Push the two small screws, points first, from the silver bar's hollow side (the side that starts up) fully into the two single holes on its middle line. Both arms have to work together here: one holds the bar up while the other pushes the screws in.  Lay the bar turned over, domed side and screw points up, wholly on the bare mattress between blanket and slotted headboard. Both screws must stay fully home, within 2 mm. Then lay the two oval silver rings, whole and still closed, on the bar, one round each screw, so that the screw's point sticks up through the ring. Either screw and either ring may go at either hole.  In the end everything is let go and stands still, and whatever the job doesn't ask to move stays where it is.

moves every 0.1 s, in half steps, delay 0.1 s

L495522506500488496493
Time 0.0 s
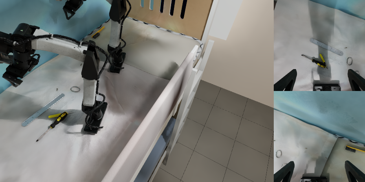C550 R398650531455589509520500598094 L374651397455589510521500598094

L491544513502478492493
L483582525501458489488
L475602530500440491492
L470616532497424496488
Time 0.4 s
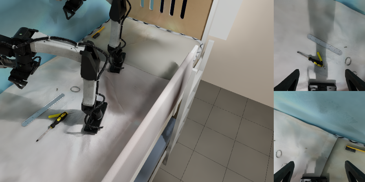C550 R398650531455589509520500598094 L374661400462592507512498599082

L465618532496412503492
L465624529495406509488
L465630529495404513492
L472632528493406517488
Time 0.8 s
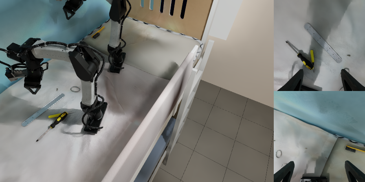C550 R398650531455589509520500598094 L373684408470595492478502598067

L474628527493408521492
L479614523493416526491
L485602519494424529495
L489580512495436527500
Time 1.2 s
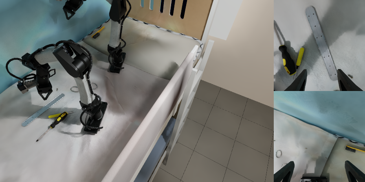C550 R398650531455589509520500598094 L373706414475594476443505582055

L493566510494446524500
L492546503493460521500
L496534498493470517500
L499516493494480512500
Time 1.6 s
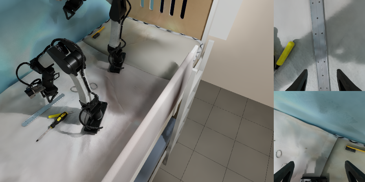C550 R398650531455589509520500598094 L372717417473591470425499566054

L499508488492488507500
L502504488491492504500
L505504487490496502500
L506504488489498499500
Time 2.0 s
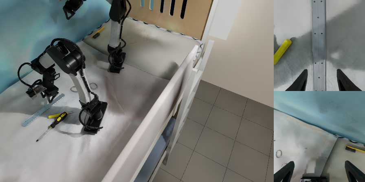C550 R398650531455589509520500598094 L371718418470591470421494561054

L507504486488498498500
L506504488490500497500
L507502490492500498500
L506500492
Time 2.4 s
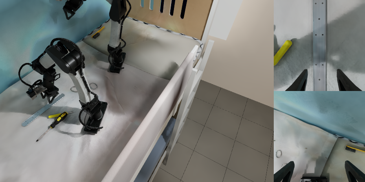C550 R398650531455589509520500598094 L371719417470590467421495561054

L508500493
L507500495
L506500497
L504500497
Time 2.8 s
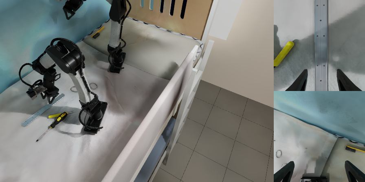C550 R398650531455589509520500598094 L372719416470589465421497561054

hold
hold
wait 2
L499514502504500502500
L499524502
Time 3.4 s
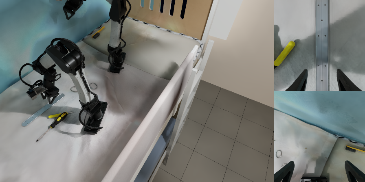C550 R398650531455589509520500598094 L372719416471589465421498561054

L498532504506500505500
L488528510509500509500
L485520512509500509500
L478516516509500509500
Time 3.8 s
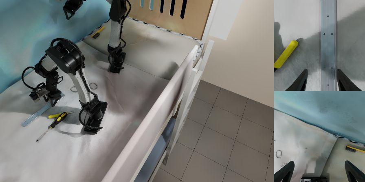C550 R398650531455589509520500598094 L375723414472589464421499561054

L481516515509500509500
L485520512509500509500
L487520511508500506500
L484516514508500506500
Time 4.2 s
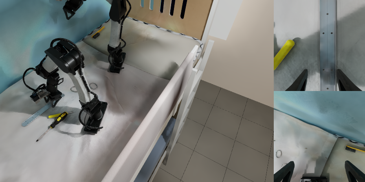C550 R398650531455589509520500598094 L374725414470589465421497561054

L482514513510500507500
L485510512508500506500
L487506511508500506500
L485504512508500506500
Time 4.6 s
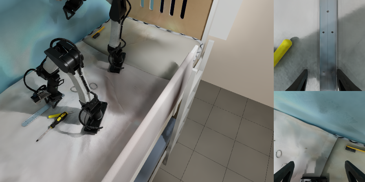C550 R398650531455589509520500598094 L374727415469589466421496561054

L487504511506500505500
L487502511507500504500
L490502511505500503500
L494502508
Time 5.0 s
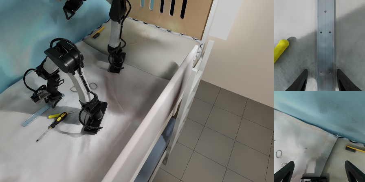C550 R398650531455589509520500598094 L373727415468589467421494561054

L495502506
L495500504
L498500504
L500500504
L500500504
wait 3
L498500504
L498500504
L498500504
L498500504502500501460
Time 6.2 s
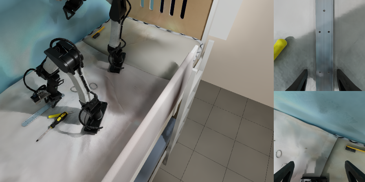C550 R398650531455589509520500598094 L373728416467589468421493561054

L498500504502500501460
L498498499500500500467
L499498497500500500471
L498498499500500500471
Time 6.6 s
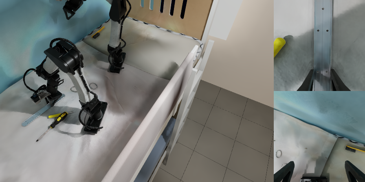C550 R398650531455589509520500598094 L373728416468589469421493561031

L497498501499500502471
R492502489502492510500 L498486499
R483504480503482520500 L498474499
R473504461508468540493 L497448501
R462490444512454558493 L498424499500500500490
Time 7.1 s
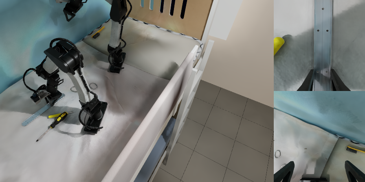C550 R398654531454588508518501598093 L372727417468590470421492561031

R453478430518444575492 L506392523516512495490
R440468426522438584500 L514370546532524490490
R435468426523436586494 L530366568547538484490
R436464424525434590500 L545378578554546479490
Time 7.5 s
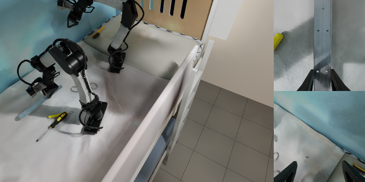C550 R395660521432573499495497600083 L371713424467593484424485564031

R442458420526434593494 L559392581559552474490
R450450415528434594500 L565396583561556473490
R460442412531434597494 L565390588566558478490
R470438410532434598500 L566382591570558482490
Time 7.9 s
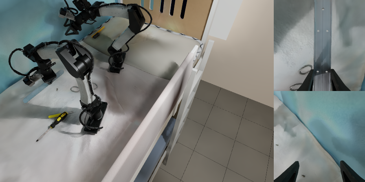C550 R389665511414548482471483594076 L376698437479596519437472573031

R489440409534436599494 L567374591574558484490
R502438406536436600500 L569370592575558485490
R523438404538438601495 L568366590577558486490
R537438402538438601500 L570368586579556487490
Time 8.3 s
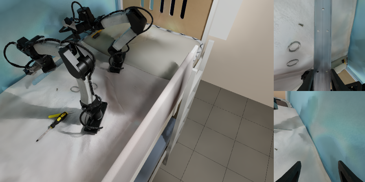C550 R386668499410519460456460580068 L383682451496585553452452574031

R548444408537444594494 L564380576573552486490
R557450412535450588495 L560392567568548486490
R549452419530460577494 L551406554560542488490
R539456426525468565500 L547412545555536490490
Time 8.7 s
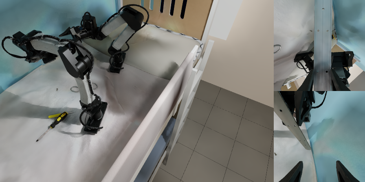C550 R391668487421496439456434562061 L389667462516563576463432564031

R521452443519480550494 L538426531544528494490
R506460458511490535500 L531438523534522495490
R500472478507496522500 L525454513523516499490
R497478489504500513500 L520466508518512500490
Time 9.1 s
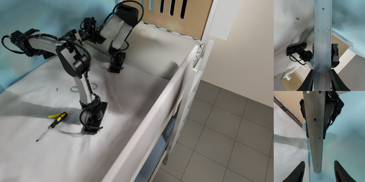C550 R394665477431487429463422550055 L392660467527549583466424556031

R495478502502504513500 L520472506513510500490
R495478502502504510500 L518476505512508502490
R495478502502504510500 L516476504511508501490
R495480502500504509500 L516478504511506501490
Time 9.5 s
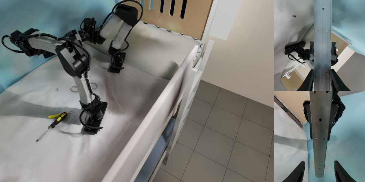C550 R394664477432486428464421549055 L393659467529546584467423554031

R495480502501502507500 L514480503508506502490
R496482500499502506500 L510484503505504503490
R497488501 L506488501
L504492500
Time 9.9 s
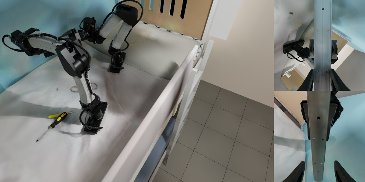C550 R394662477432484429468419549055 L394657468531544585468421552031

L503494499
L504496497
L501496498
L501496498
L501496498
L501496498
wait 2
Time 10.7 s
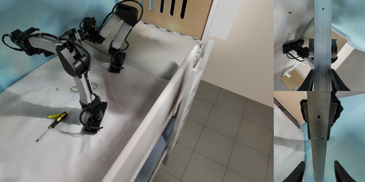C550 R394662477431483429468419550055 L395656468531543585469420552031

hold
hold
R492498489
R482494477496500503500
R475492471495500502500
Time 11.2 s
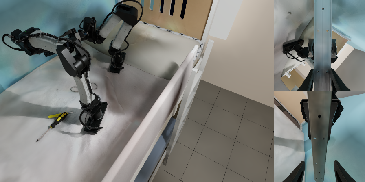C550 R393661476432483429468419550055 L395656468531543585469420552031

R473492474494504503500
R479488484495506506500
R482486491495506506500
R486488497497506505500
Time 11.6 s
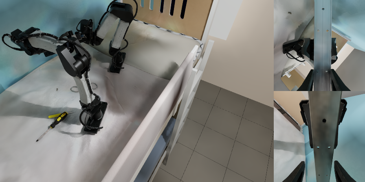C550 R390662471433482429467421551055 L395656468531543585469420552031

R490490497498504504500
R494492499
R496496500
R496498500
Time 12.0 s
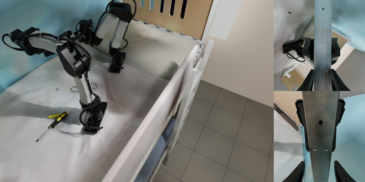C550 R389660471432480430469421553055 L395656468531543585469420552031

hold
hold
hold
hold
R498500499
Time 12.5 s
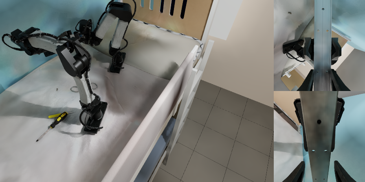C550 R389660471431480430470421553055 L395656468531543585469420552031

R497498496
R496498498
hold
hold
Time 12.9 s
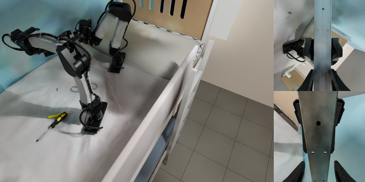C550 R388660470432479430470421553055 L395656468530543585469420552031

hold
hold
hold
R500500500500500500460
R500500500500500500460
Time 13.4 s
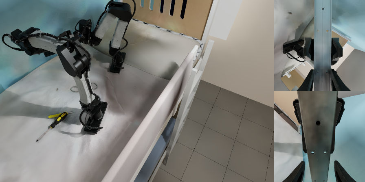C550 R388660470432479430470421553045 L395656468530543585469420552031

R500500500500500500465
R499500502500500500470
R499500502500500500470
R500500500500500500470
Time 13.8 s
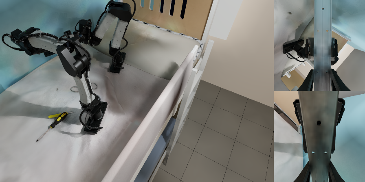C550 R388660470432480430469421553031 L395656468530543585469420552031

hold
hold
L500502500501500498520
L500502500501500498520
L500502500501500498518
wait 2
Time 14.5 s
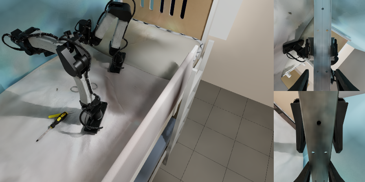C550 R388660470432480430469421553031 L395656468530543585469420552049

hold
L497500494
L490498488
L483496480
L474492473
L467502469498504504500
L468514465495508504500
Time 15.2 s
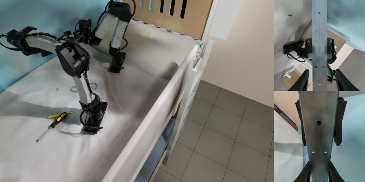C550 R388660470432480430469421553031 L391654465529543586470419551049

L479552471484524521500
L488588476474538536500
L496618478466552548500
L500630475462558555500
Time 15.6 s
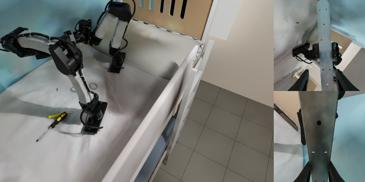C550 R388660470432480430469421553031 L387660461531551580484419557049

L500630473461566557494
L498628470461570558494
L492632464460574556491
L489636460457576552494
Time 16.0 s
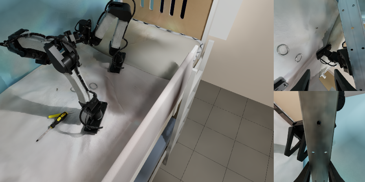C550 R388660470432480430469421553031 L386675459534571561523430568043

L483634459458578550491
L477632457457580548494
L473628457458582546491
L469624455456582545494
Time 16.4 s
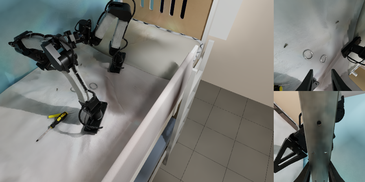C550 R388660470432480430469421553031 L385691456531588536562452563032

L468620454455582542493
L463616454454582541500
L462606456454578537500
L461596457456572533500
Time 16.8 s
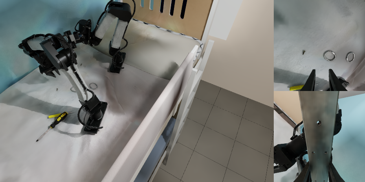C550 R388660470432480430469421553031 L381705453521597510589477540025

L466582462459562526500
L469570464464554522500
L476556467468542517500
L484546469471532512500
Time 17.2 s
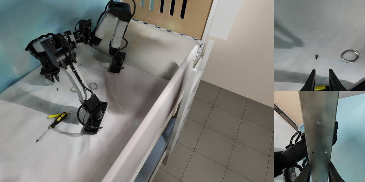C550 R388660470432480430469421553031 L377715450506599492599495514025

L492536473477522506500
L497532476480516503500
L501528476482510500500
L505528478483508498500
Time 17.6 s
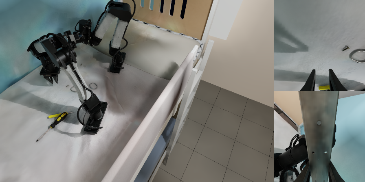C550 R388660470432480430469421553031 L375716449502599489600499508025

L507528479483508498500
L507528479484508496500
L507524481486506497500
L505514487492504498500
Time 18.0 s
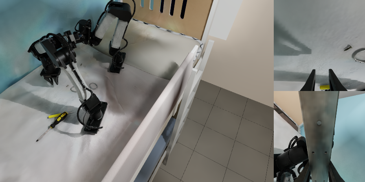C550 R388660470432480430469421553031 L375719448502599485600499506025

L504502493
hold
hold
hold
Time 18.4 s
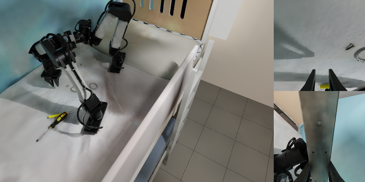C550 R388660470432480430469421553031 L376720447502598482600498504025

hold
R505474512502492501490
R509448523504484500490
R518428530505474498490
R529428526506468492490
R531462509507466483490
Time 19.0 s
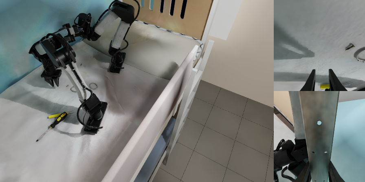C550 R388649476435477428473418551031 L376720446502598481600498504025

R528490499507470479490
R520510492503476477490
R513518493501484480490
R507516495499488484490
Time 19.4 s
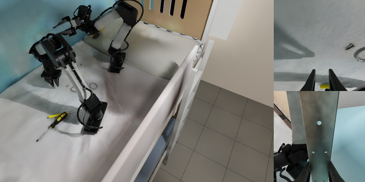C550 R392644477442481421466417545031 L376720446502598481600498504025

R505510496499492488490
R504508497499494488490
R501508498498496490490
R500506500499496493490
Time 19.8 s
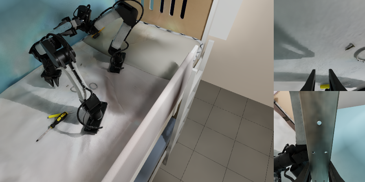C550 R392645477443483419462418544031 L376720446502598481600498504025

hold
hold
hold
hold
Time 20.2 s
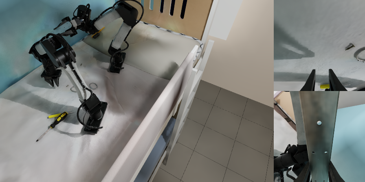C550 R392645477444484419460419543031 L376720446502598481600498504025

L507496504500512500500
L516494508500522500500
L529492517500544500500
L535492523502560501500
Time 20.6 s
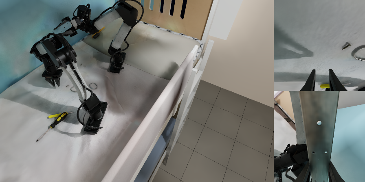C550 R392645477444484418460419543031 L378720447502598481600498498025

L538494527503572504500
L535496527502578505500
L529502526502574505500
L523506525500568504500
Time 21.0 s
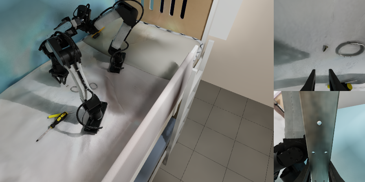C550 R392645477444484418460419543031 L387719451496598483594497465025

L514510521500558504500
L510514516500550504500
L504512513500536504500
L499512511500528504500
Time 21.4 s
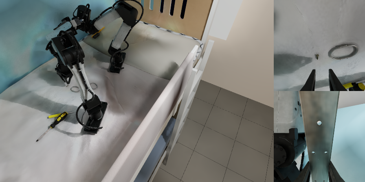C550 R392645477444484418459420543031 L392720453492599485580497440025

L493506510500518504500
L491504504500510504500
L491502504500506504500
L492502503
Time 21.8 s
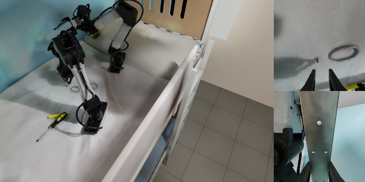C550 R392645477444484418459420543031 L392721454490599486575498434025

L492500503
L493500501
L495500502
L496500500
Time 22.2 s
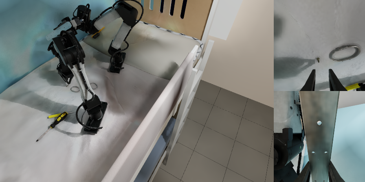C550 R392645477444484418459420543031 L392721454489598486574499433025

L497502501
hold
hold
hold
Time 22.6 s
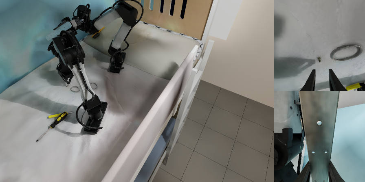C550 R392645477444484418459420543031 L391721455488598486574499432025

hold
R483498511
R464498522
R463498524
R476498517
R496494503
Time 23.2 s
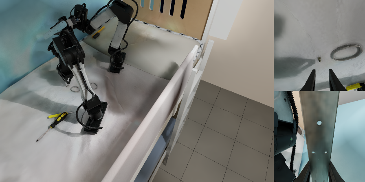C550 R386646480442485420460420545031 L391721455488598486574499432025

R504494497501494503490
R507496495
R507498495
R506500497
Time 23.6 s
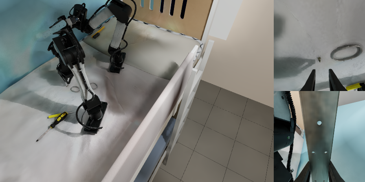C550 R385645481443484420461419544031 L391721455488598486574499432025

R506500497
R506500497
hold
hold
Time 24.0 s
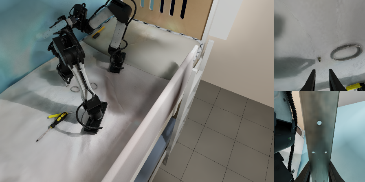C550 R385645480444484419460419544031 L391721455488598486574499432025

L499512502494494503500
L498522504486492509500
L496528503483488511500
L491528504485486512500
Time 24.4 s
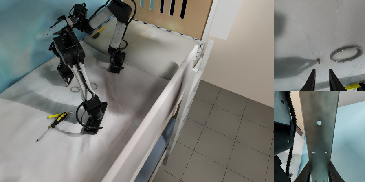C550 R386645480444484419459420543031 L392723455487598483574498432025

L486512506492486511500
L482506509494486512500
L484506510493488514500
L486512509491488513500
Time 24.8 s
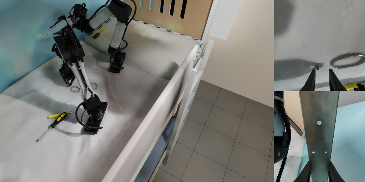C550 R386645480444484419459420543031 L392726455484596476576497435025

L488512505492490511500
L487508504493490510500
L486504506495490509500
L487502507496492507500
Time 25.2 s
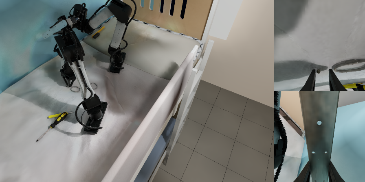C550 R386645480444484419459420543031 L392728455481594472578497437025

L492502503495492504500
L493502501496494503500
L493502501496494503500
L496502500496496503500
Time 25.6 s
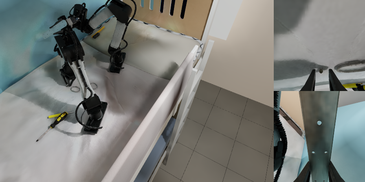C550 R386645480444484419459420543031 L391728456479594472579499438024

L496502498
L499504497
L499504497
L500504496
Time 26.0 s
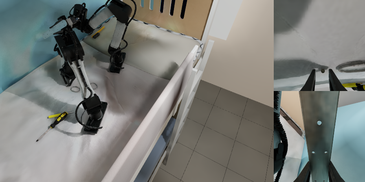C550 R386645480444484419459420543031 L390728456479593471580499440024

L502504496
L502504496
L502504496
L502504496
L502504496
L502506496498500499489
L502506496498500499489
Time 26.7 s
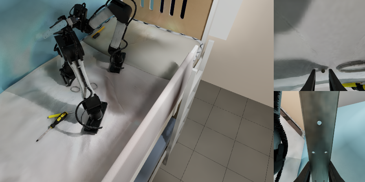C550 R386645480444484418460419543031 L390728456478593470580499440022

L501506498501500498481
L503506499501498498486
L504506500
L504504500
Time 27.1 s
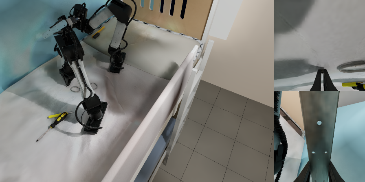C550 R386645480444484419460419543031 L390728456478593470580499440005

L504504500
L503492499
L503478499
L503458499511496492496
L504438502521494486496
L507422508532474485496
L504408513544458489496
L503404520548442494496
L504408527550430495496
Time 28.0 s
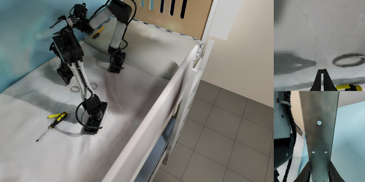C550 R386645480444484419459420543031 L391724455488597479587500451005

L504412527550424495496
L503412529549420492496
L500406530549418492496
L499404531549418492496
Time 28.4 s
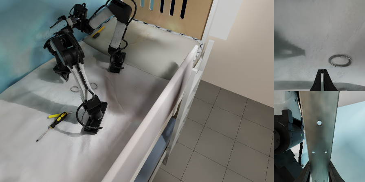C550 R386645480444484419459420543031 L391716457497600495599502486005

L499402533549418492496
L499400533550416490496
L494398533551416488496
L492398532551416488496
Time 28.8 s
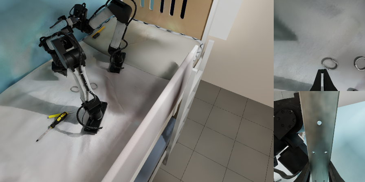C550 R386645480444484419459420543031 L391708460501599513596495526005

L490396533552416487496
L490396533552418487496
L485394533553418485496
L483394532553418485496
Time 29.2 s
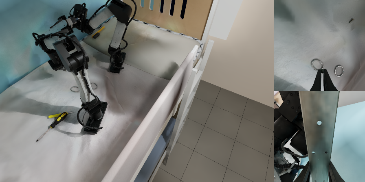C550 R386645480444484419459420543031 L391697462501595532573478564005

L479390532555418486496
L478388529556420484496
L474384529558420485496
L472380528558422483496
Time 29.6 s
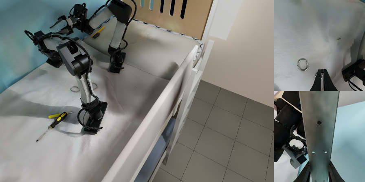C550 R386645480444484419459420543031 L390690464496589545543461581005

L471378525558422483496
L470376523561424482496
L470374518561424482496
L469372516564426481496
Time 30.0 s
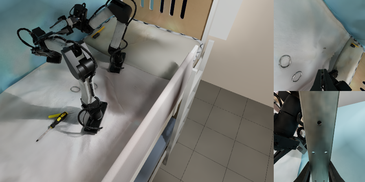C550 R386645480444484419459420543031 L387680466486580558504442581005

L469372516563432483496
L470376514559438486496
L474380520554450492496
L478386525547460495496
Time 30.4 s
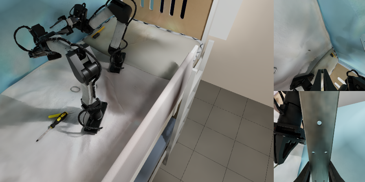C550 R386645480444484419459420543031 L384670467475570567465429561005

L485394528538472504496
L488396532529482513496
L490400528526492520496
L484404521524494524496
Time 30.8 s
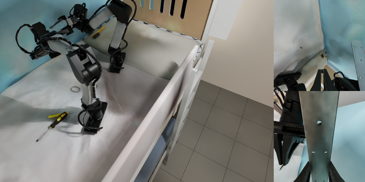C550 R386645480444484419459420543031 L384668470473568569454429553005

L482414513519494524496
L483418511519496524496
L483418511518498525496
L485418512518498525496
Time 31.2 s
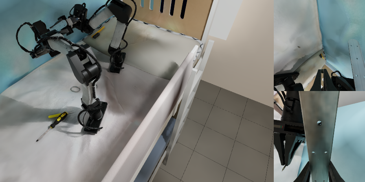C550 R386645480444484419459420543031 L384666470472567569453428551005

L488424510518498523496
L493442505513500518496
L498462499508500511496
L500482500504500505496
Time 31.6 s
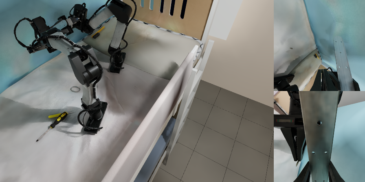C550 R386645480444484419459420543031 L382657472465558574460420544005

hold
L501506498
L501506498
L501506498
L501506498
L501506498
L501506498
L501506498
L501506498
L501506498
L481504515496502500496
L459502531
L437502548495504502496
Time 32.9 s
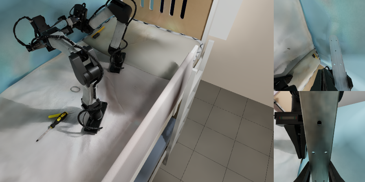C550 R386645480444484419459420543031 L381655473465557574461419544005

L427506554493504501496
L434508549492504503496
L448506543494504503496
L473508531495504502496
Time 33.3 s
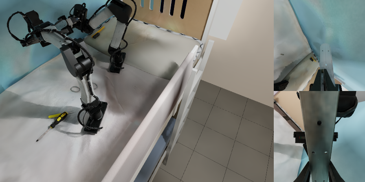C550 R386645480444484419459420543031 L371655481465558573462420546005

L490512524
L497512514
L496512512
L496510512
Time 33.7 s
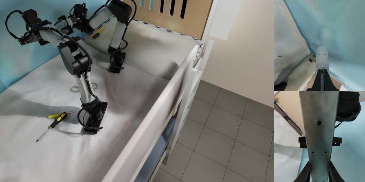C550 R386645480444484419459420543031 L369655483465558573462419546005

L496510512
L496510512
L496512512
L498514508
L501512503
L500506500
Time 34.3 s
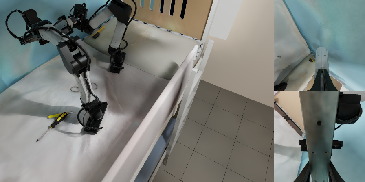C550 R386645480444484419459420543031 L369656485466559573463420547005

hold
hold
hold
hold
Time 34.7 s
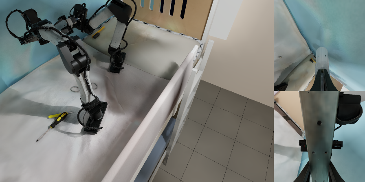C550 R386645480444484419459420543031 L369656485466559573463420548005

hold
L502500501
L503500504
L505500507
L506500510
L504500509
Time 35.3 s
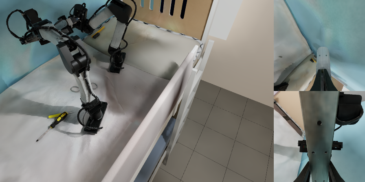C550 R386645480444484419459420543031 L369657485466560572463421548005

L504500509
L506498510
L507498513
L509500514
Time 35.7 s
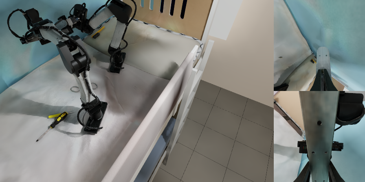C550 R386645480444484419459420543031 L370657485465560571464421549005

L510500514
L509500514505500496496
L510500512505502496496
L510500512505502494496
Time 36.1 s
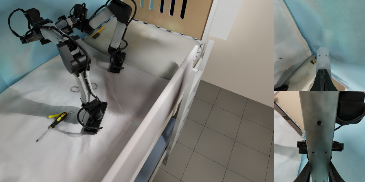C550 R386646481444484419459420544031 L369657486463561571464421549005

L510500512505502494496
L510498512507502495496
L510498512506502497496
L510500512505504496496
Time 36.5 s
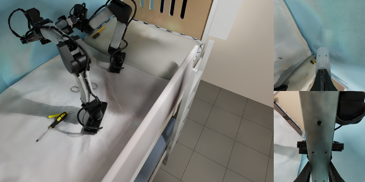C550 R386646481444484419459420544031 L370657486464560571463421549005

L506502505
hold
hold
L500500496
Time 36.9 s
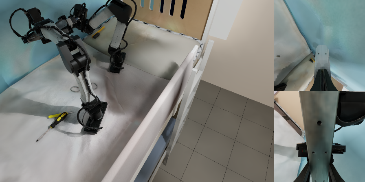C550 R386645481444484419460420544031 L371657488465560572463420548005

L498500495
L498500495
L498500495
L498500495
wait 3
L503500499499500502514
L503500499499500502512
L501500498499500502509
L497500496
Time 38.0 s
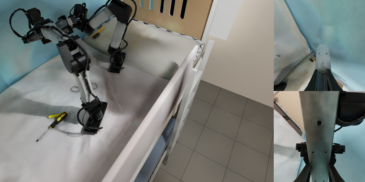C550 R386645481444484419460419544031 L371657488466560573462421548016

hold
hold
L495498493499500502511
L491496486499500502511
L487496482499500502506
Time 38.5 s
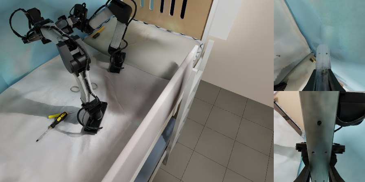C550 R386645481444484419460419544031 L371657488466560573462421548024

L480496478
L477496479
L479498484
L485498490
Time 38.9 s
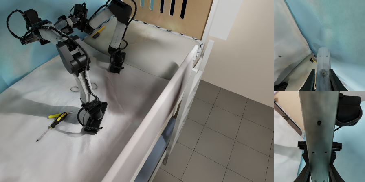C550 R386645481444484419460419544031 L369657485467560573462421548026

L488498494
L488498494
L489498494
L488498496
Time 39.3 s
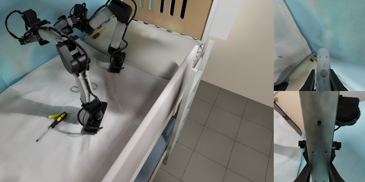C550 R386645481444484419460419544031 L368657485467560573463421548026

L488498496
L488498496
L490498497
L492496498
L493496501
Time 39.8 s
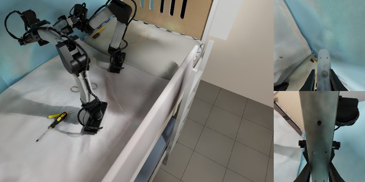C550 R386645481444484419460419544031 L368657484467560573463421548026

L493496501
L495500502
L496504500
L497504501
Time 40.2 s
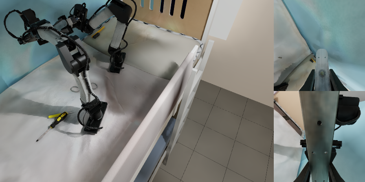C550 R386645481444484419460419544031 L368656484467559573463420548026

hold
hold
hold
hold
L500500500500500500474
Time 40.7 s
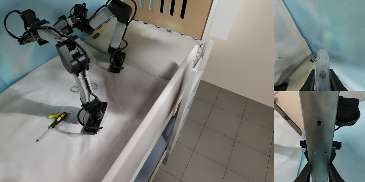C550 R386645481444484419460419544031 L367657485467560573463420548026

L500500500500500500474
L500500500500500500491
hold
hold
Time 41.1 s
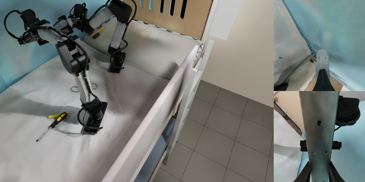C550 R386645481444484419460420544031 L367657485467560573463420548000

hold
L503504508
L505506516
L509506523
L510504523
L514500525
L514496525
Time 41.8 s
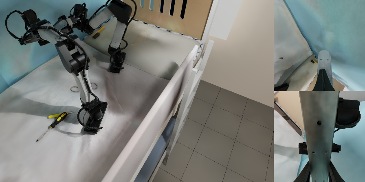C550 R386645481444484419460420544031 L368658486467561572463421550000

L510496523
L510496523506496501500
L507496522506498501500
L506494519506498501500
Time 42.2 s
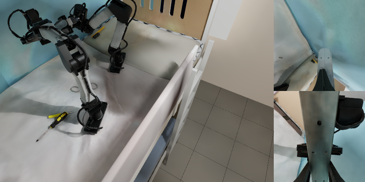C550 R386645481444484419460420544031 L369659487467561571463422550000

L495494504
L489492492
L481490481
L476488472
L472508463
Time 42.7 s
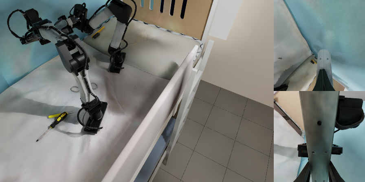C550 R386645481444484419460420544031 L367658486465561571462421549000

L476530460504506500500
R501472498 L499564477492528507500
R503442495 L522588493478548516500
R507392490 L546580524469570525500
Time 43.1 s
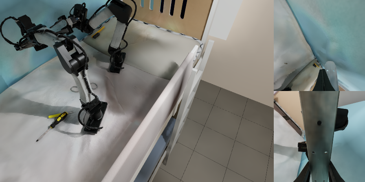C550 R385645481444484419459420544031 L362664479465563569464423552000

R519352485501498503490 L560586540463580528500
R530344482 L573590547459586526514
R529360483 L580576551461590527506
R523400487498502486490 L578564545465590529505
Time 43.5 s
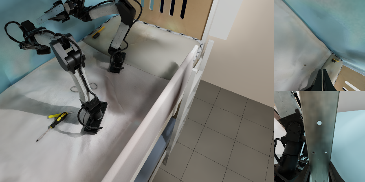C550 R388620479446481418465416542031 L367677484481573565495433574006

R519424490498504483490 L577564538465590529500
R513454493497506485490 L576570531464590526505
R512466495498506487490 L574576527461590527505
R507480499497508492490 L572576522459590526506
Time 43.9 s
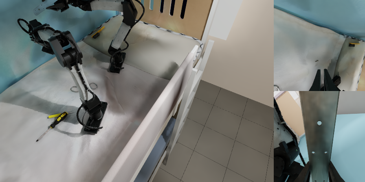C550 R391607477447484417460418542031 L377686492496582558537448577008

R506486501497508496490 L569576518459590526500
R506490501498508499490 L570572514460590524506
R509488500499506502490 L568570508460590524505
R510486498500506504490 L565566505458588523506
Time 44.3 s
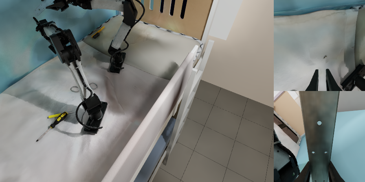C550 R390607477445485418457420543031 L385696498505591542574468559015

R512484499500506504490 L563564504459588522500
R510484498500504504490 L561560500458588521500
R507488499 L561558496458590521500
R502492501 L557554491459584519500
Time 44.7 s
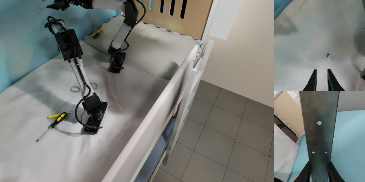C550 R392605477444484419459420544031 L393705505505597523597490520019

L555550486459580517500
L546550481462566512500
L538550479466556509500
L527550474473536504500
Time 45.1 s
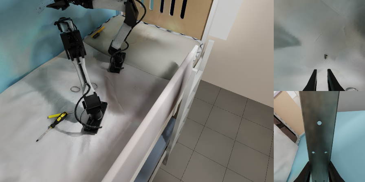C550 R392605477444484419459420544031 L399711507502599511599499489019

L520550470479522501500
L517536473483512498500
L516532474486506497500
L516524479488504496500
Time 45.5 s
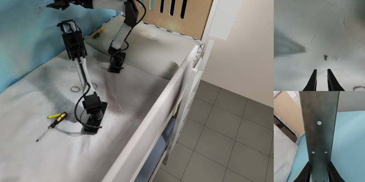C550 R392605477444484419459420544031 L400715506500600505598501478019

L517524480488502496500
L517524480488502496500
L517524480488502496500
L516520481488502496500
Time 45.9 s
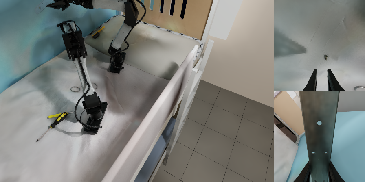C550 R392605477444484419459420544031 L400715506500600504597501477019

L513514489493502496500
L509510491495500497500
L507508490
L504504493
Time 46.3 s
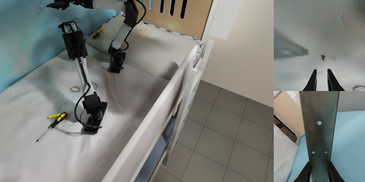C550 R392605477444484419459420544031 L401717505501600502597500476019

L503502495
L503502495
L502500496
hold
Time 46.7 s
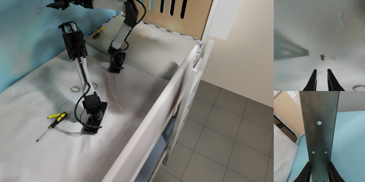C550 R392605477444484419459420544031 L401718504501600501597499476019

hold
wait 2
L503512504491496509500
L504524505484492514500
L503526508482492518500
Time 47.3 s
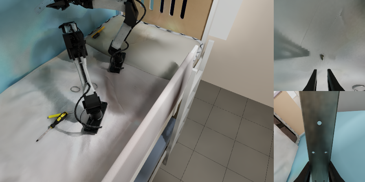C550 R392605477444484419459420544031 L402719503501600498597499477019

L500520509484490519500
L493506505488488519500
L488498505491488518500
L487494502493490514500
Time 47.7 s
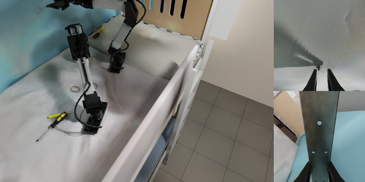C550 R392605477444484419459420544031 L404725504494599488598503479019

L489498503493490514500
L492500503491492513500
L494498503494492512500
L496496500494494511500
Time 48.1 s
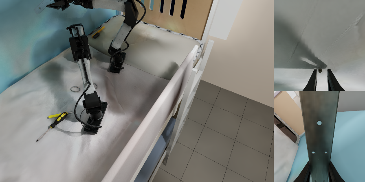C550 R392605477444484419459420544031 L404727505489598483598508482020

L495494497495494509500
L493492501498494508500
L492492503499496506500
L492492503502496505500
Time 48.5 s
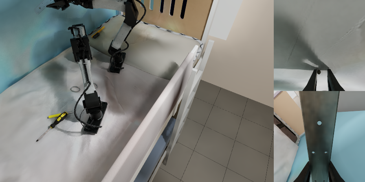C550 R392605477444484419459420544031 L404727505488597480598509482020

L492492503
L494492503
L494492503
L495492504
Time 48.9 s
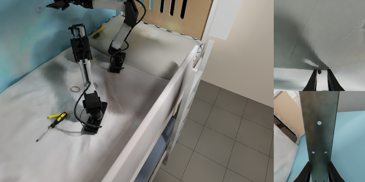C550 R392605477444484419459420544031 L404727505487597480598510483020

L495494504
L497494505
L498494504
L499496502
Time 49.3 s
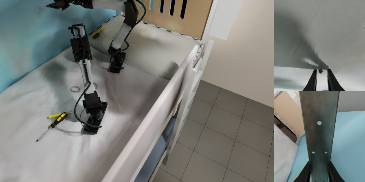C550 R392605477444484419459420544031 L403727505486597480598511484020

hold
hold
L500500500500500500494
L500502500500500500494
L500502500500500500483
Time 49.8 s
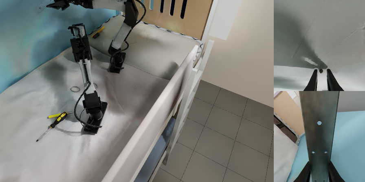C550 R392605477444484419459420544031 L403727505486597480598511484016

L500502500500500500486
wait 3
L500490500
L500476500
L498462504505502498497
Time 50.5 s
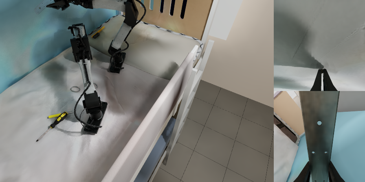C550 R392605477444484419459420544031 L403726505486597481598511484004

L497454505511504497497
L501454498511506488497
L505440496516508481497
L503436506519508485497
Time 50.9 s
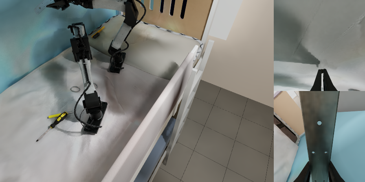C550 R392605477444484419459420544031 L403724504487597480598510483004

L499442511519506490497
L499458515517506493497
L500472513513506493497
L501474512512504495497
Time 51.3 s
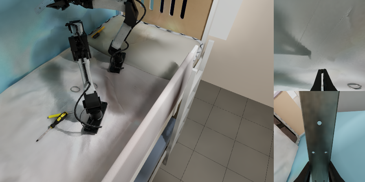C550 R392605477444484419459420544031 L404720504490598484598507482004

L498472512512504495497
L498474512511502497497
L497478510510502498497
L496486507507500499497
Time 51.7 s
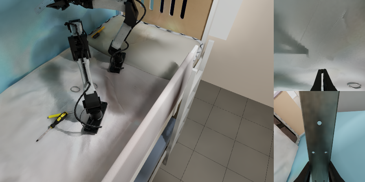C550 R392605477444484419459420544031 L404718505492599487598505481004

L500494504
L501504498
L502510496
L502510496
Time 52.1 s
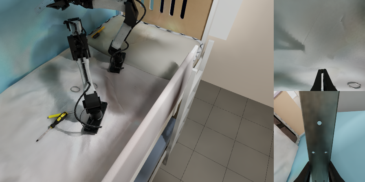C550 R392605477444484419459420544031 L403716506492599490598506481004

L501506498
L501506498
L501506498
L501506498
L501504498
L501504498
hold
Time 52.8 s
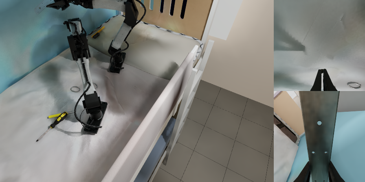C550 R392605477444484419459420544031 L404716506492599490598505481004

hold
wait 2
L496492495503488499497
L494484490509476496497
L490466481518452491497
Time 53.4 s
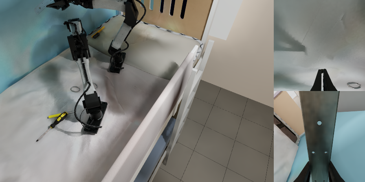C550 R392605477444484419459420544031 L404717505493599489598505482004

L482442477528434490497
L477420484540420489497
L480414487545414487497
L484420487546412486497
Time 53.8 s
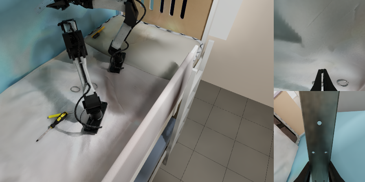C550 R392605477444484419459420544031 L401710497501600498598499518004

L486426488545412483497
L483428489545412483497
L480424490548412482497
L477416488549412483497
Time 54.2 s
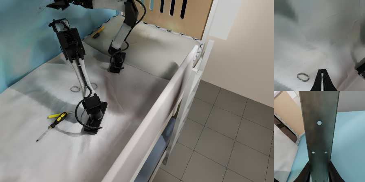C550 R392605477444484419459420544031 L399701490505599514585488552004

L475410487552414482497
L473404486552414482497
L472404485553416480497
L469404482553416480497
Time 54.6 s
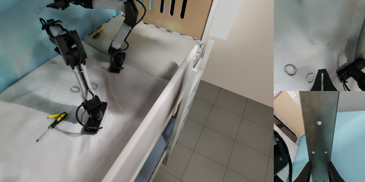C550 R392605477444484419459420544031 L396688482500592539549466580004

L468406479554418479497
R492528503 L467404476556418479497
R485556503 L466402475558420480497
R473608508500498500490 L463400472560422480497
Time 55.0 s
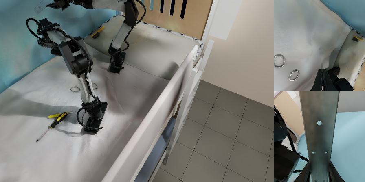C550 R391606477444484419460419543031 L393678475490584554515448584004

R467646512 L461400471562422480497
R472650515 L463404472559428481497
R481638515501500507490 L466408475558436483497
R496604512502500513490 L469416491552448487497
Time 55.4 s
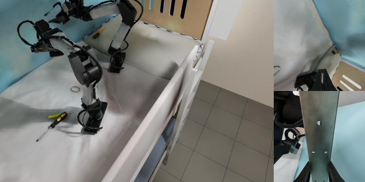C550 R385633479443487419455423544031 L389665466472569567475427564004

R505582507503500515490 L472422501546456490497
R511552506502500513490 L480436521534472495497
R512538504502500510490 L483448529522482500497
R510522503501500507490 L483458527516488504497
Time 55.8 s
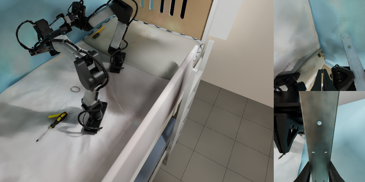C550 R385643480443485419458421544031 L387659465466561571461422548004

R505518503 L485462524511494508497
R504516502 L480460521511494510497
R504518502 L479462518510496512497
R504520502 L481460519510496512497
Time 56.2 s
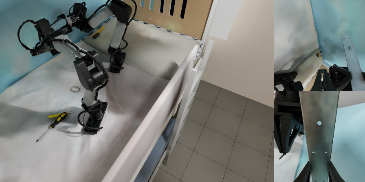C550 R385643480444483419462418543031 L388659466465561571457422546004

R503520504499500493490 L481460519510498512497
R501518503 L482464518510498512497
R500510500 L487476511507498508497
R500506500 L495490506
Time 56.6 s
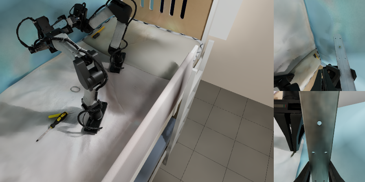C550 R386645480444484419461419543031 L386655468462558572460419543004

R500504500 L498496504
hold
hold
hold
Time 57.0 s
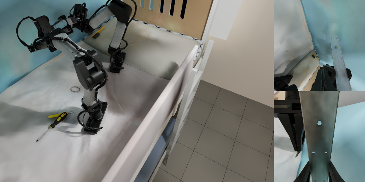C550 R386645480444484419460419543031 L385654468461556573461418542004

hold
L514474498
L526446498497498501497
L542422493496496500497
L549422485492492498497
L547450479488490494497
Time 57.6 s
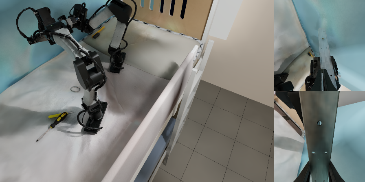C550 R386645480444484419459420544031 L389640471459551576466414539004

L542476477484490492497
L529512483483490489500
L520532492483492489500
L509538491485492490500
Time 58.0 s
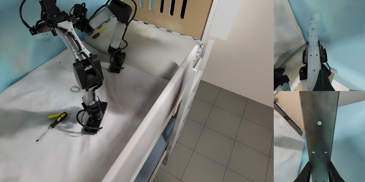C550 R386645480444484419459420544031 L396630470457550575466414538000

L500500500500500500500
L500500500500500500500
hold
hold
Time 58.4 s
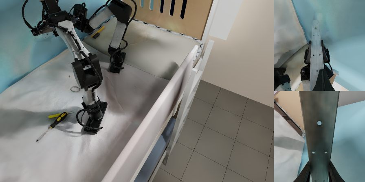C550 R386645480444484419459420544031 L396632471457552573464415539000

hold
hold
hold
hold
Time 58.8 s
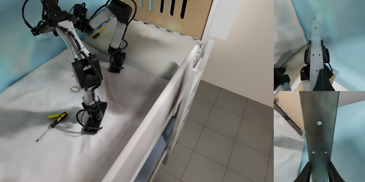C550 R386645480444484419459420544031 L396632471457552573464415539000

hold
L487504482497502501500
L473506466493504501500
R509486514499508502490 L471552474476520503500
R516472526499516502490 L480596490457538505500
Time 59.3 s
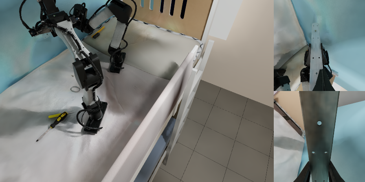C550 R386645481443485419459420544031 L391632468455552572465415540000

R524460537499522502490 L498644512440556503514
R524456537499524502490 L505678521430564500506
R513470532498522499490 L510694516427568498506
R500484527497520496490 L512696506427570498500
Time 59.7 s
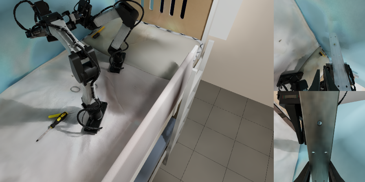C550 R391640485438484423464419546031 L389648472468568566478427564007

R493492519497514496490 L513692500431572498506
R490492515498512499490 L516690495431574498505
R490490511499510502490 L518686491434576497507
R493486510500510504490 L522684489433578494505
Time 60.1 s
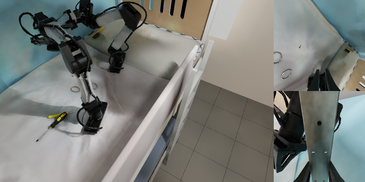C550 R391640487434485426463421549031 L387674476485586549503451587012

R494484508502508505490 L527676487434578497507
R495482506501508507490 L526666484436576498505
R497482505501506507490 L524638485443572502500
R498484504501504507490 L518614487446566504500
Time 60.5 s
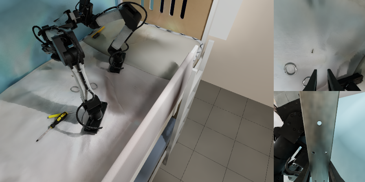C550 R390640488433485428463421550031 L388701479499597525535477591019

R499486502502502505490 L515592485455556504500
R500488500 L514578482461548502500
R502490496 L517562473469532499500
R502496496 L516550470476522499500
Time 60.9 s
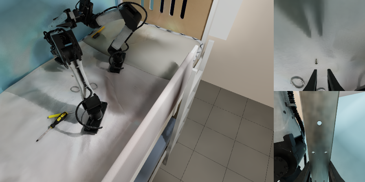C550 R390638489431484429467420551032 L389715482499600510558493581019

L512532468481512497500
L513528466482508495500
L516528465481506493500
L517528464482504491500
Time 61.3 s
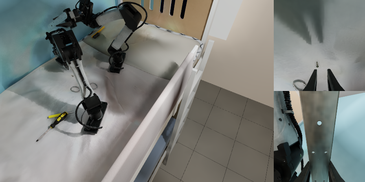C550 R390638489431484429467420550032 L389717482497600508563496578019

L518528465482504491500
L518526465482504491500
L517524468484502492500
L516518470486502493500
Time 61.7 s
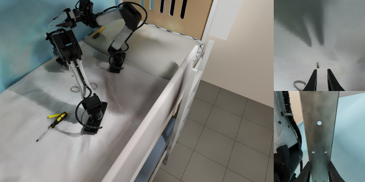C550 R390638489431484429467420550032 L389719482498600506564497577019

L513512475489500494500
L509504482493500496500
L505502491
L502498496
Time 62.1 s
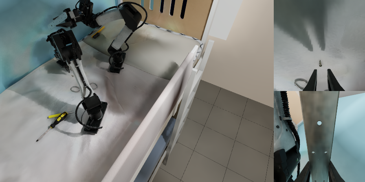C550 R390638489431484429467420550032 L390721479501600501564499577019

hold
hold
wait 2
L501512498502496501500
L502522496502494501500
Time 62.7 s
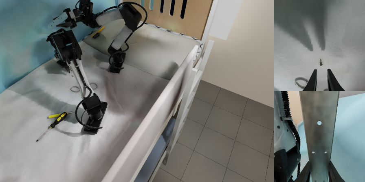C550 R390638488432484429467420550032 L391721478501600500564499577019

L502526496502492501500
L495520506505490503500
L491512513509490505500
L491514513508490506500
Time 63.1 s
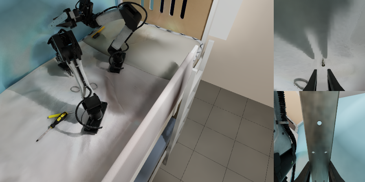C550 R390638488432484429467420550032 L393724475503600497564500577019

L492516511507488504500
L492516511507488504500
L491514513507488504500
L492514511507490504500
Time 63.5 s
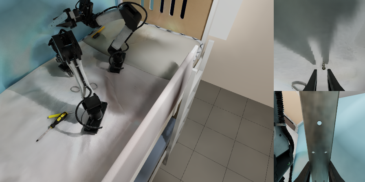C550 R390638488432484429467420550032 L393726475502600498562500579019

L492512511507490504500
L492510511507492504500
L491506513505492503500
L491502513505494503500
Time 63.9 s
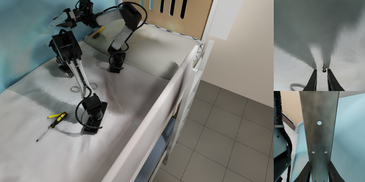C550 R390638488432484429467420550032 L393728475502600498561500580019

L491502513505494503500
L491502513507494504500
L493500514505494503500
L494500511504496502500
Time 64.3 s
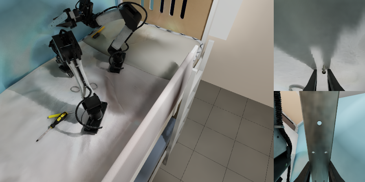C550 R390638488432484429467420550032 L392728476502600499559500580019

L497500505
L497498505
L497498505
L497498505
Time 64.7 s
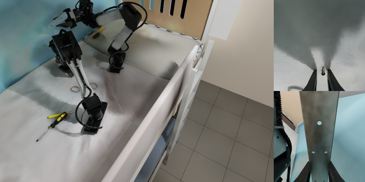C550 R390638488432484429467420550032 L392728476501600500558499581019

L497498505
L497498505
L498498504
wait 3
L499502502
L499504502
L500504504502500501495
L501506503502500501495
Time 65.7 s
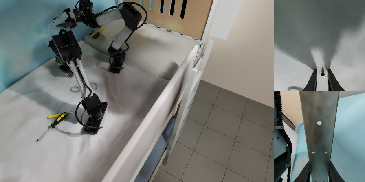C550 R390638488432484429467420550032 L392728476501600500558499581019

L500506500500500500483
L501506498500500500485
L501504498
L503506499
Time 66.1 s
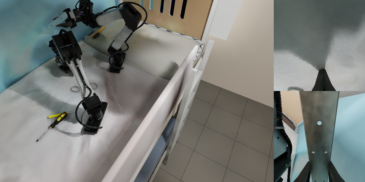C550 R390638488432484429467420550032 L392728477501600500558499581001

L503506499
L502504496
L502506496
L501504498
L503504499
L503504499
L501504498
L501504498
L502504496
L503504499
L501504498
L501504498
L502504496
L503504499
L501504498
L501502498498500499517
L501500498498500499517
L503502495498500499512
L503502486
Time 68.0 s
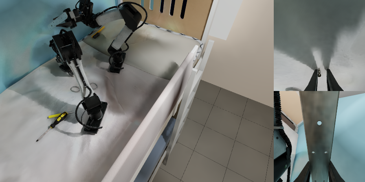C550 R390638488432484429467420550032 L392728478501600502559498581017

L506504485
L508506484
L507508483
L507510483
L507508483
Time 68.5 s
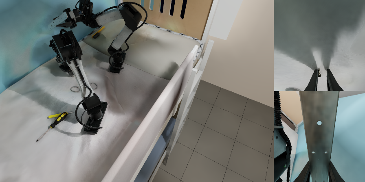C550 R390638488432484429467420550032 L392728478501600502559498581017

L507508483
L507508483
L507508483
L507508483
L507508483
L507508483
L507508483
L507508483
L507508483
L507508483
L505508482
L505508482
L503502486
L503492490
L505492487
L504490484
L503492486
L502494488
L502498488
L505500487
L503502486
L504502484
L506504485494500499484
L506502485496500500484
L506502485496500500495
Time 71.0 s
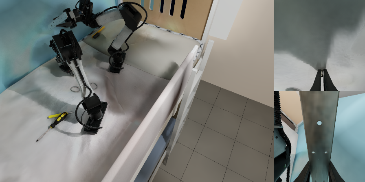C550 R390638488432484429467420550032 L392728478501600502559498581001

L506502485
L506502485
L506502485
L506502485
L506502485
L506502485
L506502485
L506502485
L506502485
L506502485
L506502485
L506502485
L506502485
L506502485
L506502485
L506502485
L503494490
L503488495
L503482495
L500476496
L497468496497514501500
L497460496497530501500
L497450496499562502500
L500444496498586504500
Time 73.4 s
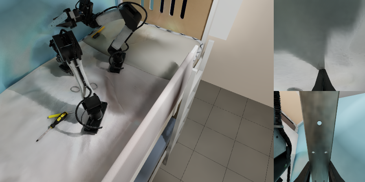C550 R390638488432484429467420550032 L392728478501600502564498577001

L500442496498608504500
L500440496500620504500
L497442496502626505500
L497444496502630505500
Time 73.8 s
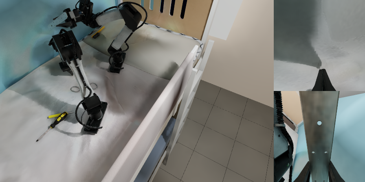C550 R390638488432484429467420550032 L392726478502600501592498540001

L497448496502632505500
L498452499502634505500
L497458501502632505500
L496466500502632505500
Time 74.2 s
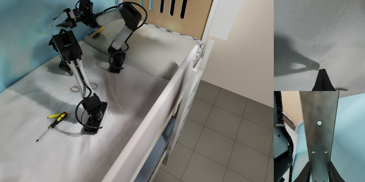C550 R390638488432484429467420550032 L393726478502600501598498481001

L496474500501622503500
L496482500501614503500
L497488501499596502500
L497492501499584502500
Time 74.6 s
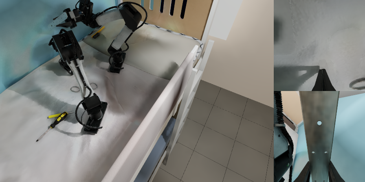C550 R390638488432484429467420550032 L392726478502600500569499428001

L498494499499564502500
L497494496497548501500
L500496496497532501500
L501502494496520500500
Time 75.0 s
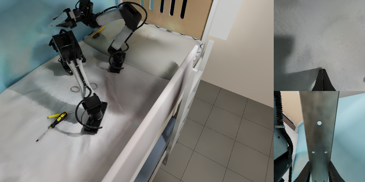C550 R390638488432484429467420550032 L392727478501600501551500414001

L502500492496512500500
L502500492496510500500
L502500492496508500500
L502500492496508500500
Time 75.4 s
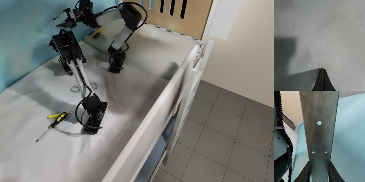C550 R390638488432484429467420550032 L392728478501600501548500412001

L502500492496506500500
L502500492496506500500
L504500493496506498500
L504500493
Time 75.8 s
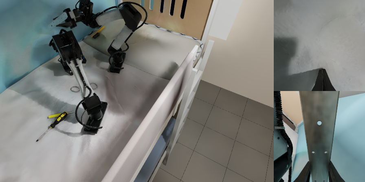C550 R390638488432484429467420550032 L392728478501600501546500411001

L504500493
L503500495
L503500495
L503500495
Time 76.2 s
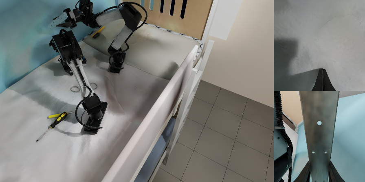C550 R390638488432484429467420550032 L392728478501600500544500410001

L503500495
L503500495
L503500495
L503500495
L503500495498498499517
L503500495498498499517
L502498496500498500512
L498496504
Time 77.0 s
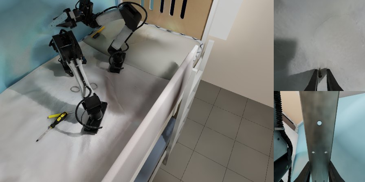C550 R390638488432484429467420550032 L392728477502600498544497410017

L498496504
L498498504
L498484504
L498472504
L499470502502478501500
L496466503502458501500
L494458508506422501500
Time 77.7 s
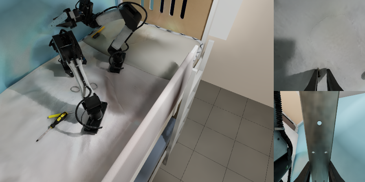C550 R390638488432484429467420550032 L393728476503600496547495412017

L492452511506396501500
L492450511506374501500
L491446513507362499500
L491450513505354498500
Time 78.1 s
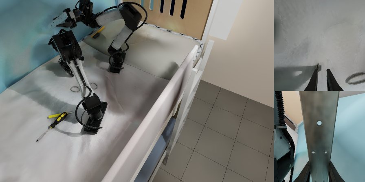C550 R390638488432484429467420550032 L393726475505600494581493441017

L493452514506350497500
L494456515506350497500
L496462516505348496500
L495464518503348495500
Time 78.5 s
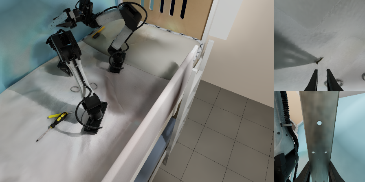C550 R390638488432484429467420550032 L393724474509599495599492506017

L491466522503348495500
L490468524502348496505
L489472521501348494505
L488474523499348493500
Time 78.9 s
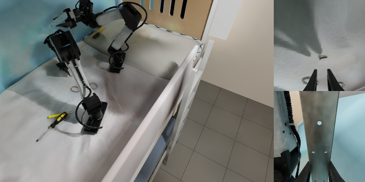C550 R390638488432484429467420550032 L393722474512599497572493569020

L488476523497348492500
L487476525497358492500
L487478525497366492500
L487478525499384493500
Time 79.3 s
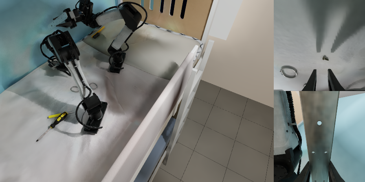C550 R390638488432484429467420550032 L392722474516599501512497599021

L487480525500400496500
L485480524502424496500
L485480524505442498500
L485482524507460499500
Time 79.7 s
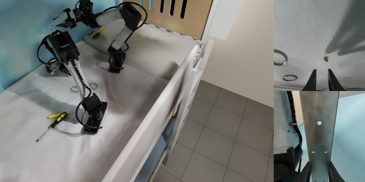C550 R390638488432484429467420550032 L392722474518598502469503595021

L484482521508474502500
L486482522510484503500
L486480522512488504500
L486480522512492504500
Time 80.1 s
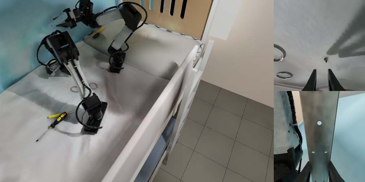C550 R390638488432484429467420550032 L392722474518598503459505591021

L486480522512492504500
L485480519512494504500
L487484516509496505500
L490488511507498504500
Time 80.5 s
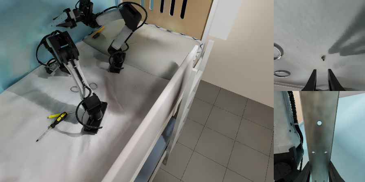C550 R390638488432484429467420550032 L391721475518598505456503590021

L494490508505500503500
L496490507
L496490503
L499492502
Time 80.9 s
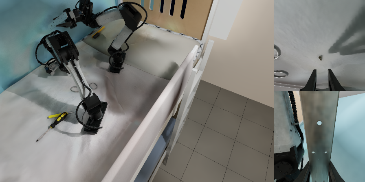C550 R390638488432484429467420550032 L390721477518598507455501589021

L500492500
L500494500
L500494500
L500494500
L500494500
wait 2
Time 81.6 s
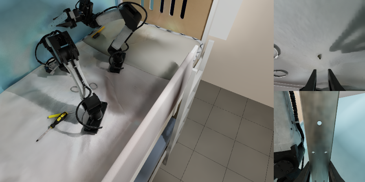C550 R390638488432484429467420550032 L390720477517598508455500589021

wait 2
L500516496502496496500
L501526494504490493500
L502534492505488491500
L506538488504486488500
L509532491503490490500
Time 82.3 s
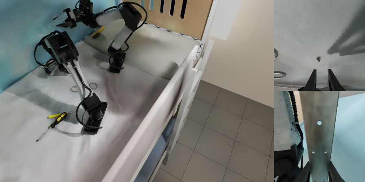C550 R390638488432484429467420550032 L389721477518598511452499588021

L510528494502492492500
L510530494500492491500
L509532491500490491500
L510534489499490488500
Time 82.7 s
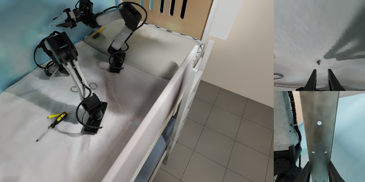C550 R390638488432484429467420550032 L389723477520597514450497586021

L511534488498490490500
L511534488498492490500
L513532489497494492500
L512528490497496492500
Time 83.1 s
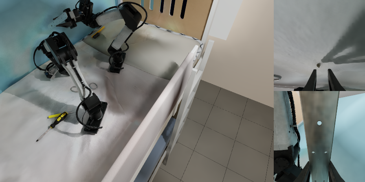C550 R390638488432484429467420550032 L389725476521596517447497585021

L512524490495496493500
L513524489495496493500
L513524489495496493500
L513524489495496493500
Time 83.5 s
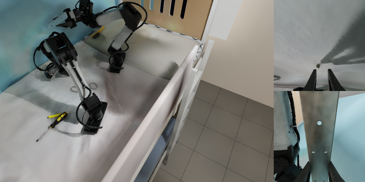C550 R390638488432484429467420550032 L389725476521596518446496584021

L512522490495498493500
L508518493496498495500
L505516494
L505516494
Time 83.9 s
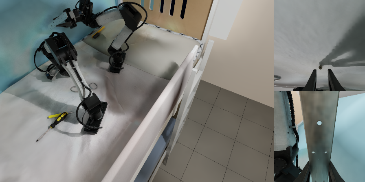C550 R390638488432484429467420550032 L390726476523596517445498584021

L503512495
L501508498
L500504500
hold
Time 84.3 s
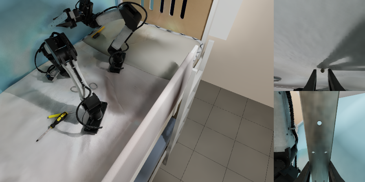C550 R390638488432484429467420550032 L390728475524596516445499583021

hold
L500506500
L500510500
L500510500
L500510500
L500510500
L500510500
L500510500
L500508500500502500492
L500508500500502500492
L501508498498502499495
L503508495
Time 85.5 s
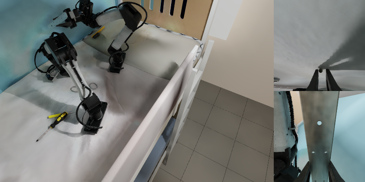C550 R390638488432484429467420550032 L390728476523596518445498583014

L503508495
L503508495
L503508495496502500487
L503508495496502500487
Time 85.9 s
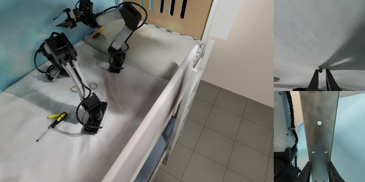C550 R390638488432484429467420550032 L390728476524595518444498583010

L505506491
L503506490495502502500
L502504492495502502500
L503506490493502501496
L503506490495502502496
L503506490
L503504490
L503506490495502502496
L503506490495502502496
L503506490495502502496
L503506490495502502496
L502506492495502502496
L503506490495502502496
L503506490493502501496
L503506490495502502496
L503506490495502502496
L503492490495502502496
L503478490495502502496
L502450492491502509496
L500424491488502519496
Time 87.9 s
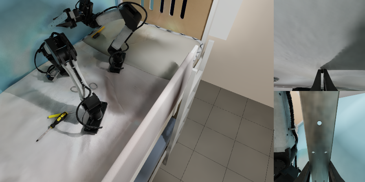C550 R390638488432484429467420550032 L390728476524595518444498583005

L492374494503500529496
L488324501522500536496
L485278503543500543496
L488268498554500544496
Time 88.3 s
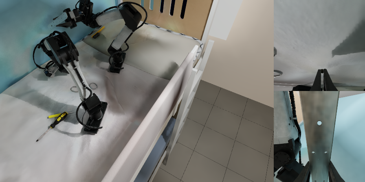C550 R390638488432484429467420550032 L389716476515597521445490583005

L498282487556500540496
L496298487559502538496
L498300487563504540496
L499292493567506544496
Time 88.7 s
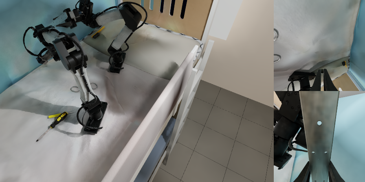C550 R390638488432484429467420550032 L387687474496589545447460575005

L504296497566508546496
L507302499564510547496
L511332506554510539496
L514354512545510535496
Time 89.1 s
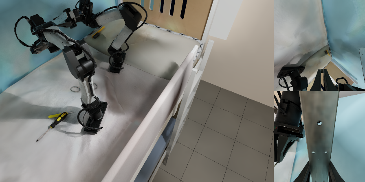C550 R390638488432484429467420550032 L387663473483572567455434560006

L515384519533508528496
L517398524526506523496
L513404518523504521496
L510408514521504520496
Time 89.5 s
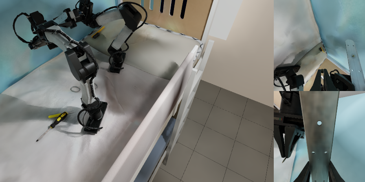C550 R390638488432484429467420550032 L388656475481566573459427555005

L505416507518502521496
L506424505518502518496
L506428505518502518496
L506430505518502518496
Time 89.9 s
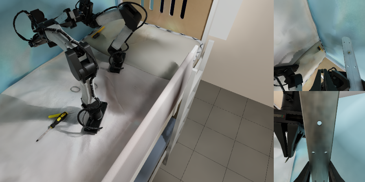C550 R390638488432484429467420550032 L388654476480564574461426554005

L505434503516502517496
L505446498512500515496
L505462496510500512496
L504482497504500505496
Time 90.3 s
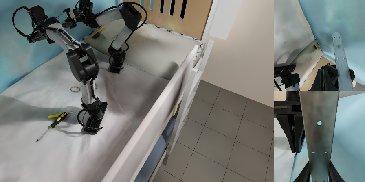C550 R390638488432484429467420550032 L389647477478558578466420550005

hold
L497510501
L497510501
L497510501
L497510501
L497508501
L497508501
L497508501
L497508501
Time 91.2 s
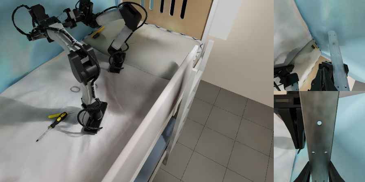C550 R390638488432484429467420550032 L389645477477556579467419548005

L498504499
hold
hold
hold
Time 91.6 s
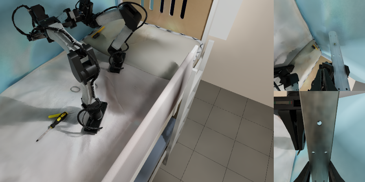C550 R390638488432484429467420550032 L389645477477557579467419549005

hold
L501504498
L513476496
L523450494
L536424492499502502496
L548418491
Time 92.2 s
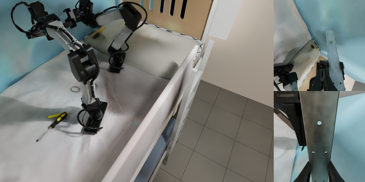C550 R390638488432484429467420550032 L390639477476556579468418548005

L548440489495502497496
L546464490490500493496
L536496496489498492496
L527514505490498493496
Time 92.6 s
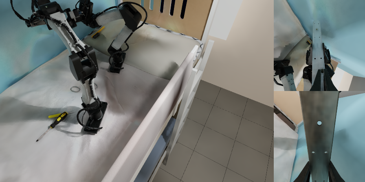C550 R390638488432484429467420550032 L397625476476553581471416547005

L514524503492498494496
L506518501494498495496
L502516501496498495496
L502516501
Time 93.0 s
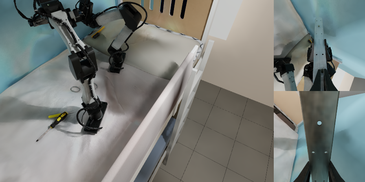C550 R390638488432484429467420550032 L399626476477556580469418549005

L502512501
L504510502
L504510502
L504510502
L502510501
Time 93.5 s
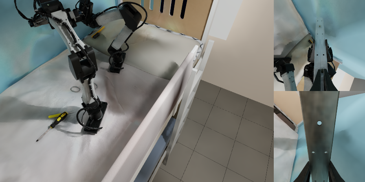C550 R390638488432484429467420550032 L399626477477556579469419549005

L500510500
L500508500
hold
hold
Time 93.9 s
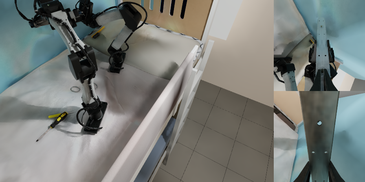C550 R390638488432484429467420550032 L399627477477558579468419550005

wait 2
L498496499
L498494499
L498492499
L499492502
L499492502
L499492502
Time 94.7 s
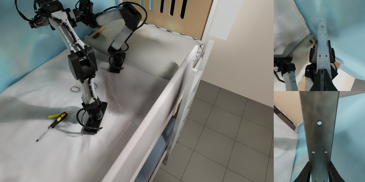C550 R390638488432484429467420550032 L399628477477558578468420550005

L501490503
L499490502
L499490502
L500490500
L500490500
L500494500
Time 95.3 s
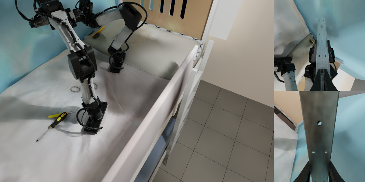C550 R390638488432484429467420550032 L399627477477558578468420550005

L500496500
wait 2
L502500501
L504500505
L506500505
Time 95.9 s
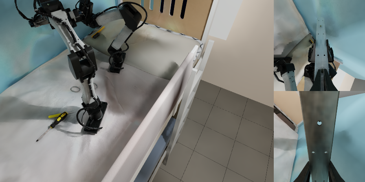C550 R390638488432484429467420550032 L399627477477557579468419550005

L507502508
L505502507
L505502507
L506502510
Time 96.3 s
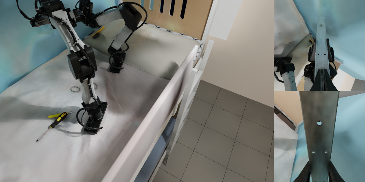C550 R390638488432484429467420550032 L400627478476558578468420550005

L508502511
L510502512
L510502512
L508502511
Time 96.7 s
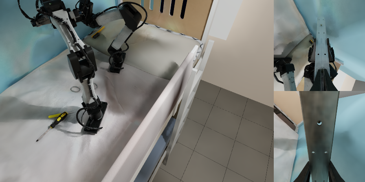C550 R390638488432484429466420550032 L401627478475558577468420550005

L504500509
L504502509
L504502509
L504500509
L504500509
L505500507
L503500506
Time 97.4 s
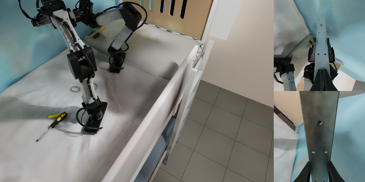C550 R390638488432484429466420550032 L401627479475558577468420550005

hold
hold
hold
hold
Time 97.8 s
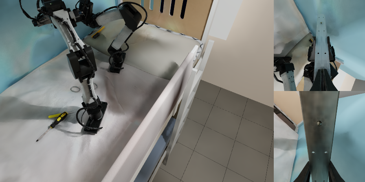C550 R390638488432484429467420550032 L402628480477558578468420550005

hold
hold
L499498497499498502514
L499498497499500502512
L499498497500500500509
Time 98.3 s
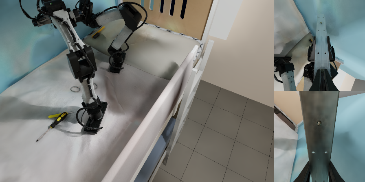C550 R390638488432484429467420550032 L402627480477558578468419550017

hold
hold
hold
L497498492500500500511
L495496488500500500511
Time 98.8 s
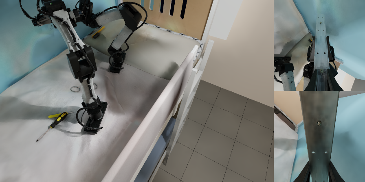C550 R390638488432484429467420550032 L402627480477557578468419550019

L488496485500500500506
L481498481
L480500483
L484502487
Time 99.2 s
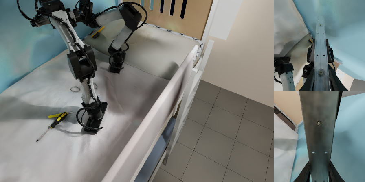C550 R390638488432484429467420550032 L399627478476557579467419549027

L491502491
L494502495
L496504495
L497504496
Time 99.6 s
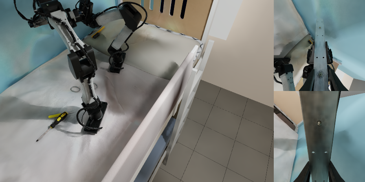C550 R390638488432484429467420550032 L398627478477557579467419548027

L496504495
L496504495
L496504495
L497504496
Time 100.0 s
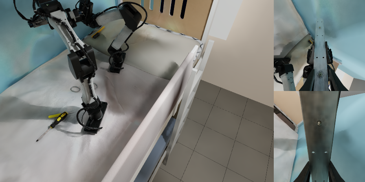C550 R390638488432484429467420550032 L398627477477556579468419548027

L499504497
L501504498
hold
hold
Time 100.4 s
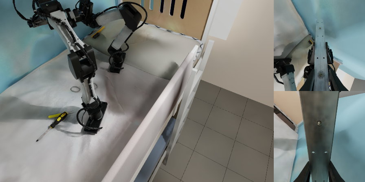C550 R390638488432484429467420550032 L397627477477557579469419549027

hold
hold
hold
L500496500
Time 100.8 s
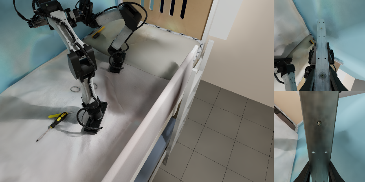C550 R390638488432484429467420550032 L397628477477558578468420550027

hold
hold
hold
L500498500500500500474
L500498500500500500474
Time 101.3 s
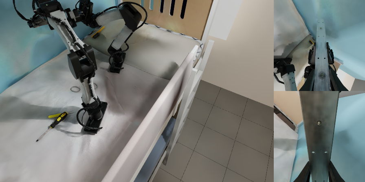C550 R390638488432484429467420550032 L397627477477558579468419550019

L500500500500500500490
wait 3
L503504506
L510504512
L512504515
L513506518
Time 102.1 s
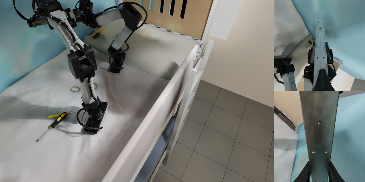C550 R390638488432484429467420550032 L398627477477557579469419550000

L515506519
L510506519
L509506518
L504506518
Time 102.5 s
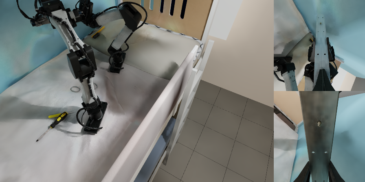C550 R390638488432484429467420550032 L401627479479558579469420551000

L499506515500494500500
L498506512
L491502504
L482500495
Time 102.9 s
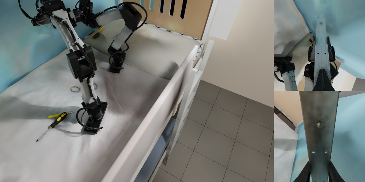C550 R390638488432484429467420550032 L401628480478558578469420551000

L472498485
L467494476
L494476463503504499514
L526458455504512497510
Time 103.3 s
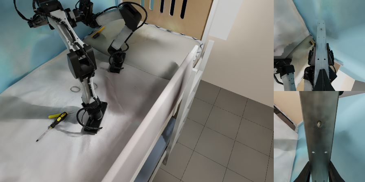C550 R390638488432484429467420550032 L397628477476558578467420550002

L548446446505516496517
L558444440505516494509
L555460447504514493516
L550474456501512494511
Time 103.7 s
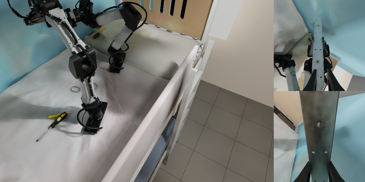C550 R390638488432484429467420550032 L400619470480556580468419549022

L538486470500510496505
L529490479501506498500
L521492486
L515490488
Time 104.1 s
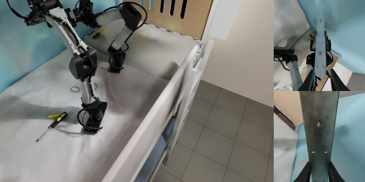C550 R390638488432484429467420550032 L403618467484557581467420550030

L514488490
L514488490
L512488490
L508492493
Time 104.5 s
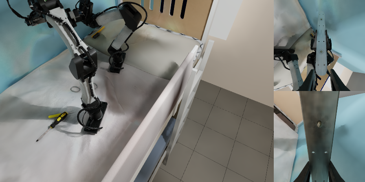C550 R390638488432484429467420550032 L404618466485557581467420550030

L504496497
hold
L498504504
L498504504
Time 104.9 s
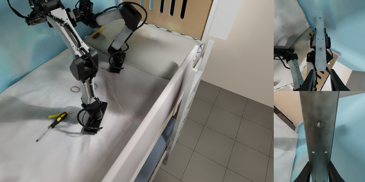C550 R390638488432484429467420550032 L405616465485556582469419549030

L498504504
L496504503
L498504504
L499502502
L496502503
L497502501
R498518517500510491490 L486510493494506511507
R495536536499518481490 L473520483491512522507
R494570567499532463490 L450534465485524542512
R498596591498544452490 L438548454478534556508
R505624607496554439490 L432554444474544568511
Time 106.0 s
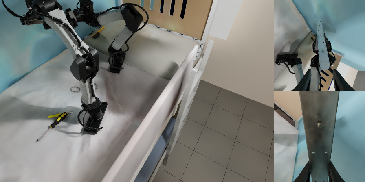C550 R390642494424490435465423553032 L399619462481557580481418554042

R512642610493556431490 L437552440472552576508
R527654609491558426490 L439554439473558578512
R539654606492558424490 L439552439472562580508
R557644602494556425490 L440548437473564583511
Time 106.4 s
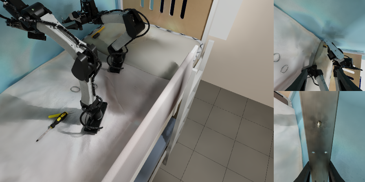C550 R391659513409515462461437568032 L386627451475561575518427565057

R571630598498552427490 L439546439473564583508
R584614594499548428490 L437554440472564580511
R592610588498544427490 L431554442474566581508
R605606584495540423490 L432550444475562577511
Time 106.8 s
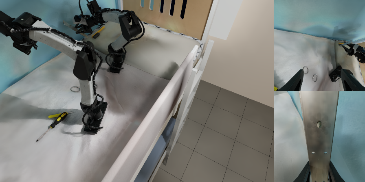C550 R401678531412547490466453581032 L375635438471562573559451565071

R613604582493538422490 L436546449479558575508
R627594577491534421490 L451536461482552565511
R633586574491530421490 L459528467487546556508
R640572569488526424490 L470520480491536543512
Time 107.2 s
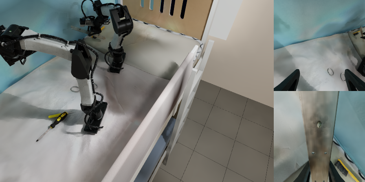C550 R417694547437577506473471592032 L366642429468561573584483552085

R644566566487524426490 L480518487496528529508
R651560561484520426490 L490514497501518516500
R654556555481516429490 L495510502503512508500
R641554546480512438490 L495510504504506500500
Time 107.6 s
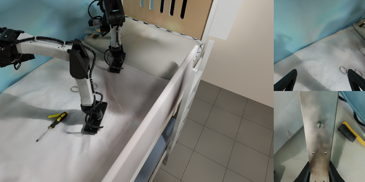C550 R439705561470595509482485597032 L363643426467559574591500542093

R628556535479508444490 L498508504505504498500
R590562513483502459490 L498510504505504496500
R558564505487498473490 L498510504505502494500
R531552501494496486490 L499508502505502494500
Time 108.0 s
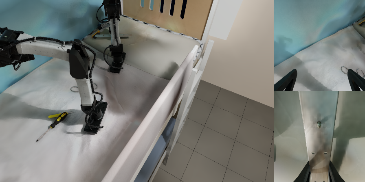C550 R456715568496600502487498599031 L363643426467558574592501540093

R518548491495496493490 L499508502505500496500
R512534486496496495490 L502504501
R507522486495496497490
R507516486495496497490 L500496500
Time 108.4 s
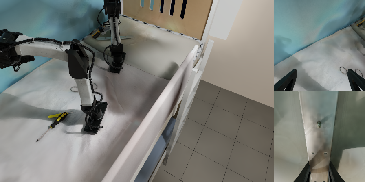C550 R458720569499600503486497599031 L362645426469557576592498539093

R507514483492498498490 L500496500
R506514480490498497490 L500496500
R507514479489498499490
R506512480490498497490
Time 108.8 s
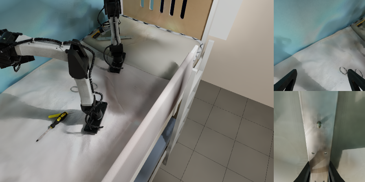C550 R458721570499600504486496599031 L362645426469557576592498539093

R504508484492498498490
R502502488
R501500489
R501500489
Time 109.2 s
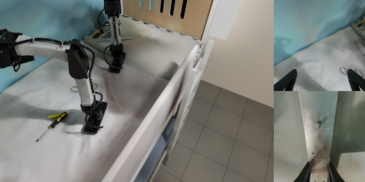C550 R459722569500600501485499599031 L362645426469557576592499539093

R500500491
R499500493
R500500496
hold
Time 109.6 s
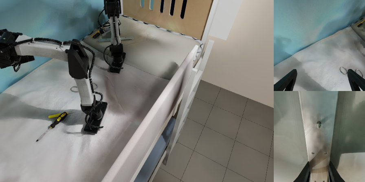C550 R459722568500600500485500599031 L362645426469557576592498539093

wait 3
R499508502
R499512502
R499516502
R499518506
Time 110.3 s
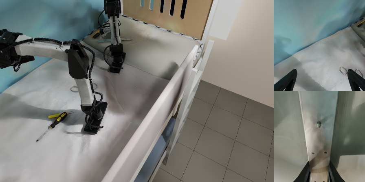C550 R459723566501600497485503599031 L362645426469557576592498539093

R499518511506500501490
R498514517508500502490
R497510519508500502490
R498508521511500501490
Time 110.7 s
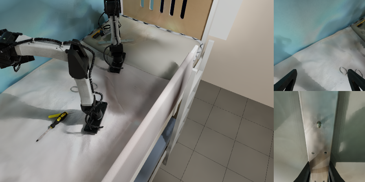C550 R459725565501600496485505599031 L362645426469557576592498539093

R497506519510500503490
R497504519508500502490
R497502519508500502490
R497500519508500502490
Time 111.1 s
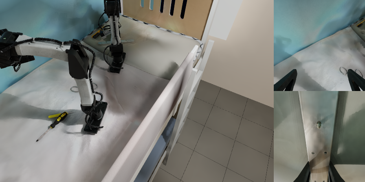C550 R459726565501600496485504599032 L362645426468557576592498539093

R497500519508500502490
R497500519508500502490
R497500519508500502490
R497500519509500500490
R498500517509500500490
R499500515506500501490
R499500515506500501490
R499500515506500501490
R499500515506500501490
R499500515506500501490
R499500515506500501490
R499500515506500501490
R499500515506500501490
R499500515506500501490
R499500515506500501490
R499502515506500501490
R499506515506500501490
R499508515506500501490
R499508515506500501490
R499510515506500501490
R499510515506500501490
R499510515506500501490
R499510515506500501490
R499510515506500501490
R499510515506500501490
R499510515506500501490
R500510513506500501490
R500510513506500501490
R500510513506500501490
R500510513506500501490
R500510513506500501490
R500510513506500501490
R500510513506500501490
R500510513506500501490
R499502506506500501490
R500494500506500501490
R500494500506500501490
R500494500
R500494500504500500518
R500494500504500500518
R501494498503500499516
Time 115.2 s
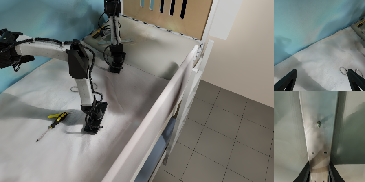C550 R459726566500600499485501599040 L362644426468557576592499539093

R500496496
R501496494
R501496494
R501484494
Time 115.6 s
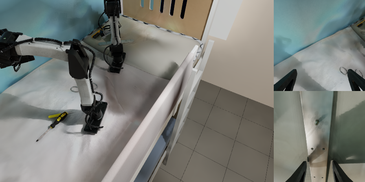C550 R459726566500600501485499599048 L362644426468557576592499539093

R499474493
R500458491
R501446494
R492434489
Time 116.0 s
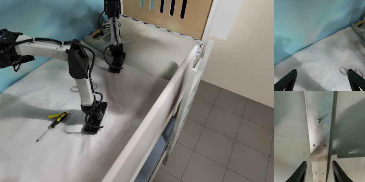C550 R459722566500600502485498599048 L362644426468557576592499539093

R484430478492500498500
R452450432486496493505
R422468394482492486505
R410490356481490484507
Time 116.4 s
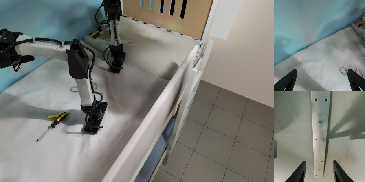C550 R454714563501600503480497598051 L362644426468557576592499539093

R421504335481494481505
R440510329483498480508
R447510333490498481506
R458508334493498483508
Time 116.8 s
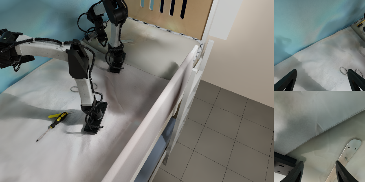C550 R437714539506600498463504593061 L362644426468557576592499539093

R465506333497498485505
R477504332498500487508
R484502332497502492505
R495502328497504494506
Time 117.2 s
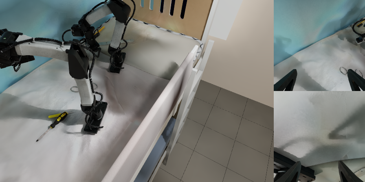C550 R428715512510599501446504584071 L362644426468557576592499539093

R499502328497506496500
R498500326499508502500
R490496321497510510500
R494498330495512513500
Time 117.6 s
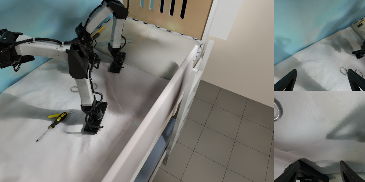C550 R430715481509599505434502575075 L362644426468557576592499539093

R500502340493514514500
R505512369494516512500
R504518389494516512500
R497526428495516509500
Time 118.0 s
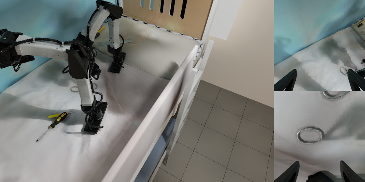C550 R432716462504600503433500574075 L362644426468557576592499539093

R489530456496514507500
R483522476497512505500
R485518485498508504500
R490516493501506503500
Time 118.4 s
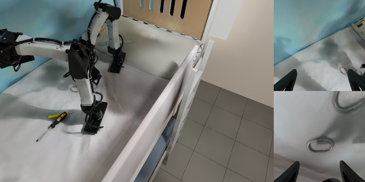C550 R432719455502600500436501577075 L362644426468557576592499539093

R493514496
R496514498504504500500
R496514500504504500500
R496512500
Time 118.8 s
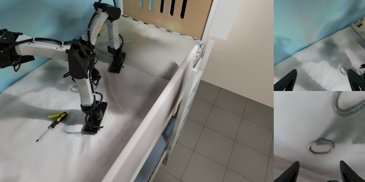C550 R432719455501600499437501577075 L362644426468557576592499539093

R496506498
hold
hold
hold
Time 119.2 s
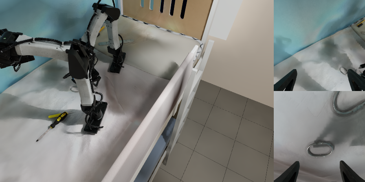C550 R431720455501600501438500578075 L362644426468557576592499539093

hold
R499512497500494500500
R497524496500490500500
R497530496500486500500
R498530499500484500500
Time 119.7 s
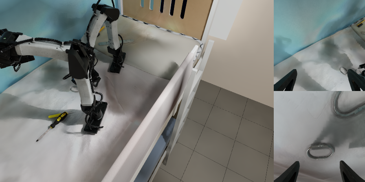C550 R431722454501600501437500578075 L362644426468557576592499539093

R498518499500486500500
R496516498497488501500
R498516499498488499500
R499520502500486500500
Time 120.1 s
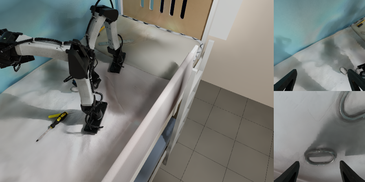C550 R430726454501600501434500575075 L362644426468557576592499539093

R499520502500486500500
R499516502500488500500
R497512501500490500500
R499508502500492500500
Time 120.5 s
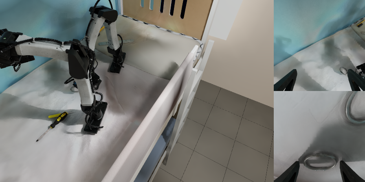C550 R430728454501600501431500573075 L362644426468557576592499539093

R500506504500494500500
R500504504
R500504504
R500504504
R500504504
R500504504
R500504504
R501504503
R500504504
R500504504
R500504504
R502504505
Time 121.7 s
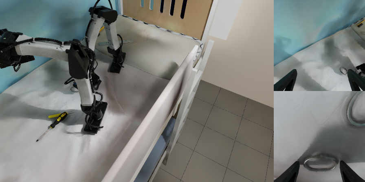C550 R430728453500600501430500572075 L362644426468557576592499539093

R503506504
R503510504
R502510505
R502510505
R503510506501498498460
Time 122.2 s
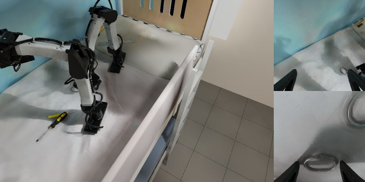C550 R430728453500600501430500571075 L362644426468557576592499539093

R503510506501498498460
R502510510503498499460
R502510510503498499460
R504510509503496499460
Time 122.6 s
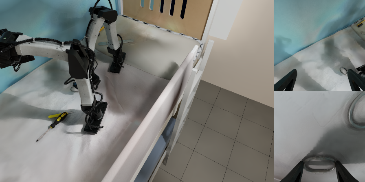C550 R430728453500600500430500571060 L362644426468557576592499539093

R504492509
R504474509
R502448514504500497490
R499422520
R492416563503520490490
R485422612503538486490
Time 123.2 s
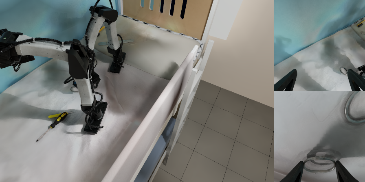C550 R430724454501600501430500572060 L362644426468557576592499539093

R496448660505556478490
R518470678507562470490
R544484679503568468490
R553484667500570470490
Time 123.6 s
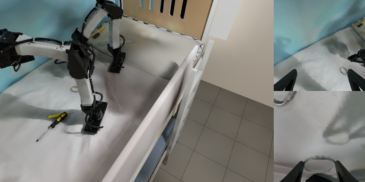C550 R423717479506600502460500592060 L362644426468557576592499539093

R560482653497572476490
R565480640497572480490
R572482630495570484490
R578482624496570487490
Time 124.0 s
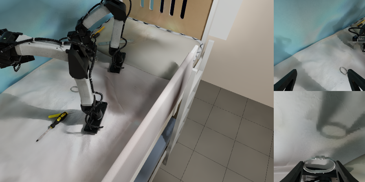C550 R428717507515599498508501600060 L362644426468557576592499539093

R583480618498570490490
R585478614502568492490
R591476611503568495490
R592472613505568498490
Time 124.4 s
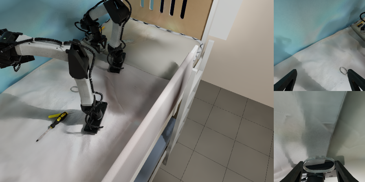C550 R439716530515598491554500584060 L362644426468557576592499539093

R595468617506568501490
R599470617508566502490
R607472615511564506490
R612474615515560510490
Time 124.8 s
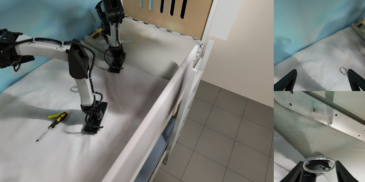C550 R456713550510599489586497551060 L362644426468557576592499539093

R608486608519552512490
R599500599520544513490
R564524572519526512490
R534542552517514511490
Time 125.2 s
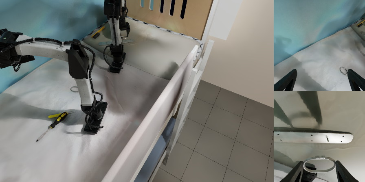C550 R476713564505600492598496518060 L362644426468557576592499539093

R507540535513502509490
R493540519509498509490
R489524512507496508490
R490510511506498510490
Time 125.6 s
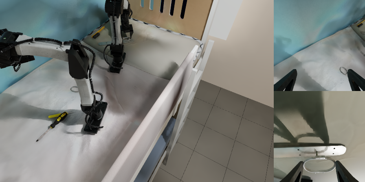C550 R480719568504600496599496514060 L362644426468557576592499539093

R488502510504498509490
R488500505504498509490
R489500503503498508490
R490500502503498508490
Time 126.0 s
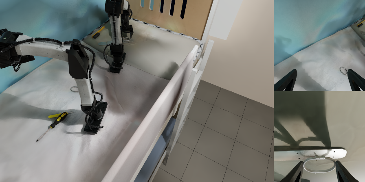C550 R480720570504600498599496514060 L362644426468557576592499539093

R491500500501498507490
R494500499
R496500498
hold
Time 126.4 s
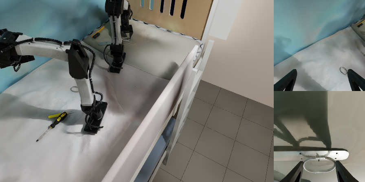C550 R479720570501600499599499515060 L362644426468557576592499539093

hold
hold
R501506498
R500512500
R500518500
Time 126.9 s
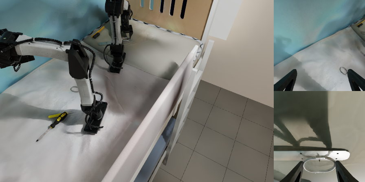C550 R478721570500600499599500515060 L362644426468557576592499539093

R501520503
R500516504
R499512506
R501506507
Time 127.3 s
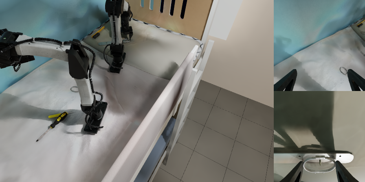C550 R478723569500600498599500515060 L362644426468557576592499539094

R500504504
R500504504500500500515
R499504502500500500515
R499502502500500500514
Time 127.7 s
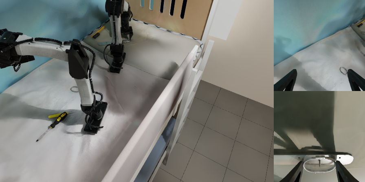C550 R478723570500600498599500515067 L362644426468557576592499539094

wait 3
R500488500
R500476500
R500458500
R500442500
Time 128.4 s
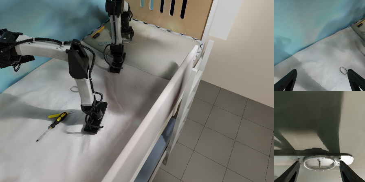C550 R478723569500600498599500515074 L362644426468557576592499539094

R490424497500496500500
R479414489498490499500
R435430457490468497500
R394450427482446495500
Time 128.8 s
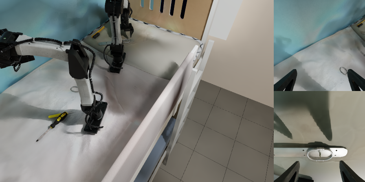C550 R477716570500600498598500518074 L362644426468557576592499539094

R373472398477428492500
R380486376474424489500
R398492368477422488500
R411490372480422487500
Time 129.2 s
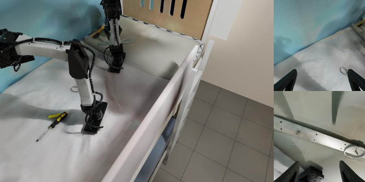C550 R453714558503599490583503556074 L362644426468557576592499539094

R422488376485422490500
R428488379487422491500
R436490376488424494500
R439488376488424494500
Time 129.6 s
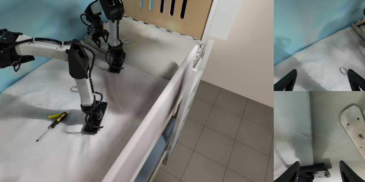C550 R436714539513598487546505588074 L362644426468557576592499540094

R445488372488426496500
R447488369488426496500
R448488367490426497500
R445488368491426500500
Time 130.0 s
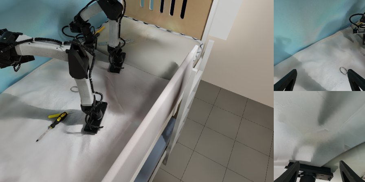C550 R423715515519598492494510599074 L362644426468557576592499540094

R443488362494426503500
R441488359494426508500
R441490350494426512500
R438492346493426517500
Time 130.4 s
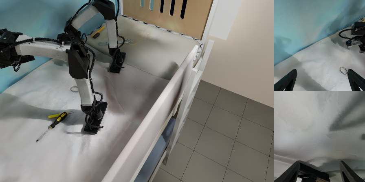C550 R415715495521598497456512589074 L362644426468557576592499540094

R443494342494426520500
R445496338493428521500
R453500347495434522500
R458500361496440525500
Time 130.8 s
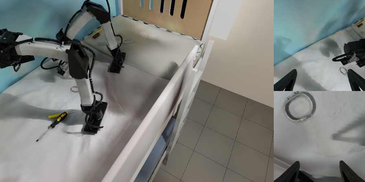C550 R408715468513599501423510563074 L362644426468557576592499540094

R465506389500452522500
R467512411500460522500
R472518449502476517500
R476522476502486514500
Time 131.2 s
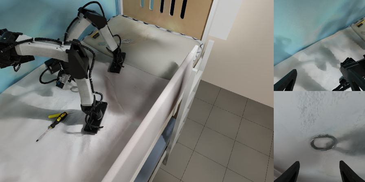C550 R405718449506600500409506541074 L362644426468557576592499540094

R477512492501494512500
R481504497502496510500
R487502502503496506500
R493502505506496505500
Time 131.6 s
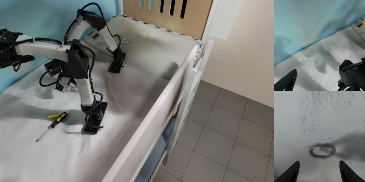C550 R404720446503600498408503538074 L362644426468557576592499540094

R493502505506498505500
R495502506506498505500
R495502504504498505500
R496502503
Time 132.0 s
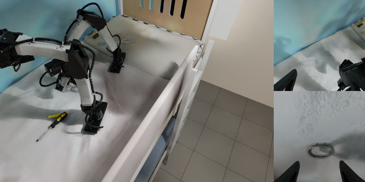C550 R403720447501600500408501538074 L362644426468557576592499540094

hold
hold
hold
hold
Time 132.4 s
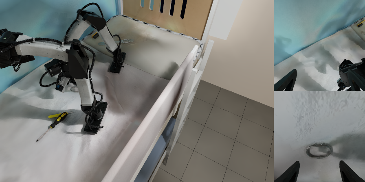C550 R402720447500600501407500537074 L362644426468557576592499540094

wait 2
R504514502501494498500
R504526502501490498500
R504532500501488498500
R503530499500488500500
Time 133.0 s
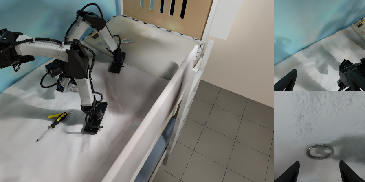C550 R403723448501600502406500535074 L362644426468557576592499540094

R499516497497490501500
R497512496496492503500
R496512495497492501500
R499516497497492501500
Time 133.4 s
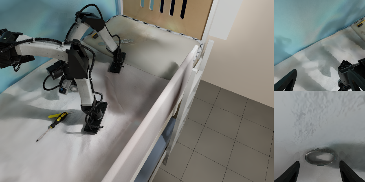C550 R404726448501600502405500530074 L362644426468557576592499540094

R499516497497492501500
R501514498498494499500
R499510497
R497506496
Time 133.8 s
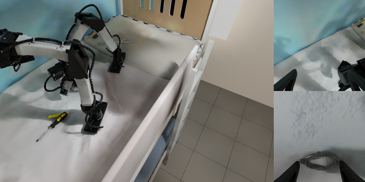C550 R404729448501600502404500527074 L362644426468557576592499540094

R499504497
R499504497
R499504497
R499504497
R499504497
R499504497
hold
R500506500
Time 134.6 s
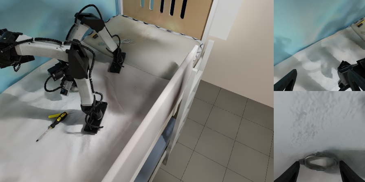C550 R404729448501600502403500526074 L362644426468557576592499540094

R500508500
R500508500
R500508500
R500508500500500500460
R500508500500500500460
R504506502501500498460
R507506504502500496460
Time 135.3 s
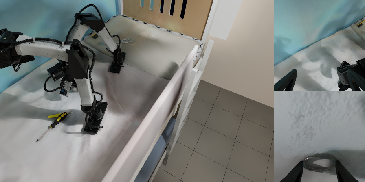C550 R403729447499600501403499526060 L362644426468557576592499540094

R505506503501500498460
R505490503
R505472503
R506446505502502496490
R504422509
R504410552501528494490
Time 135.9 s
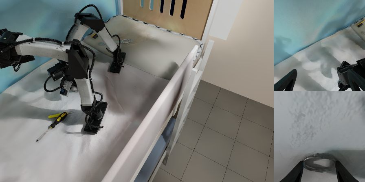C550 R403728448500600502403500525060 L362644426468557576592499540094

R506408593501550489490
R514416634502574488490
R525430651503586486490
R540446647504588484490
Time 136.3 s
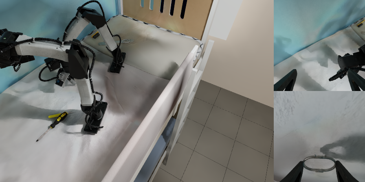C550 R401721461504600503412502547060 L362644426468557576592499540094

R544454636503590486490
R546456628502590488490
R546456623503590490490
R549456618502590492490
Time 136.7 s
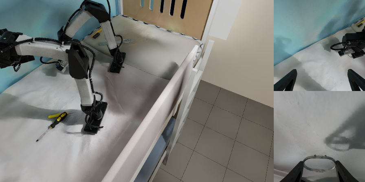C550 R404719485512599502441506581060 L362644426468557576592499540094

R551458614504590493490
R553460611503590495490
R555462607505590496490
R558464605505590496490
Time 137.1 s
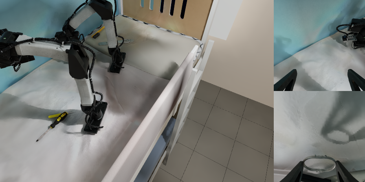C550 R409717506514599498484505599060 L362644426468557576592499540094

R560464601506588497490
R562466598506588497490
R563466596508588497490
R566466595509588500490
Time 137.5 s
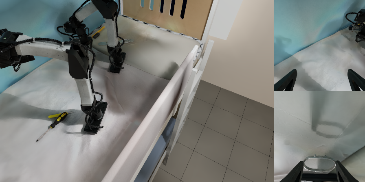C550 R415716524512599493531503595060 L362644426468557576592499540094

R568466594511588501490
R571466593512586499490
R571466593513586500490
R572464596515586501490
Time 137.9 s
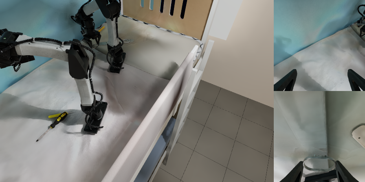C550 R424715541508599490570501571060 L362644426468557576592499540094

R569460601518586505490
R562470602521580507490
R556480599521572507490
R538508574519552503490
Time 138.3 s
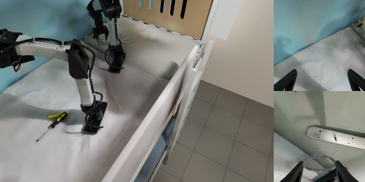C550 R436714555503600491594501534060 L362644426468557576592499540094

R524528553515536501490
R508530531513520500490
R507526517512512499490
R504508513510510498490
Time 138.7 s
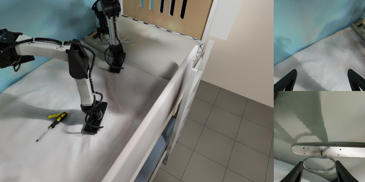C550 R440720562500600494598501519060 L362644426468557576592499540094

R503494515509508500490
R505488512507508499490
R507486508505508498490
R508486506505508498490
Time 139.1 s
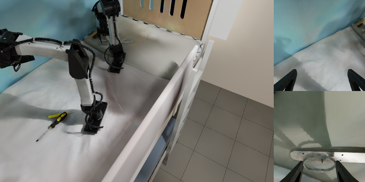C550 R440722563499600497598501518060 L362644426468557576592499540094

R509486505505508498490
R509486505505506498490
R507486504505504498490
R505488503
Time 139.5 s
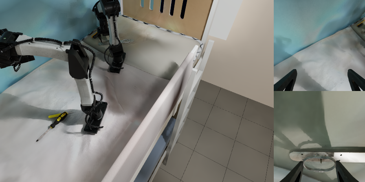C550 R440722563500600497599501516060 L362644426468557576592499540094

R502488501
R503492499
R502496496
R502500496
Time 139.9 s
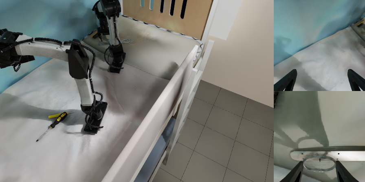C550 R441720564500600500599500515060 L362644426468557576592499540094

R502500496
R500500496
R500500496
hold
hold
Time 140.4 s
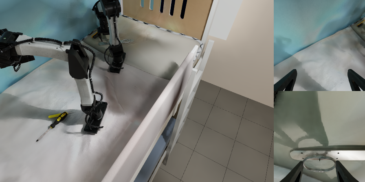C550 R441720564500600499599500515060 L362644426468557576592499540094

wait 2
R500508500
R500514500
R499520502
R500522504
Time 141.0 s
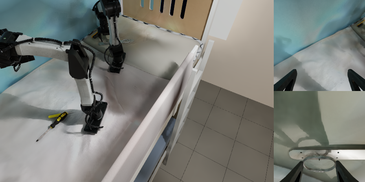C550 R441721563500600498599500515060 L362644426468557576592499540094

R497520510
R496520512
R496516512
R496516512
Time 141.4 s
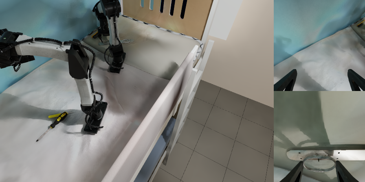C550 R441722562500600498599500515060 L362644426468557576592499540094

R496514512500500500515
R497514510500500500515
R498514508500500500514
R496508507
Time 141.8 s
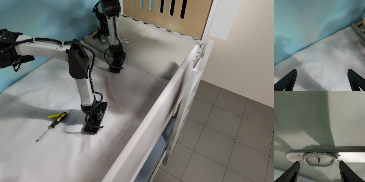C550 R441723563500600498599500515074 L362644426468557576592499540094

R498504504
hold
R501490498
R501478498
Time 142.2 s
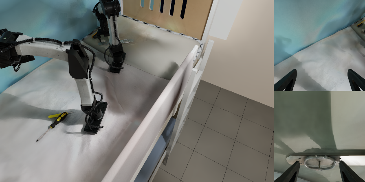C550 R441724564500600499599500515074 L362644426468557576592499540094

R501460498
R501442498
R511420501506500501505
R522404500512500504505
R557392498526498507508
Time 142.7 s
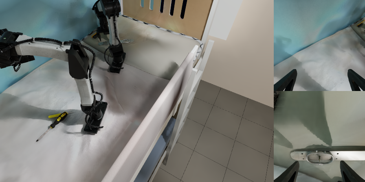C550 R442717565499600501599501514079 L362644426468557576592499540094

R584388499539496507506
R590402493543494504508
R582426482540492501505
R554456479526488498508
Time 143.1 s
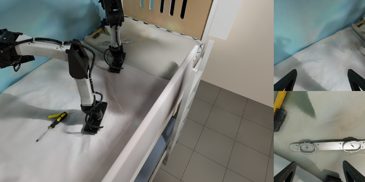C550 R454702567495597523600503510088 L362644426468557576592499540094

R536472483518488496506
R513482489510488498500
R502488492506490501500
R497490494504492502500
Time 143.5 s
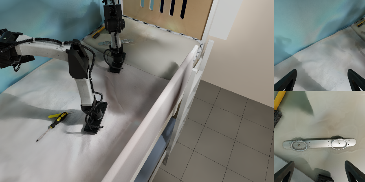C550 R460698565497595531599499512094 L362644426468557576592499540094

R495490493504494502500
R495490493504494502500
R495490493504494502500
R495492493503496504500
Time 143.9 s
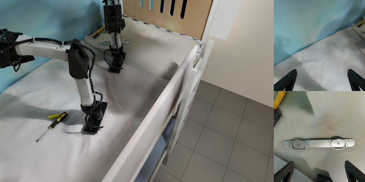C550 R461698565497595531599499513094 L362644426468557576592499540094

R494496495
R496500495
R495500497
hold
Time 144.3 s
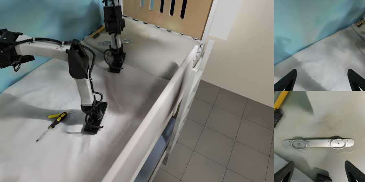C550 R460697564496595532599499514094 L362644426468557576592499540094

hold
hold
hold
hold
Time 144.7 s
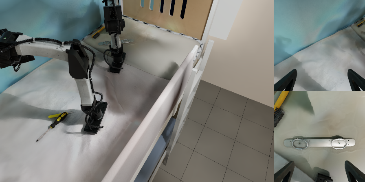C550 R460697564496595532599500515094 L362644426468557576592499540094

hold
hold
hold
hold
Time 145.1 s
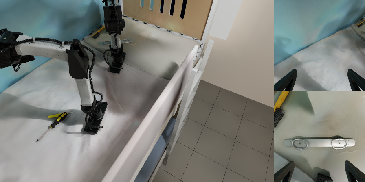C550 R460697564495595532599500515094 L362644426468557576592499540094

hold
hold
hold
hold
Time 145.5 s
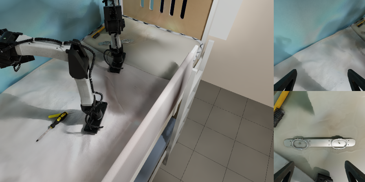C550 R460697564495595532599500515094 L362644426468557576592499540094

hold
hold
hold
hold
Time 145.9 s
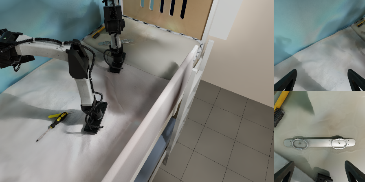C550 R460697564495595532599500515094 L362644426468557576592499540094

done
